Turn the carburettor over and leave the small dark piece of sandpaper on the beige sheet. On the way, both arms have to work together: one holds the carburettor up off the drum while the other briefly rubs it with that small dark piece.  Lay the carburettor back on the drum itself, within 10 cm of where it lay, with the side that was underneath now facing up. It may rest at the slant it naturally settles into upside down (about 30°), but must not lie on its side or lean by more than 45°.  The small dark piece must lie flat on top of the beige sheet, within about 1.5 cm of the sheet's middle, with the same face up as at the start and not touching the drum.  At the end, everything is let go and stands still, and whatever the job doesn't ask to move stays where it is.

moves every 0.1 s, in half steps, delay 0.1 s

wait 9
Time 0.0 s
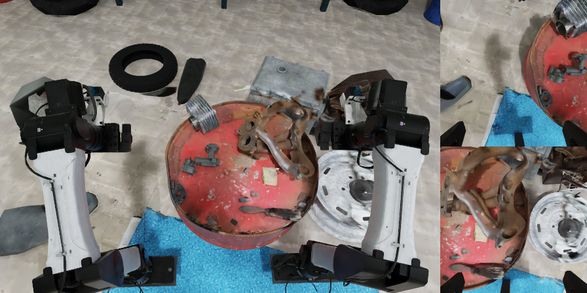C559 R581649347501587549600499500095 L435647344500587550600499502095

R479520488497492498495 L514512505499510502477
R460538477492482494495 L525524510496520502477
R442552467491476492494 L537532513495528504487
R458530473496482492494 L528520512498522503500
R461528473498482492494 L530522516498524503500
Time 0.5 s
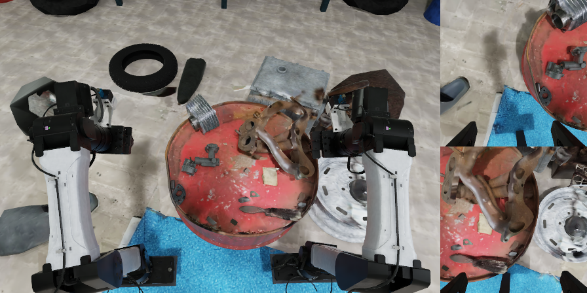C559 R573657343497590543599498511087 L439651345504588547600500493073

R459532474497482491494 L532526517498528503500
R445548467492476490494 L541534518498532503500
R461534475496484492494 L531526514498526503500
R465532476496486492494 L533524516499526502500
R462536474497484491494 L535524519499530502500
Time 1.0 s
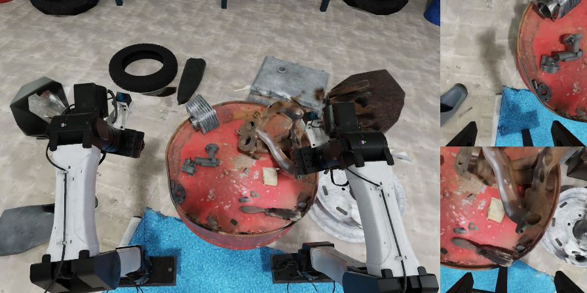C559 R565665339496592538597494525076 L444656347507589544598502479073

R446548465494478491494 L542532520496534502500
R462534474496486492494 L535526517496528499500
R465532476497488493494 L536526515497528501500
R462536478497488493494 L539526515497530501500
R450550468494480491494 L546534515496534499500
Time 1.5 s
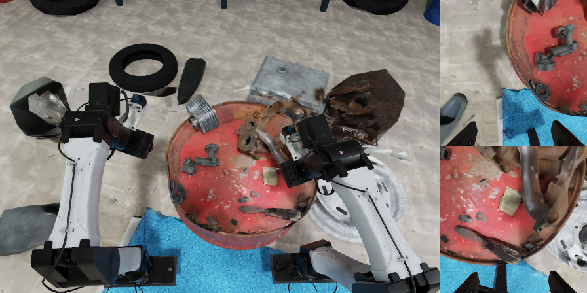C559 R554674333495595532591491541065 L450662349512591540593504463073

R464534475495488494494 L535526512496526499500
R465532476496488492494 L535528512496526499500
R460536477496488492494 L540528513497530501500
R450554468492480490494 L546534515494534501500
R465542476493488493494 L536528511496528499500
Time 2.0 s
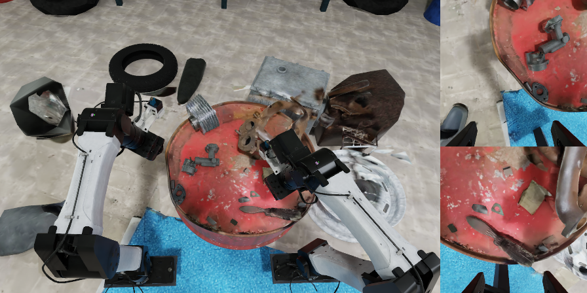C559 R544683327494596526583490555055 L457668352517592534585504448073

R466542479493490493494 L536528511496528499500
R460542480494488491494 L539528510496530499500
R448554469491480489494 L547534513496534499500
R463542477492486490494 L538530509494528498500
R466542479493488493494 L536530508494528498500
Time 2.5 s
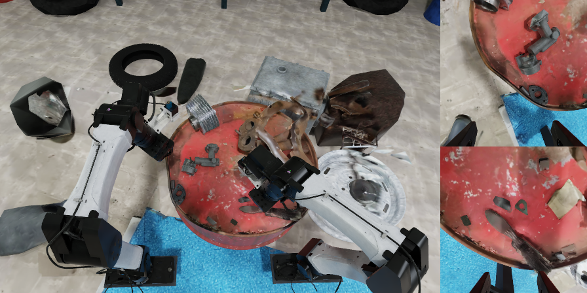C559 R534692321496598519573490567044 L463674354520594528575504434073

R460544477493486493494 L538528509496530499500
R450556468491480489494 L546534510493534500500
R464544475492486490494 L539526507494528498500
R466546479495488494494 L538526509494528498500
R463550479495488494500 L541524511496530499500
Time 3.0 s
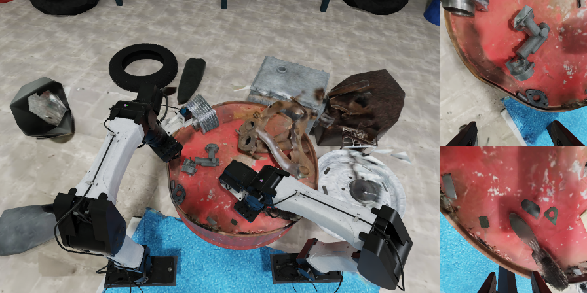C559 R525701317499599515564490576033 L468681356522595520563502422073

R454564471493484493500 L547526513496534499500
R458576476493488493500 L552528516496536499500
R466582486495494497500 L549526517497536498500
R469584493 L549524517497538498500
R476558496 L538514512498528496500
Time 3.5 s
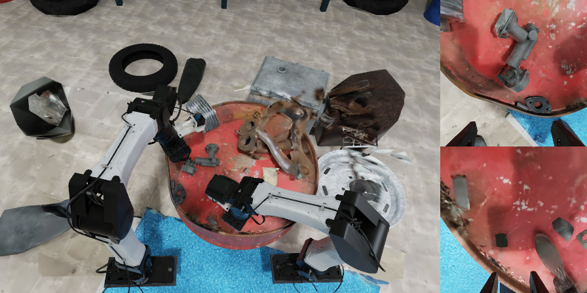C559 R518716314502599512557489581032 L475687359522597513548501412073

R483528496 L545522512497534498500
R490506498 L554530513494540498500
R498500496 L564546517493548500500
R503500492 L561556513492548502500
R507502490 L544542506494538498500
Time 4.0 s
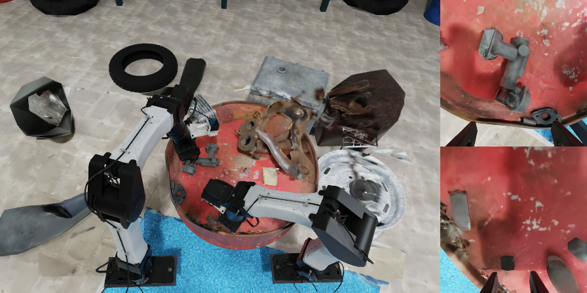C559 R515719314499599513558490581032 L485697362521598503524498403072

R507502490 L532534503498530496500
R507502490 L523528502501524496500
R508502488 L522530500501522496500
R508502488 L519536494498520496500
R508502488 L517538490495516497500
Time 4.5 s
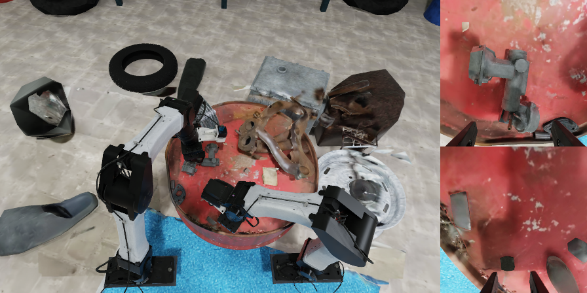C559 R515719314499599513558490581032 L487702364522597504513501401072

R508502488 L515534489495514497500
R508502488 L515528489495512497500
R508502491 L515528489494512498500
R508502491 L514528487492512497500
R507502493 L512528486492510497500
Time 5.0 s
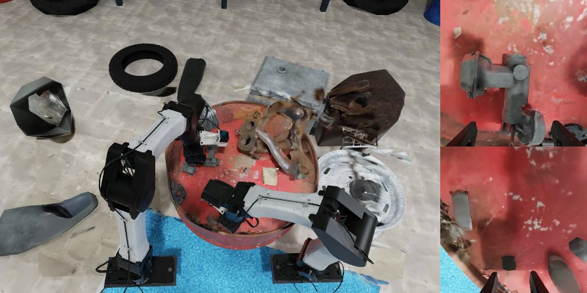C559 R515719314500599513558490581032 L489705365522597504507503400072

R507502493 L509522484492508497500
R508502496 L509516484492506497500
R508502496 L507512486492506497500
R508502496 L509510484491506499500
R508502496 L509510484490504498500
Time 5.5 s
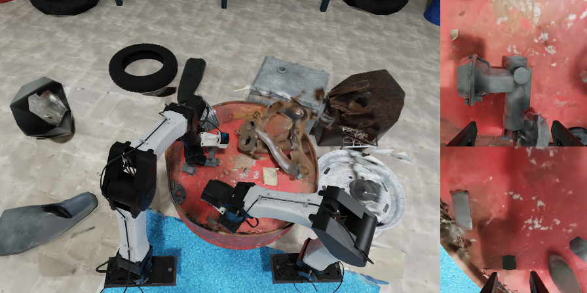C559 R515719314500599513558490581032 L489707365522597504505503400072

R508502496 L507510483490504498500
R506500495 L507510486490504498500
R505500496 L507508486492504497500
R504500498 L507508486492504497500
L506508487492504497500
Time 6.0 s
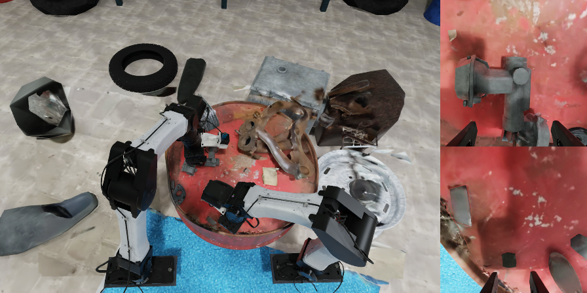C559 R516719313501599512558490581032 L489707365522597504505503400072

L507508486492504497500
L507508486492504497500
L506508485491504499500
R499508497500498500500 L509522477490502498500
R499516494500494500500 L510534471491500496500
R497520493500494500500 L509546470491500496500
R492522497502494501500 L510546475492500497500
R490520500501494503500 L511538488496498495500
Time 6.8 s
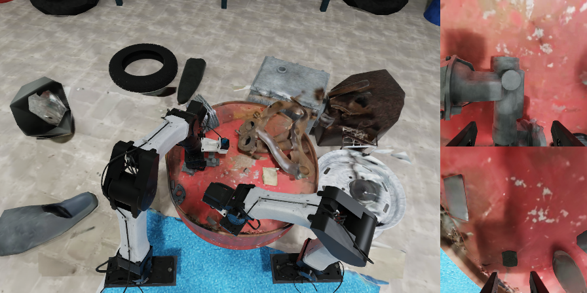C559 R517721312502599511557490581032 L489713361521598501504500400072

R489518502 L511534495496498495500
R489514505 L509530494495498497500
R489512505 L507530493493500495500
R491510503 L505530489492500497500
R493510503 L505532486492500497500
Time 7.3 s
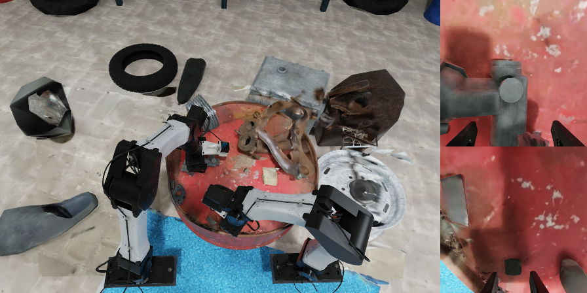C559 R517724312501599511557490582032 L489718363522597504504503400072

R493510503 L505530486492500497500
R493510503 L505526486492500497500
R493514503 L505520486490500498500
R493516503 L505516486490500498500
R493514503 L503512485490500498500
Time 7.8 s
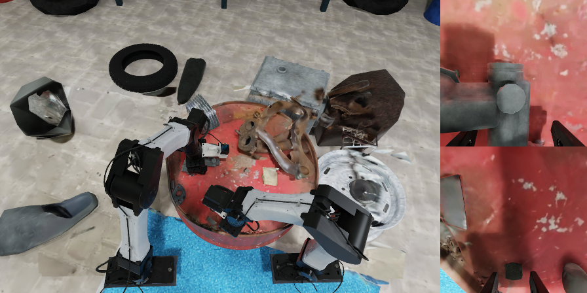C559 R517725312501599511557490582032 L489721363522597504504503400072

R493510503 L505510486491500496500
R493506503 L505508486492500497500
R493506503 L505508486492500497500
R493506503502496501495 L503508485490500498460
R493506503502496501495 L503508485490500498460
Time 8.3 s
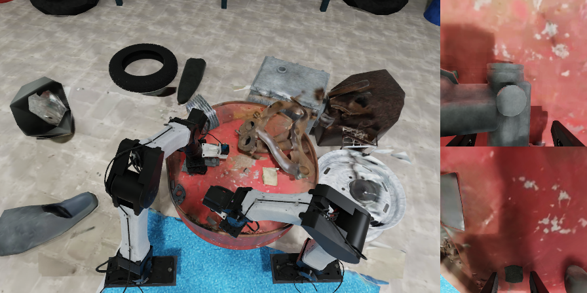C559 R517726312501599511557490582029 L489721363522597504504503400050

R494506501502496501494 L503508485490500498460
R494506501500496500494 L505508486492500497460
R496506502500496500494 L505508486492500497460
R496506502500496500494 L505508486492500497460
R493506503502496501494 L505508486492500497490
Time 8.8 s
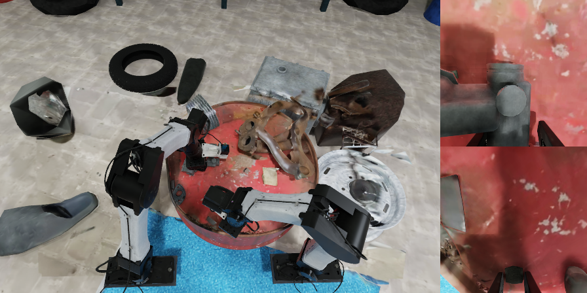C559 R517726312501599511556490582020 L489721363522597504504503400047

R495506504502498501494 L505508486492500497490
R496506502502498501494 L505508486492500497490
R496506502500498500494 L505508486492500497490
R496506502500498500495 L503508485492500497490
R496506502500498500495 L504508488492500497490
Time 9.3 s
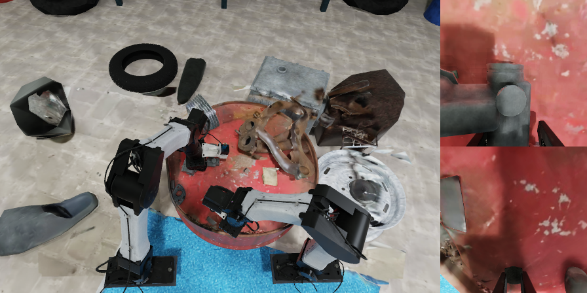C559 R517726312501599511556490582015 L489721363522597504504503400047

R496506502500498500507 L504508488492500497490
R496506502 L504508488492500497490
R496506502 L504506488492500497490
R496506502 L504508488492500497490
R497506501 L504508488492500497490
R499506502 L504508488492500497490
R497506501 L504508488492500497490
R497506501 L504506488492500497490
R499506502 L504506488492500497490
R499506502 L504506488492500497490
R497506501 L505506489492500497490
R497506501 L505506489492500497490
R499506502 L504506488492500497490
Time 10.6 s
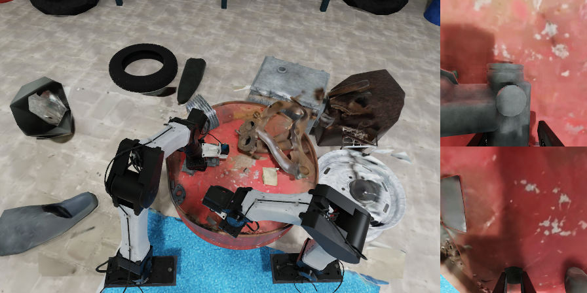C559 R517726312501599511556490582015 L489721363523597504505503400047

R499506502 L504506488494500498490
R497506501 L504506488494500498490
R498492506 L502488494494500498490
R498476513 L499470497494500498490
R507452515 L501444498494498498490
R514430515 L499420497
R523414513503500502500 L502410501503488492490
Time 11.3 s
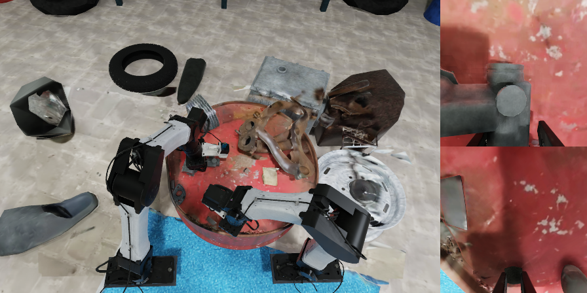C559 R517723313502599510555490583015 L489719360523597497505496400047

R525404510507502505500 L506406512512478486490
R519412508508508506500 L510408514516466480490
R514424507510514507500 L510404517523456474490
R510432510512518508500 L510408517523452470490
R506434512515522510500 L513412524526448467490
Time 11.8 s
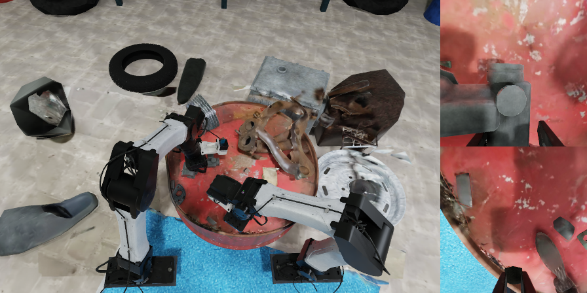C559 R520709313498599513559490580015 L490712356530595498525490404047

R501430516518524513500 L518414530525448464490
R500430517520526514500 L519414535526448462490
R499428519520528514500 L522410539526450459490
R499430516520528514500 L523406540527450458490
R499428516521526515500 L523404540526450455490
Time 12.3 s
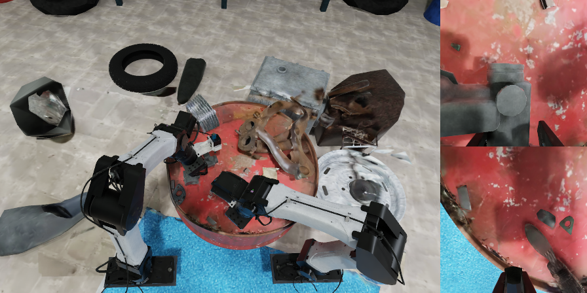C559 R520701315495598520570489571015 L491709353543590509552483416047

R499428516521526515500 L523402540525452454490
R500426517521526515500 L524400543524454451490
R500426517521528515500 L525398544525456449490
R500428517523528516500 L525394544524456448490
R502426518523528516500 L526390543523458445490
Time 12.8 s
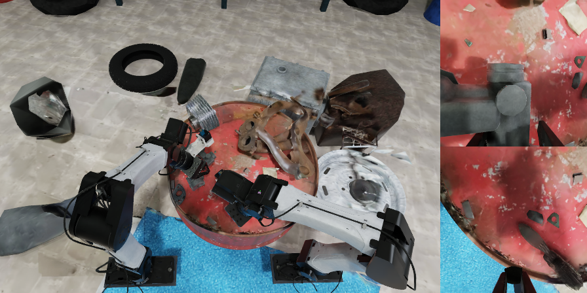C559 R519693315493596528578488562015 L492706351554582518569469434047

R502426518523528516500 L525386544524460444490
R502424518523528516500 L525384544524462444490
R503424517523528516500 L525382544523466443490
R506424516523528516500 L525378544524468441490
R507422517525530517500 L525374541522470440490
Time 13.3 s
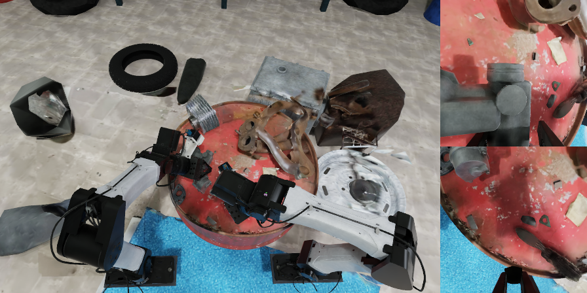C559 R518684316491593537586488550015 L494701350566570528573448457047

R507422517525530517500 L523372540523472438490
R509422518525530517500 L524366539522476437490
R509422518524528519500 L524364539522478437490
R509422518524528519500 L524360536520480436490
R509422518525528517500 L524358531520484436490
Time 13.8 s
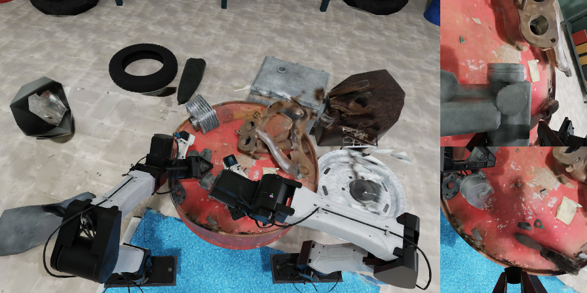C559 R518674318490588547593491536015 L496696350578552534560422482047

R510422517525530517500 L522354528520486436490
R512424518525530517500 L521352526520490436490
R507432522521526515500 L518348523520492436490
R502438526519522511500 L518346520520496436490
R493442531514516507500 L517346514519500438490
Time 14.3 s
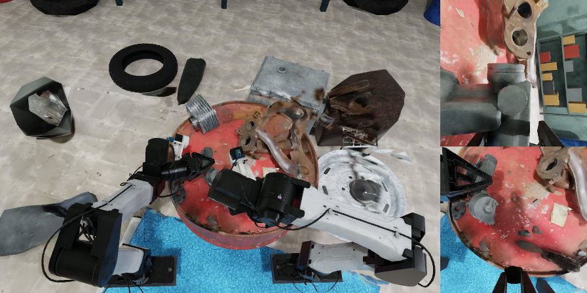C559 R517665319490583554597495525015 L498690349586535536538407501047

R486446534513512506500 L515346510516504438490
R483448535511510505500 L514350507514506441490
R485450536510508502500 L512356504510508444490
R487450537510508502500 L508374503520506458490
R487450537510506502500 L504388505529504469490
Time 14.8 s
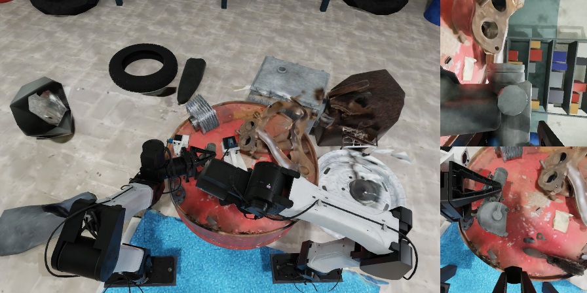C559 R511659324491583556597496522015 L501680349594515532509402518047

R488450535510504502500 L500400507537500482490
R488450535509504501500 L496408509539498486490
R485458536507504500500 L495422511541496490490
R485468536504504501500 L495432511541496490490
R486484534500502500500 L494440513543494491490
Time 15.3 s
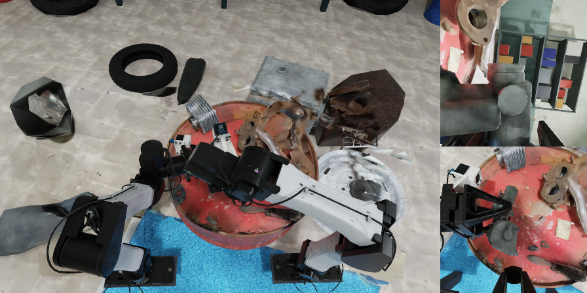C559 R505654329491582557598496521015 L502678348595510529505402519047

R488492528497502501500 L494444513540494491490
R488492524 L495436514543494491490
R493488514 L494426515545494492490
R495484514501500503500 L494422515545494492490
R493482517 L495420514545494492490
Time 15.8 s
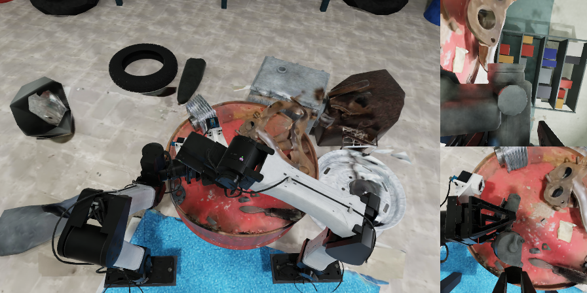C559 R502657333493584553598494521015 L502681348595511529505402521047

R492484519499502504500 L495420514545494492490
R492490519 L495422514545494492490
R492490519499502504500 L495422514542494492490
R496486517 L495424514542494492490
R498482513 L495424514542494492490
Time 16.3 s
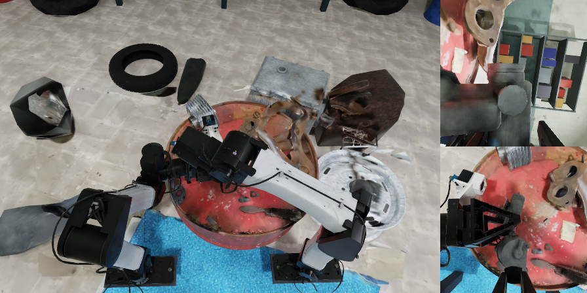C559 R500659335494586551598494521015 L502681348595510529504402520047

R500478510504502505500 L495424514542494492490
R502476508504502505500 L495424514542494492490
R502476508504502505500 L495424514542494492490
R504480508505502503500 L495424514542494492490
R506480509505502503500 L494426513539494493490
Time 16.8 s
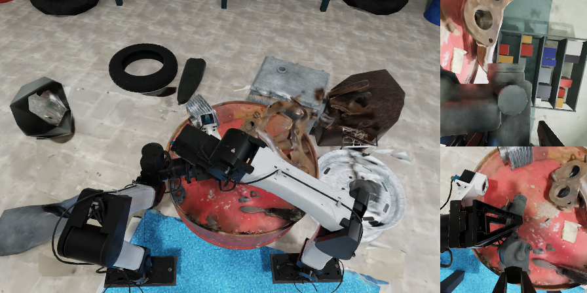C559 R500658335493586550598495521015 L502680348595509530504402518047

R506482509505502503500 L495432511536494493490
R506482509505502503500 L498440510533494494490
R506480509505504503500 L498450510528496495490
R506482509505504503500 L498456510525496495490
R506480509505504503500 L498458510522496496490
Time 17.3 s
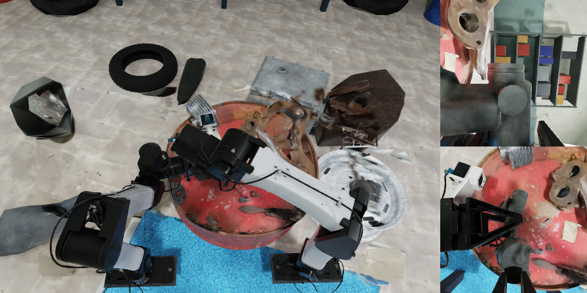C559 R500658335494586550597495522015 L501677349595506531503401512047

R506480509507504505500 L498458510522496496490
R503480509507504505500 L499458509522496496490
R503480509507504505500 L500458510522496496490
R503480509507504505500 L500458510522496496490
R505480511507504505500 L499460509522496496490
R503480509507502505500 L499458509522496496490
R504480508507502505500 L499458509522496496490
R504482508505504503500 L499458509522496496490
R503482509507504505500 L500458510522496496490
R500500500500500500500 L500500500500500500490
R500500500 L500500500
hold
L500496500
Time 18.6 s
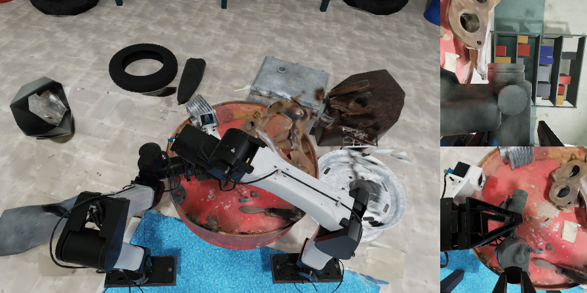C559 R500658335494586550597495522015 L501677349595507531503401514047

R502496501 L500492500
R502494501 L499490502506500499490
R502496501 L502490501506500499490
R502496501 L501490503507500497490
R505502506499502504500 L501490503508500498490
R509508511498504506500 L501490503508500498490
R511514515497504508500 L501490503508500498490
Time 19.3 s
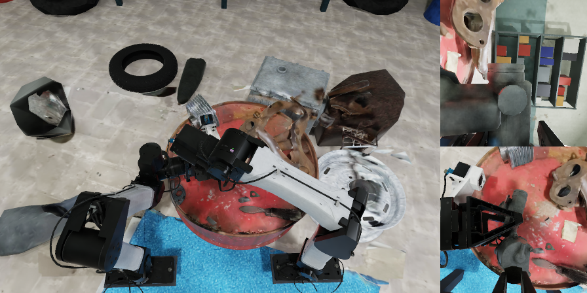C559 R500660335494587549598495521015 L501678349595507530503401514047

R509506511497504508500 L500490500508500498490
R506496509500502510500 L501490503508500498490
R506492509501502513500 L502490501506500499490
R509496511501502513500 L502490501506500499490
R511496512499502512500 L500490500506500499490
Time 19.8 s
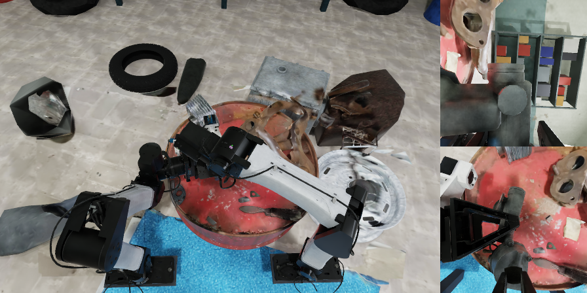C559 R502664337495589546598496519015 L501678349595507530503401514047

R508490510502502511500 L499490502506500499490
R504486505503500509500 L500490500506500499490
R504486501503500509500 L500490500506500499490
R504484501504500508500 L500490500506500499490
R504482501504500508500 L502490501506500499490
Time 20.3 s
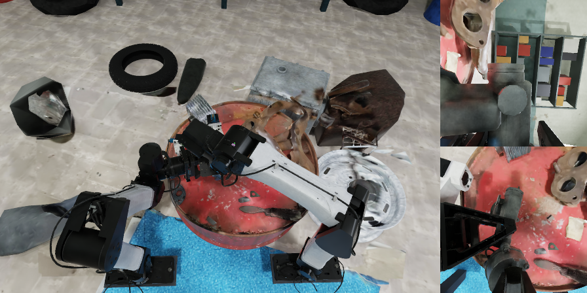C559 R502665338493589544598498518015 L501678349595507531503401514047

R506482502504500508500 L502490501506500499490
R506482502504500508500 L499490502506500499490
R506482502505500506500 L499490502506500499490
R507482500505500506500 L502490501506500499490
R507482500505500506500 L502490501506500499490
R507482500505500506500 L502490501506500499490
R507482500505500506500 L500490500506500499490
R506482502505500506500 L502492501506500499490
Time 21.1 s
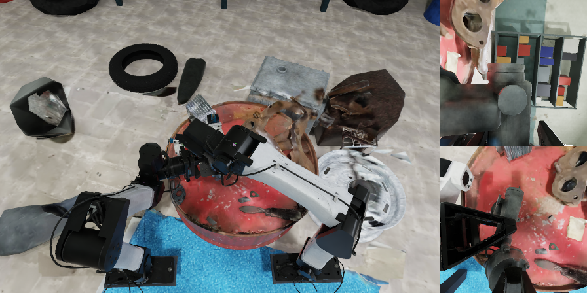C559 R502665338493589544598499518015 L501678349595507531503401514047

R504484501504500505500 L502490501506500499490
R503488502 L502490501506500499490
R503490502 L500492500506500499490
R503490502 L500492500506500499490
R503490502 L502492501506500499490
R503490502 L502492501506500499490
R503490502 L502492501506500499490
R503490502 L502492501
R503490502 L500492500
R502492501 L500492500
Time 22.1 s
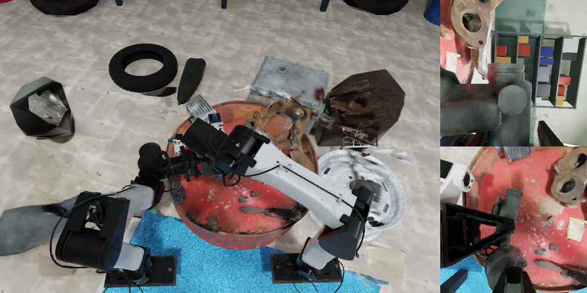C559 R503663338491589546598501518015 L501677349595507531503401513047

R500494500 L500494500
L500496500
L500496500
L500496500
L500496500
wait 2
R501508503503500499500
R505514503506500499500
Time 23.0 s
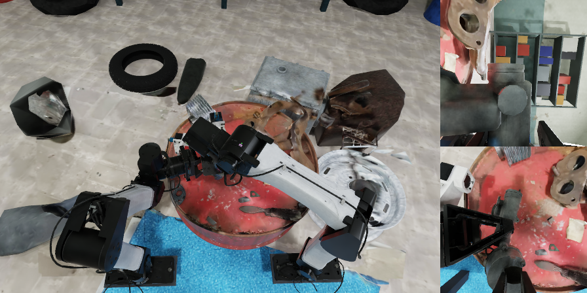C559 R503663338490588546598501518015 L501677349595506531503401512047

R499516504
R492508504
R473500503
R463500501
R460500502
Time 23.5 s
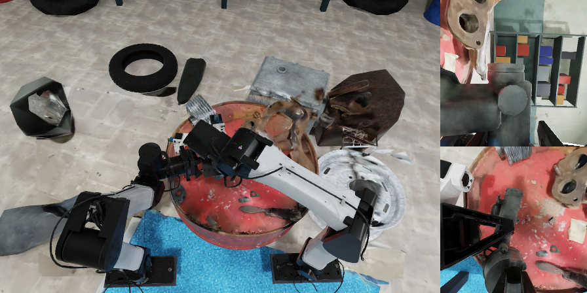C559 R500664338489588547598502519015 L501677349595506531503401512047

R463504501
R488508504501504496500
R505508506502504494500
R523508509502504494500
R536508511502504494500
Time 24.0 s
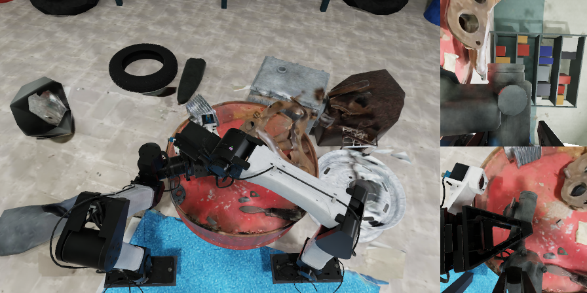C559 R497664338488587547598502519015 L501677349595506531502401512047

R541508511501504496500
R541502511
R523506506
R498506499
R476506496
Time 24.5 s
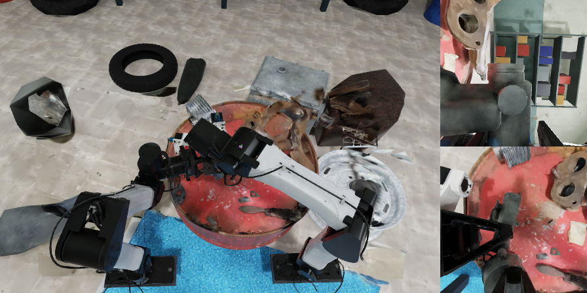C559 R503664340490587548599502517015 L501677349595506531503401512047

R465506495
R459506496
R463510497
R487510501502502494500
R507508505502504494500
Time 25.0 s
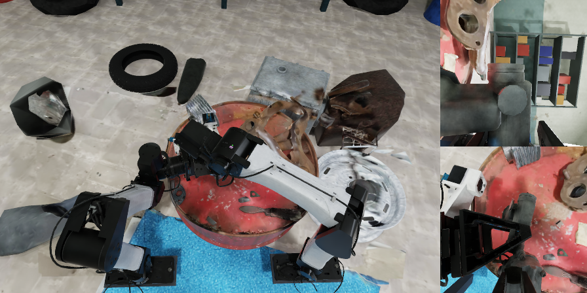C559 R497664339488587547598503519015 L501677349595506531503401512047

R524508507502504494500
R539508510502504494500
R541508507
R542506510
R523508506500502493500
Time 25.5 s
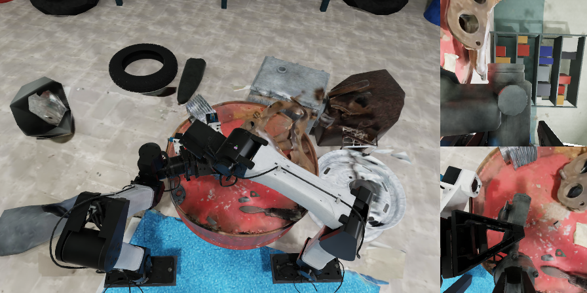C559 R501665340489587548598503518015 L501677349595506531503401512047

R502508501
R483508496
R475508497
R471508500
R477510498
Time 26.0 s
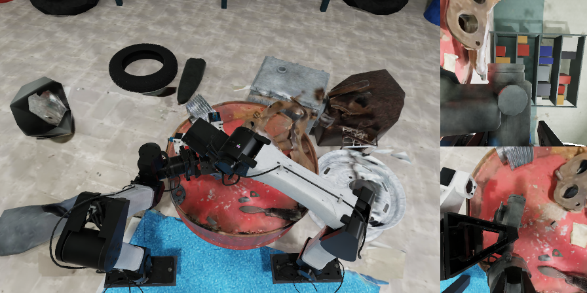C559 R499664340489587548598502519015 L501677349595506531503401511047

R482510497
R484508499
R483508500
R493508503
R504510505501502496500
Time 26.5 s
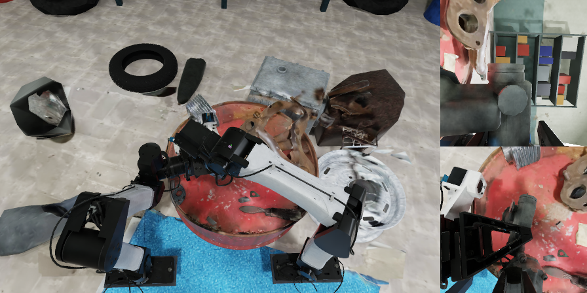C559 R497664340489587548598502519015 L501677349595506531503401512047

R508510506
R507510505
R504510501
R504510501
R504510501
R504510501
R504510501
R504510501
R504510501
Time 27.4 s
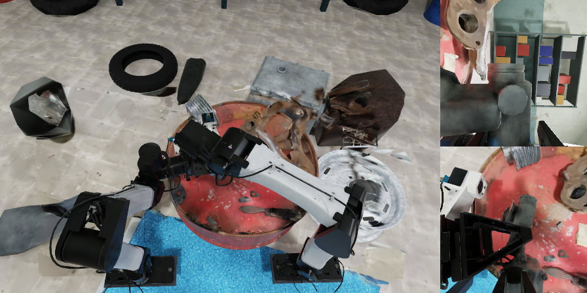C559 R497665340488587548598503519015 L501677349595506531503401512047

R504510501
R504508501
R504508501
R504508501
R504506501
R503506499
R503506499
R504506501
R504506501
R503506499
R503506499
R508496496
R510486492
R522474489
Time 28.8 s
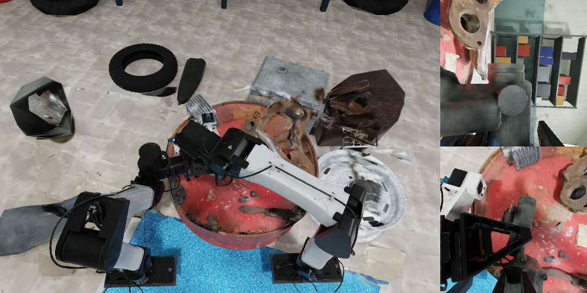C559 R497665340489587548598502518015 L501677349595506531502401512047

R533462484
R553466483500494490500
R571468486501488488500 L500506500
R587484494500478483500 L499508502
R593504499499472477500 L499508502
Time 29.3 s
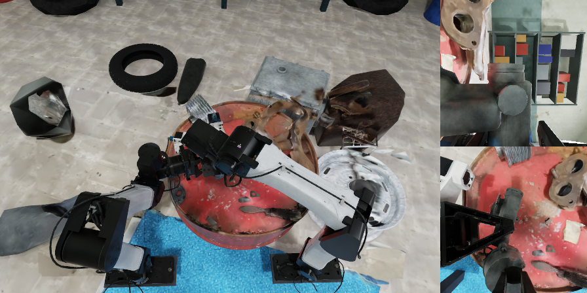C559 R507662338493588547597496522015 L501675349595505530502400509047

R570512497498472479500 L499508502
R558518497498466479500 L499508502
R557520498496462481500 L499508502
R550514501497466486500 L499510502
R548514504497462486500 L499510502
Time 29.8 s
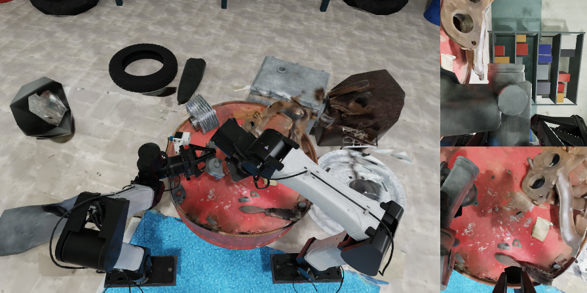C559 R525668338502590544590479539015 L501675348595505530502400509047

R544518506496456485500 L499508502
R542532510493452483500 L499510502
R538538512490448483500 L499510502
R529538515489444485500 L499510502
R526538515487442486500 L499510502
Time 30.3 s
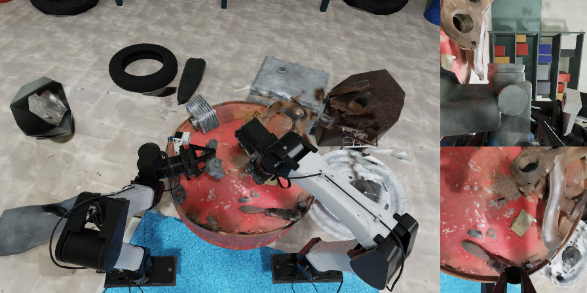C559 R537676340506592538575471559015 L501675348595505530502400509047

R523538516487442486500 L499510502
R523538516487440486500 L499508502
R523538516487440486500 L501508503
R525540517487442486500 L501506503
R520542516486442488500 L501504503
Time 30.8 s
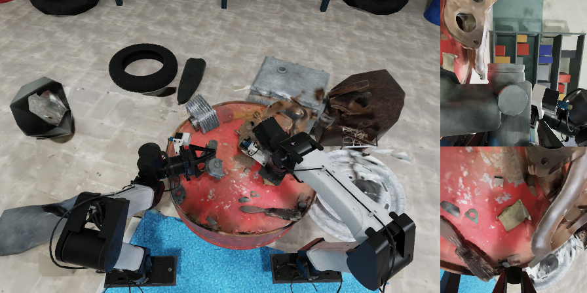C559 R547686342509595531550469581015 L501676348595505530502401511047

R517546517486442488500
R505548518485442487500
R495548518485442487500
R484546520485442487500
R482544519485444487500
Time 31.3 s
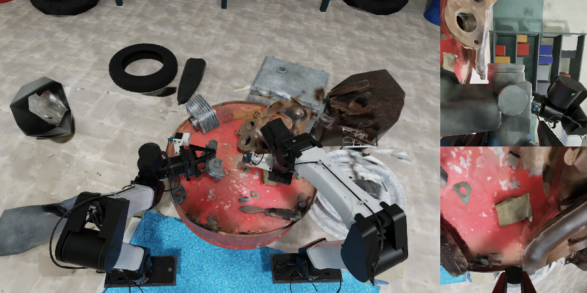C559 R551695345512596525517473595015 L501676348595506530502401511047

R482544519485444487500
R483544517485446487500
R483546517485446487500
R484546516484446484500
R488532511488460489500
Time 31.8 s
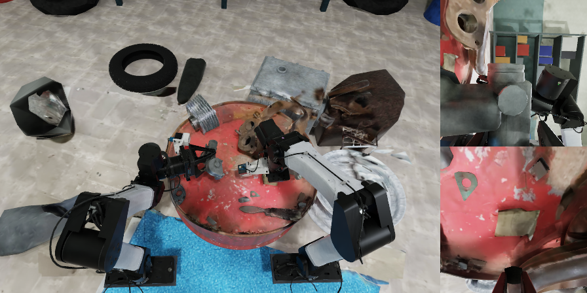C559 R550705349515597520482483597015 L501676349595506531502401511047

R489530509490464490500
R487526508490466490500
R488530506490466490500
R489524502490474493500
R489520502492478494500
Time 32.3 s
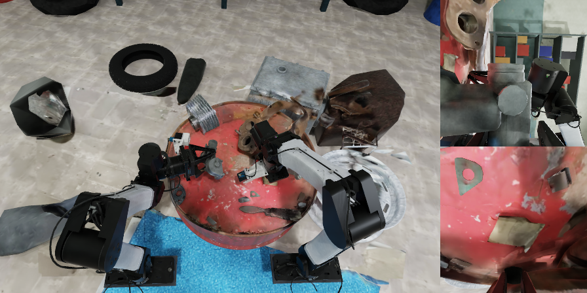C559 R549709350518597519466488593015 L501676349595506531502401511047

R487518501492478494500
R487522501489478495500
R487524501489478495500
R489522502490478493500
R489516502492482494500
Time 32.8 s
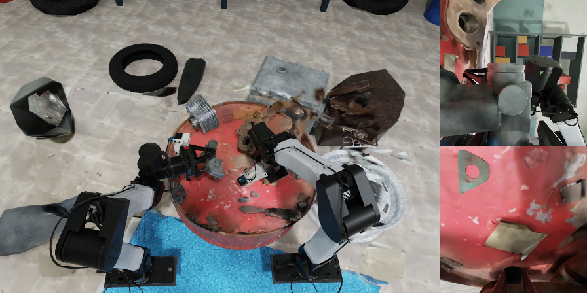C559 R549712351520596518455493589015 L501677349595506531502401512047

R488510499492486497500
R490506498493492500500
R490504498494494501500
R490504498496496502500
R490504498
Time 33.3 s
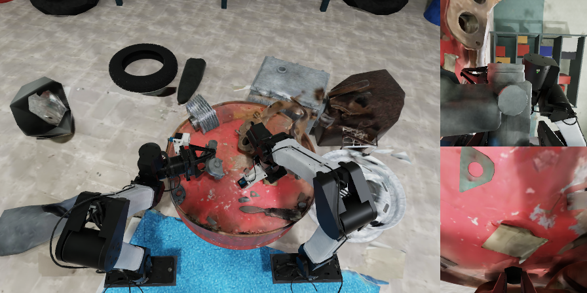C559 R549713352520596518451494587015 L501677349595506531502401512047

R490504498
R491504496494498501500
R492504494494498501500
R490504493494498501500
R490504493494498501500
R492504494494498501500
R492504494494498501500
R490504493494498501500
R495518497496496495500
R497528501498494489500
R498532499499492487500
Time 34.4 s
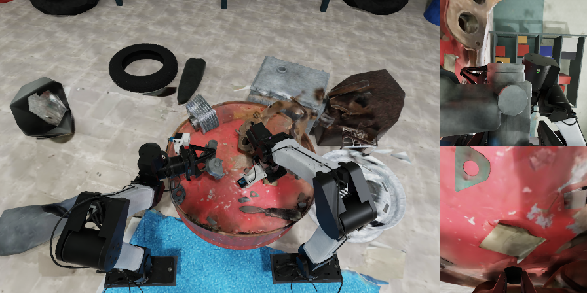C559 R549714352522596519450494587015 L501677349595506531502401512047

R500532500498494489500
R499526502498494492500
R498524506499496494500
R496520502498496496500
R496520499
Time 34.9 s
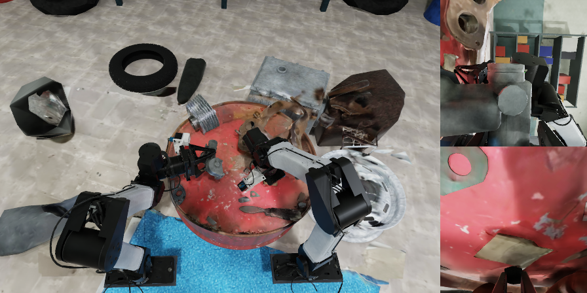C559 R550719353527594521448496586015 L501677349595506531502401512047

R496520499
R497524498493498500500
R498522496493498500500
R498518496493498500500
R496512495494498501500
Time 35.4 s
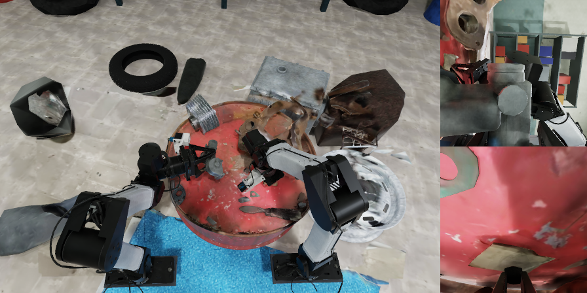C559 R550721354527594522448496585015 L501677349595506531502401512047

R495510494494498501500
R496510492494498501500
R496508492493498500500
R497508493493498500500
R496506495493498500500
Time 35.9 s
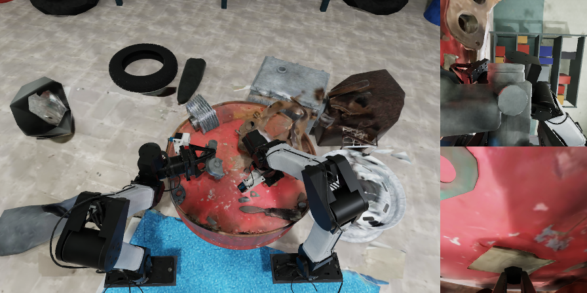C559 R550722354527594522447495585015 L501677349595506531502401512047

R496506495493498500500
R495506494494498501500
R495506494494500501500
R495506494494500501500
R496506495493500500500
R496506495494500501500
R496506495494500501500
R495506494494500501500
R498510492493500500500
R501514488493500500500
R501514488493500500500
R500514490494498501500
R497510493494498501514
R496508495494498501512
R496506495494500501507
R496504495
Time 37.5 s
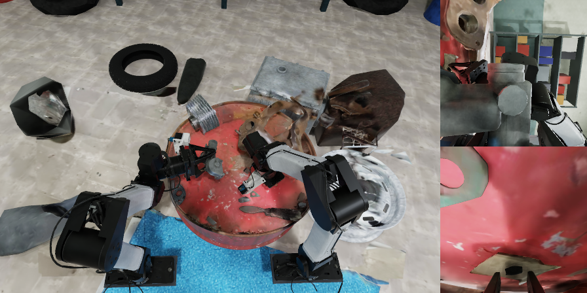C559 R551723353527594522447496584027 L501677349595506531502401512047

R496504495
R496506495
R493492493
R491478489
R488456479
R484436474
R479424471499510509500
R478424468498518513500
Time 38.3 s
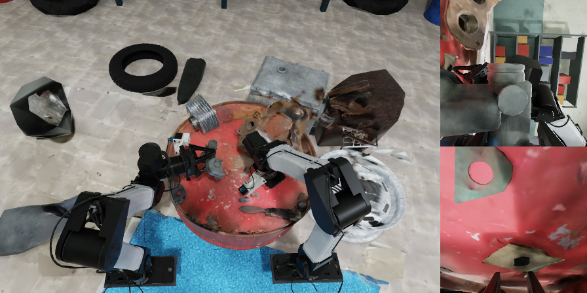C559 R550715350527594521448496585027 L501677349595506531502401512047

R485442465492532522500
R486454461488542528500
R486462461487548533500
R485460463489550536500
R485458465491552538500
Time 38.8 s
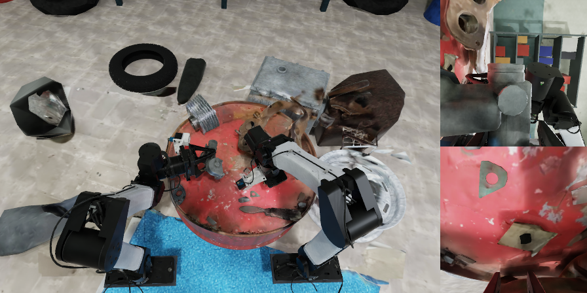C559 R549709346521597514466493594027 L501677349595506531502401512047

R481456467490554539500
R478456468490554539500
R476456469489554541500
R477456467490552542500
R476454469490552542500
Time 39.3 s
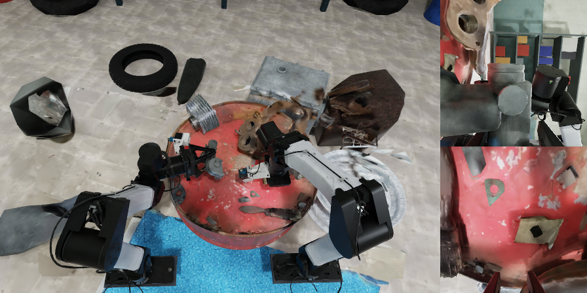C559 R549704341506600508498492600027 L501677349595506531502401512047

R474454470490552542500
R474456467490552542500
R471460472493552541540
R468464476495550543540
R464472478499550543540
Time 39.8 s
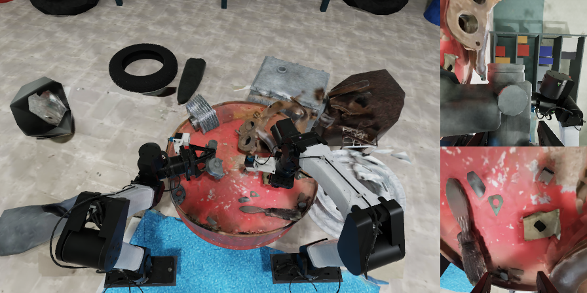C559 R548697338488599510529494595066 L501677349595506531502401512047

R461476485501550544528
R457476492504548547519
R456472501506548548506
R455470505506548551500
R454468507507546553500
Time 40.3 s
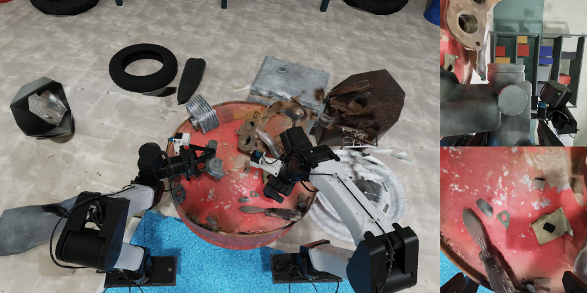C559 R544695335471594520558500581094 L501677349595506531502401512047

R454466510506544555500
R453464511505542557500
R452460513503540558500
R452460510502538560500
R452456510501536562500
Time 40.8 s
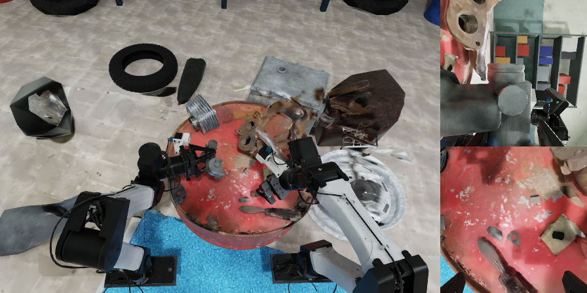C559 R540693335457585532574514565094 L501677349595506531502401512047

R453454511501532562500
R452452513500530563500
R452450513499528565500
R453450511496524565500
R453446511495522567500
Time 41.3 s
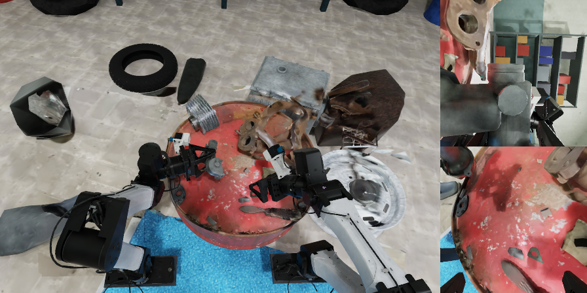C559 R535690334440568542579541546094 L501677349595506531502401512047

R453442511494518569500
R453440509494514569500
R453436509494510569500
R453434509494506569500
R454432507493502570500
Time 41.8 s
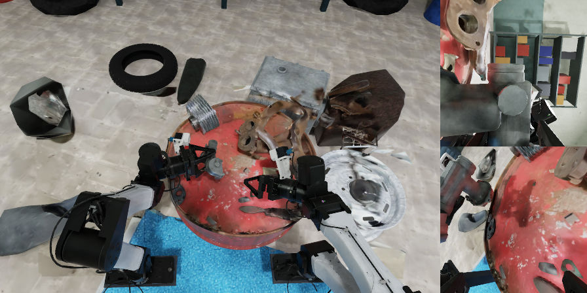C559 R529688335426549546565569532094 L501677349595506531502401512047

R455430505491500569500
R456426504491496566500
R456422504492492565500
R457424502491486562500
R460428499492484558500
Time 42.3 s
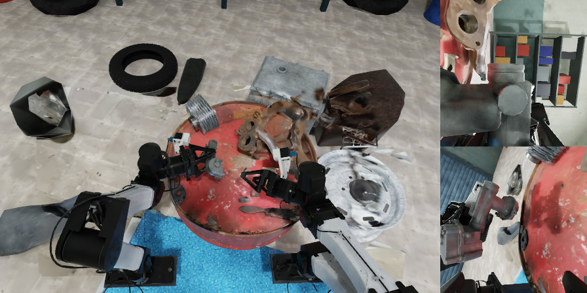C559 R524683336416528546541589522094 L501677349595506531502401512047

R463434497492482550500
R467432492495480545500
R466430489499478540500
R467436487499476536500
R469444486500476532500
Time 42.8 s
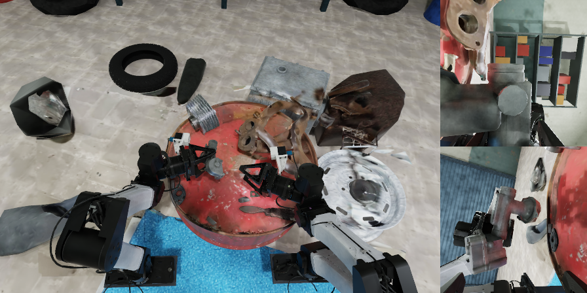C559 R520679337409511539516598510094 L501677349595506531502401512047

R473448483500476529500
R475450483500478524500
R477450484501478523500
R475456483501478520500
R474460485501478520500
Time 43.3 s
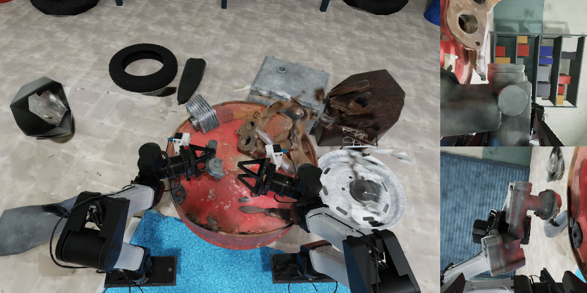C559 R517676337406502533504600505094 L501677349595506531502401512047

R473462486504482515500
R474464489508484510500
R472464491509488508500
R472468498510490507500
R473468503508492506500
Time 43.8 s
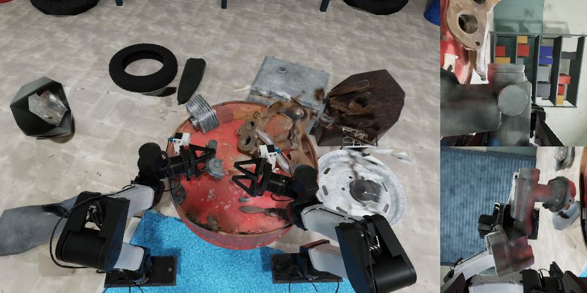C559 R513676335404499527499600502094 L501677349595506531502401512047

R478466507511494505500
R484466509511496505500
R488470506511496505500
R491472506509496504500
R489470505511496505500
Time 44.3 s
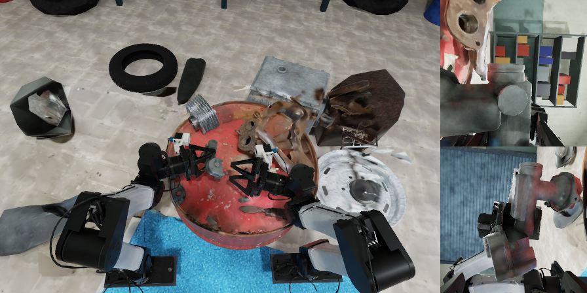C559 R512675335404499527499600501094 L501677349595506531502401512047

R491470503511496505500
R491470503511496505500
R491470503511494505500
R491472503509494504500
R491472503509494504500
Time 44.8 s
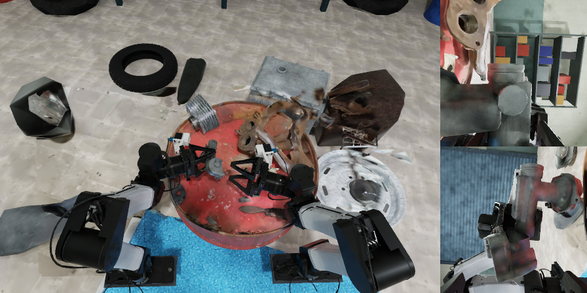C559 R512675336404499527499600502094 L501677349595506531502401512047

R491472503509494504500
R491470503509494504500
R491470503509494504500
R491472503509494504500
R492472502509494504500
R492472502509494504500
R492472502509494504500
R492472502509494504500
R475472505509494504500
R461474507509494504500
R454482507505496503500
R460490512
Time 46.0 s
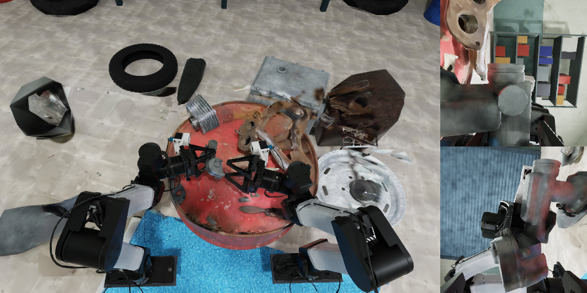C559 R507673336403497523498600504094 L501677349595506531502401512047

R470490516503504502500
R480490515506504502500
R484488513506504502500
R483488510506504502500
R482490509506502502500
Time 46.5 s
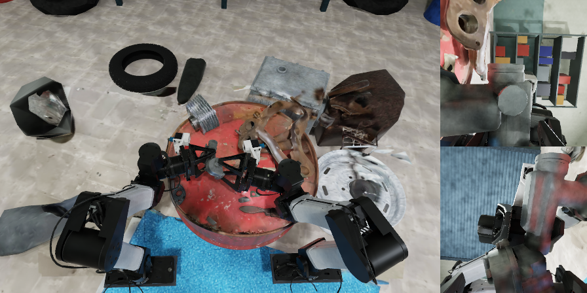C559 R502672337403497524497600504094 L501677349595506531502401512047

R480492511506502502500
R479492512
R484490509506502502500
R488488506508502503500
R494490505506502502500
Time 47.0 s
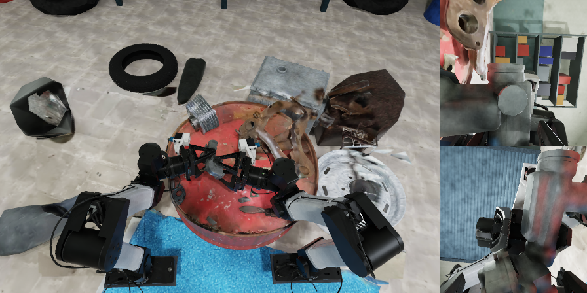C559 R499672338403497524498600503094 L501677349595506531502401512047

R495490504506500502460
R495490504506500502460
R496490502506500502460
R496484502508500503460
R496484502508500503460
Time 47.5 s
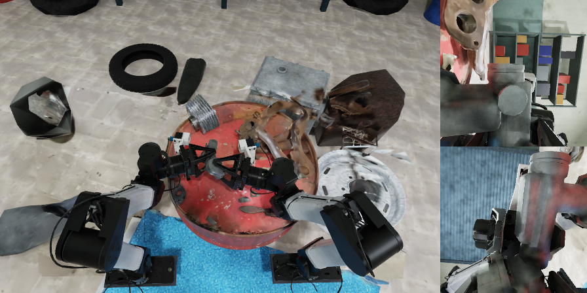C559 R499673338403498525498600502066 L501676349595505531502401511047

R496484502508500503460
R496484502508500503490
R496484502508500503490
R496484502508500503490
R496484502508500503490
R496484502508500503490
R498484503508500503490
R498486503508500503490
R499486502508500503490 L498504499
R499486502508500503490 L498504499
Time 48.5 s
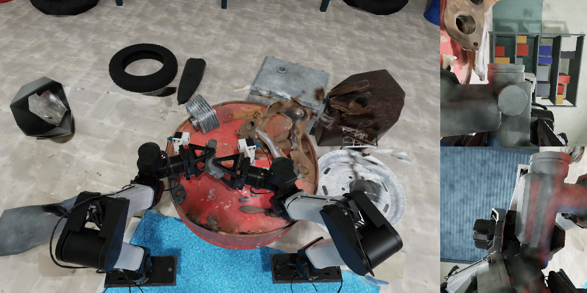C559 R499673339403498524499600503066 L501676349595505531502401510047

R500486500506500502490 L498504499
R500486500506500502490 L500504500
R500486500506500502490 L500504500
R500486500506500502490 L501504498
R500486500506500502490 L501504498
R500488500506500502490 L501504498
R500488500505500503490 L501506498
R500488500 L501506498
R500480500 L501506498497500501525
R500474500 L501506498497500501525
R500468500 L480504491497500501523
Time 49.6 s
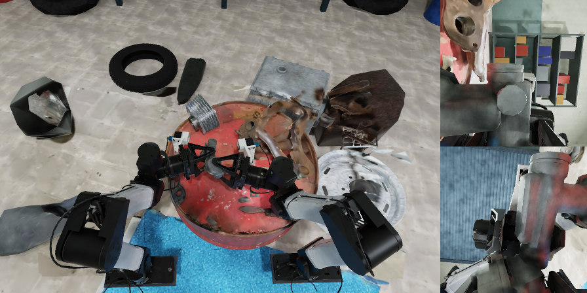C559 R498674339403500524500600501066 L501675349595504531502400508069

R504454498508500506490 L460508484493500500500
R504446498514502505490 L436510473492500502500
R504454501515504503490 L421514463489502502500
R504464501513504502490 L446526462483506503500
R502476504514506497490 L460532463482504505525
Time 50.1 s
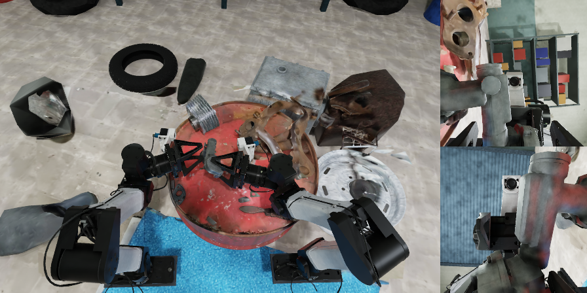C559 R498673339403503526503600499066 L488670348593502536503400498076

R501480506515510493490 L465538466484500506525
R500480510519512486490 L462532471490492510514
R501480513523514482490 L460530477497486515500
R500486517524514475490 L462530481499484519500
R501494520523514470490 L459534486500480522500
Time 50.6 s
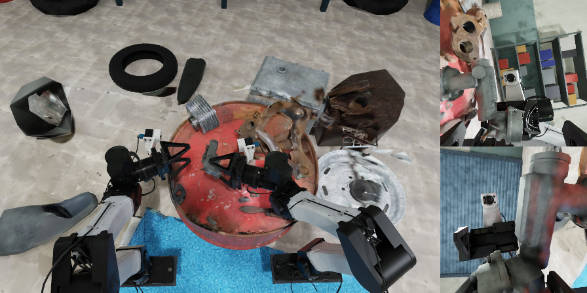C559 R498675340406514532515599501066 L481667345590505542511401487094

R500502522522512462490 L452534491500474524500
R500506522522512457490 L450530495502472528500
R502506521525508454490 L447524495504472532500
R502506521526504452490 L446522497503474534500
R504506522525502449490 L447526495501476534500
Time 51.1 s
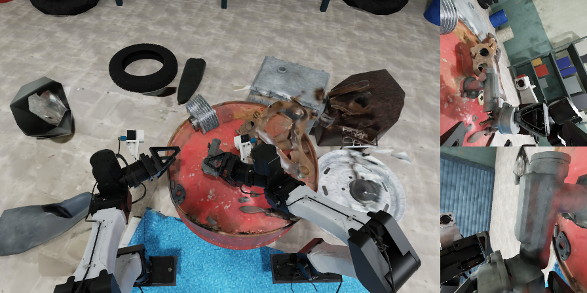C559 R497681343416539538545589505066 L472665345579512559533409474094

R501506523524498448490 L447530492499476536500
R501514523521494449490 L448532491497478539500
R502522521518492446490 L446528490496478541500
R505526521518492446490 L448528488493482541500
R504524519515490447490 L449528486492482543500
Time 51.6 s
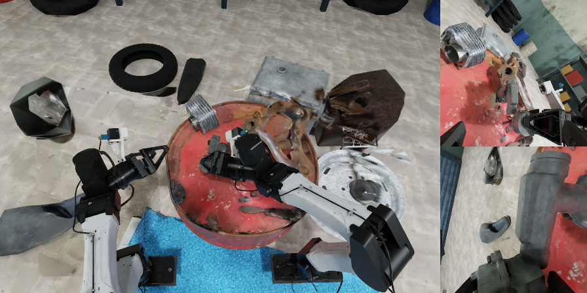C559 R496684346432562539571568515066 L461662346564523573561427470094

R504520519516486448490 L450530485489484544500
R504518522515484450490 L448528484489486544500
R507518522515484450490 L446528482486488544500
R508520520514482449490 L448528481485490546500
R509520518512480448490 L450528480483494546500
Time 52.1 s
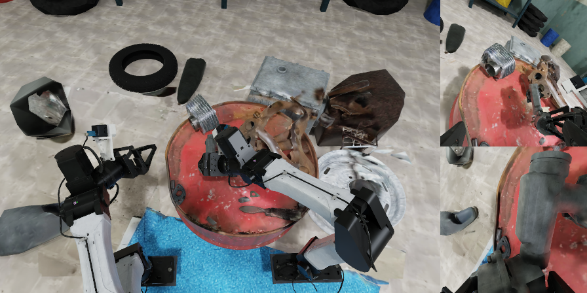C559 R495689348451579537587541528066 L450658345546535582584454473094

R509522518509480448490 L450530480479494544500
R512522518509480448490 L449532482475496543500
R515524517508480447490 L449532479475498543500
R519524515508478447490 L453532477472500541500
R521524515506478446490 L457532475471500538500
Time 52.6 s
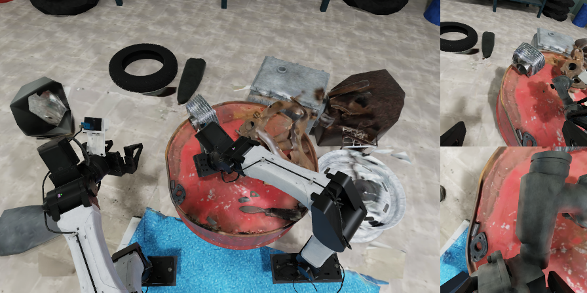C559 R493693351471589535589512544066 L439655346528549583596485476094

R524524514504476445490 L464532475470502533500
R524524514504476445490 L465532473470502530500
R525526513503476443490 L478536475473502515500
R529526510504476442490 L493538475476500503500
R532526510502476441490 L502540477477498494500
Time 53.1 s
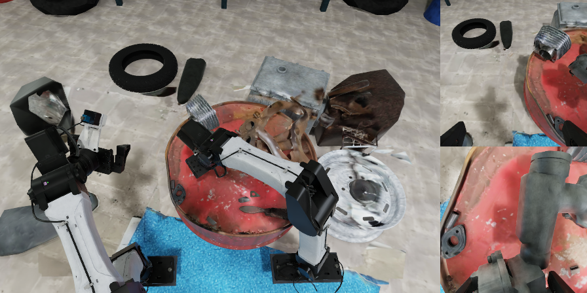C559 R491697353490594533578487561066 L432655345517559579597506475094

R536524511502474441490 L508534478481498489500
R539524510499476441490 L506532480482496487500
R542524510499476441490 L508530481484496489500
R543532505500484451490 L507528483485496487500
R545538502500490461490 L507528483485496487500
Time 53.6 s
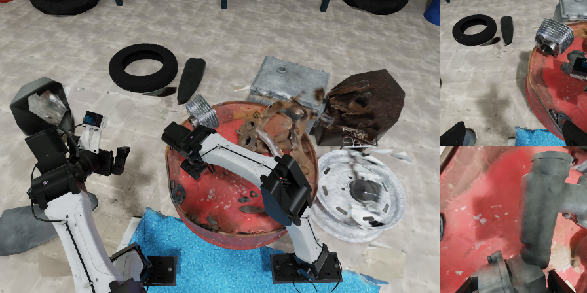C559 R489701355508594534559469574066 L432656345516561578596507474094

R544534499500496468490 L510528482485496487500
R543532501501502474490 L510528482483496486500
R543534501500506478490 L510528482485496487500
R540536498501506481490 L510528482485496487500
R541538497501508481490 L510528482485498487500
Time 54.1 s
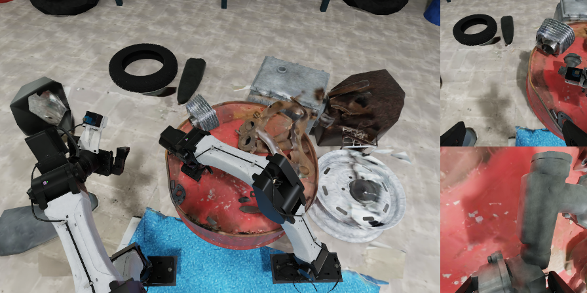C559 R490705355512593534553465577066 L432656345516561578596507475094

R541538497501508481490 L510528482483498486500
R540538498501508484490 L510528482483498486500
R538534497501508484490 L510528482484496484500
R538528497501508484490 L510528482484496484500
R538522497501508484490 L509528484484496484500
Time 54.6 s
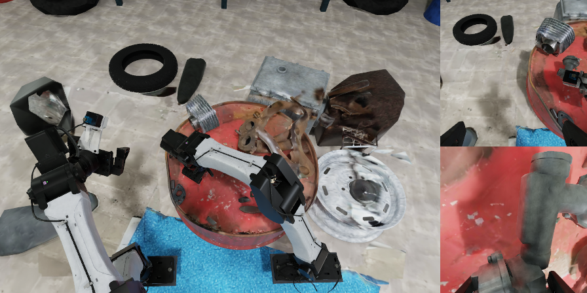C559 R490708355512593534553465577066 L432656345516561578596508474094

R538520497501508484490 L509528484484496484500
R541520497500508483490 L509528484484496484500
R542518495500508483490 L509528484484496484500
R542518495500508483490 L510528482484496484500
R542518495500508483490 L510524485486498485500
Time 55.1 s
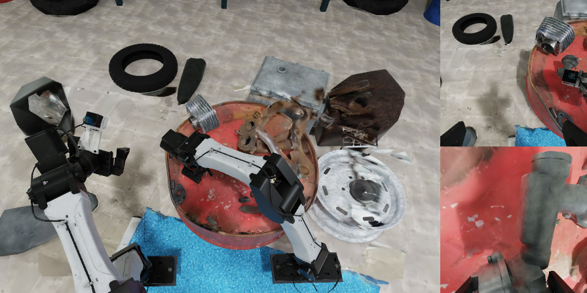C559 R490709356511593534553465577066 L432657344516563576597506475094

R542518495500508483490 L511520488489498488500
R542518495500508483490 L508516491492498490500
R537516496500508483490 L507514493492498490500
R528508498501508488490 L507514493492498490500
R519504501500506493490 L507514493492498490500
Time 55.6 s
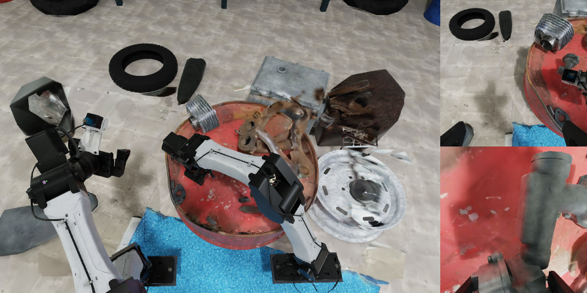C559 R493711355517592534552462577066 L432658344517563576597505475094

R514502500501504496490 L507514493492498490500
R513502499501504496490 L507514493492498490500
R513502499501504496490 L507512493493498493500
R512502501 L506508495496500495500
R510500500 L505506496
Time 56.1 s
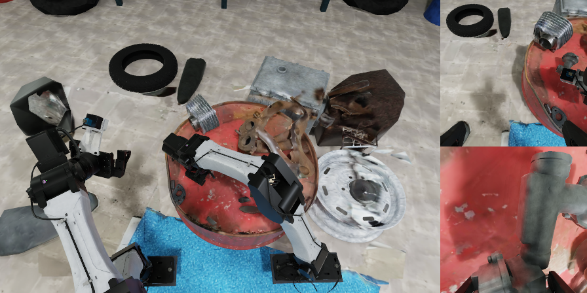C559 R494711355518592534552462576066 L432659343518565574597501476094

R510500500 L504504498
R510500500 L504504498
R510500500 L504504498
R510500500 L504504498
R510500500 L504504498
R508502498 L504504498
R506502499 L504504498
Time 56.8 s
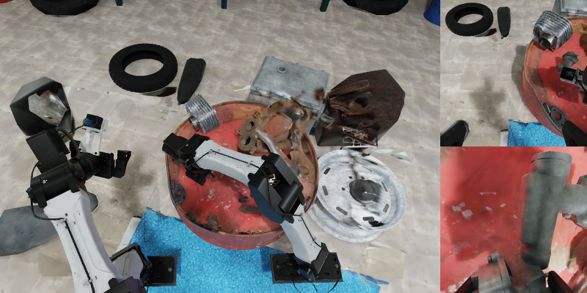C559 R494711355519592535553461576066 L432659343518565574597501476094

R504502501 L504504498
R504502501 L503502499
R504502501
R503502499
R504502501
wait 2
R503514499
R501526498
R501528498
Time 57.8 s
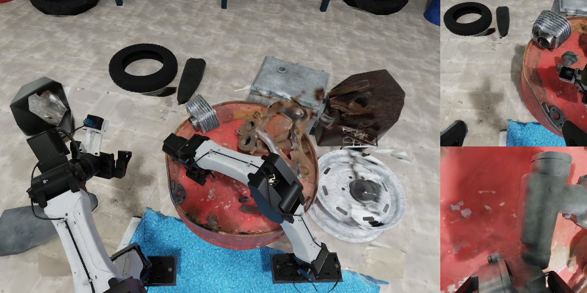C559 R495712355520592534552461576066 L433659343519565574597500475094

R499528502
R495522504
R494520505
R494516505
R495518504
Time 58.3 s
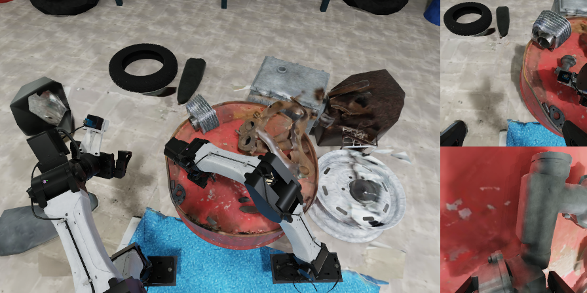C559 R495716354520592534552461576066 L433659343519565574597500475094

R495520504
R496524502
R500522500
R499520497
R501518496
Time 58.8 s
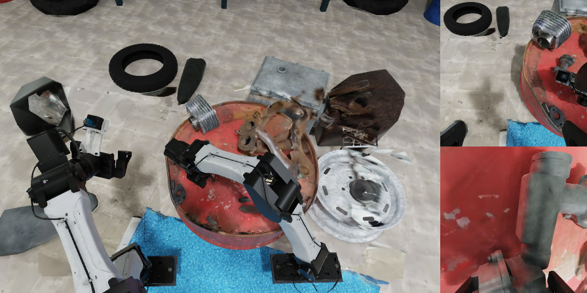C559 R494717356519591536553459574066 L433659343519565574597500475094

R502518494494500498490
R502518494494500498490
R502518494
R500518493494500498490
R500518493494500498490
R501516491494498498490
R503516492494498498490
R503516492494498498490
R503516492494498498490
R501516491494498498490
R501516491494498498521
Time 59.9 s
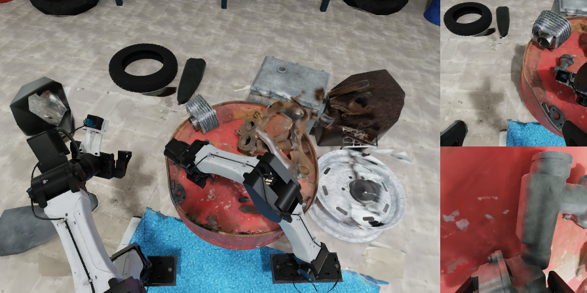C559 R494717356519591536553459574066 L433659343519565574597500475094

R501516491494498498521
R503516492494498498519
R501518488491498499500
R502518487491498499500
R502518487491498499500
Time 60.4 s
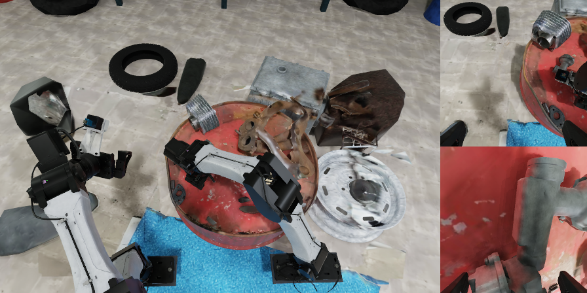C559 R494717357519591538554458573086 L433659343519565574597500475094

R502518487491498499500
R500506483491498499500
R497492476491498499500
R493470471491498499500
R488450465493500500500
R492424463493500503500
R503408461495500504500
R535392461495500504500
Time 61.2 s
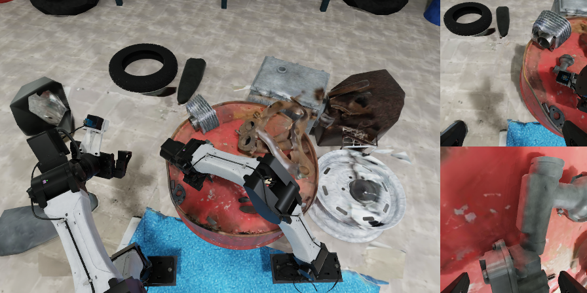C559 R494710353522591536552458575086 L433659343519565574597500475094

R554376464497500505500
R567368466495500507500
R578378464495500504500
R564422471493500500500
R541460475490498498500
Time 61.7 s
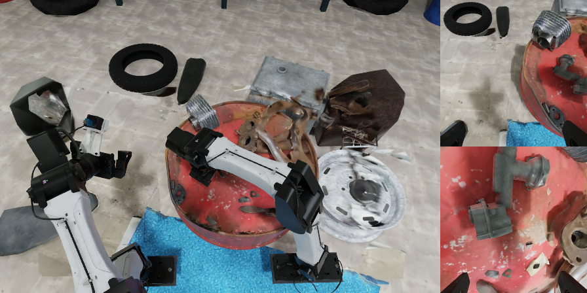C559 R503689350518590539555458573086 L433659343519565574597500475094

R522490479490496498500
R513498482490496498500
R509498484493498500500
R509496484492498502500
R507496486492498502500
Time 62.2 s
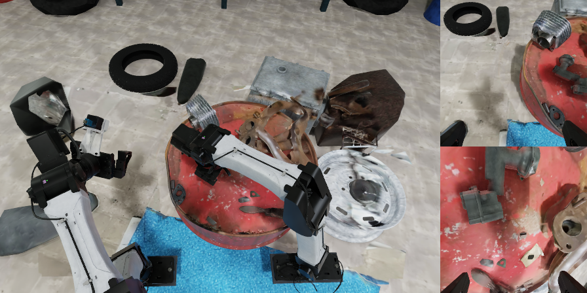C559 R505688349520591537553458573086 L433659343519565574597500475094

R507496486492498502500
R507496486492498502500
R505496486493498503500
R505496486493498503500
R506496487493498503500
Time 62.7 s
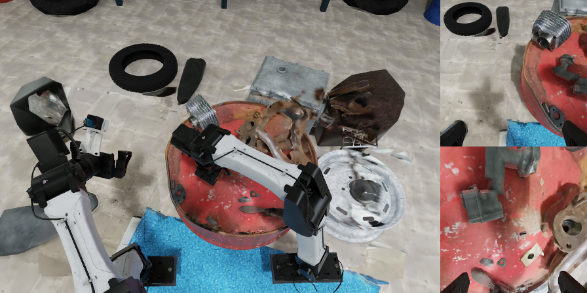C559 R505688349520591537553458574086 L433659343519565574597500475094

R506496487493498503500
R505496486493498503500
R505496486493498503500
R506496487493498503500
R506496487493498503500
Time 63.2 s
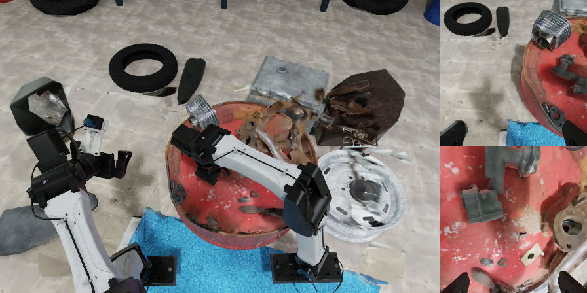C559 R505688348520591537553458574086 L433659343519565574597500475094

R505496486493498503500
R505496486493498503500
R504494488493498503500
R505496486493498503500
R505494486493498503500
R504494488493498503500
R505494486493498503500
R504494488493498503500
R504494488493498503500
done
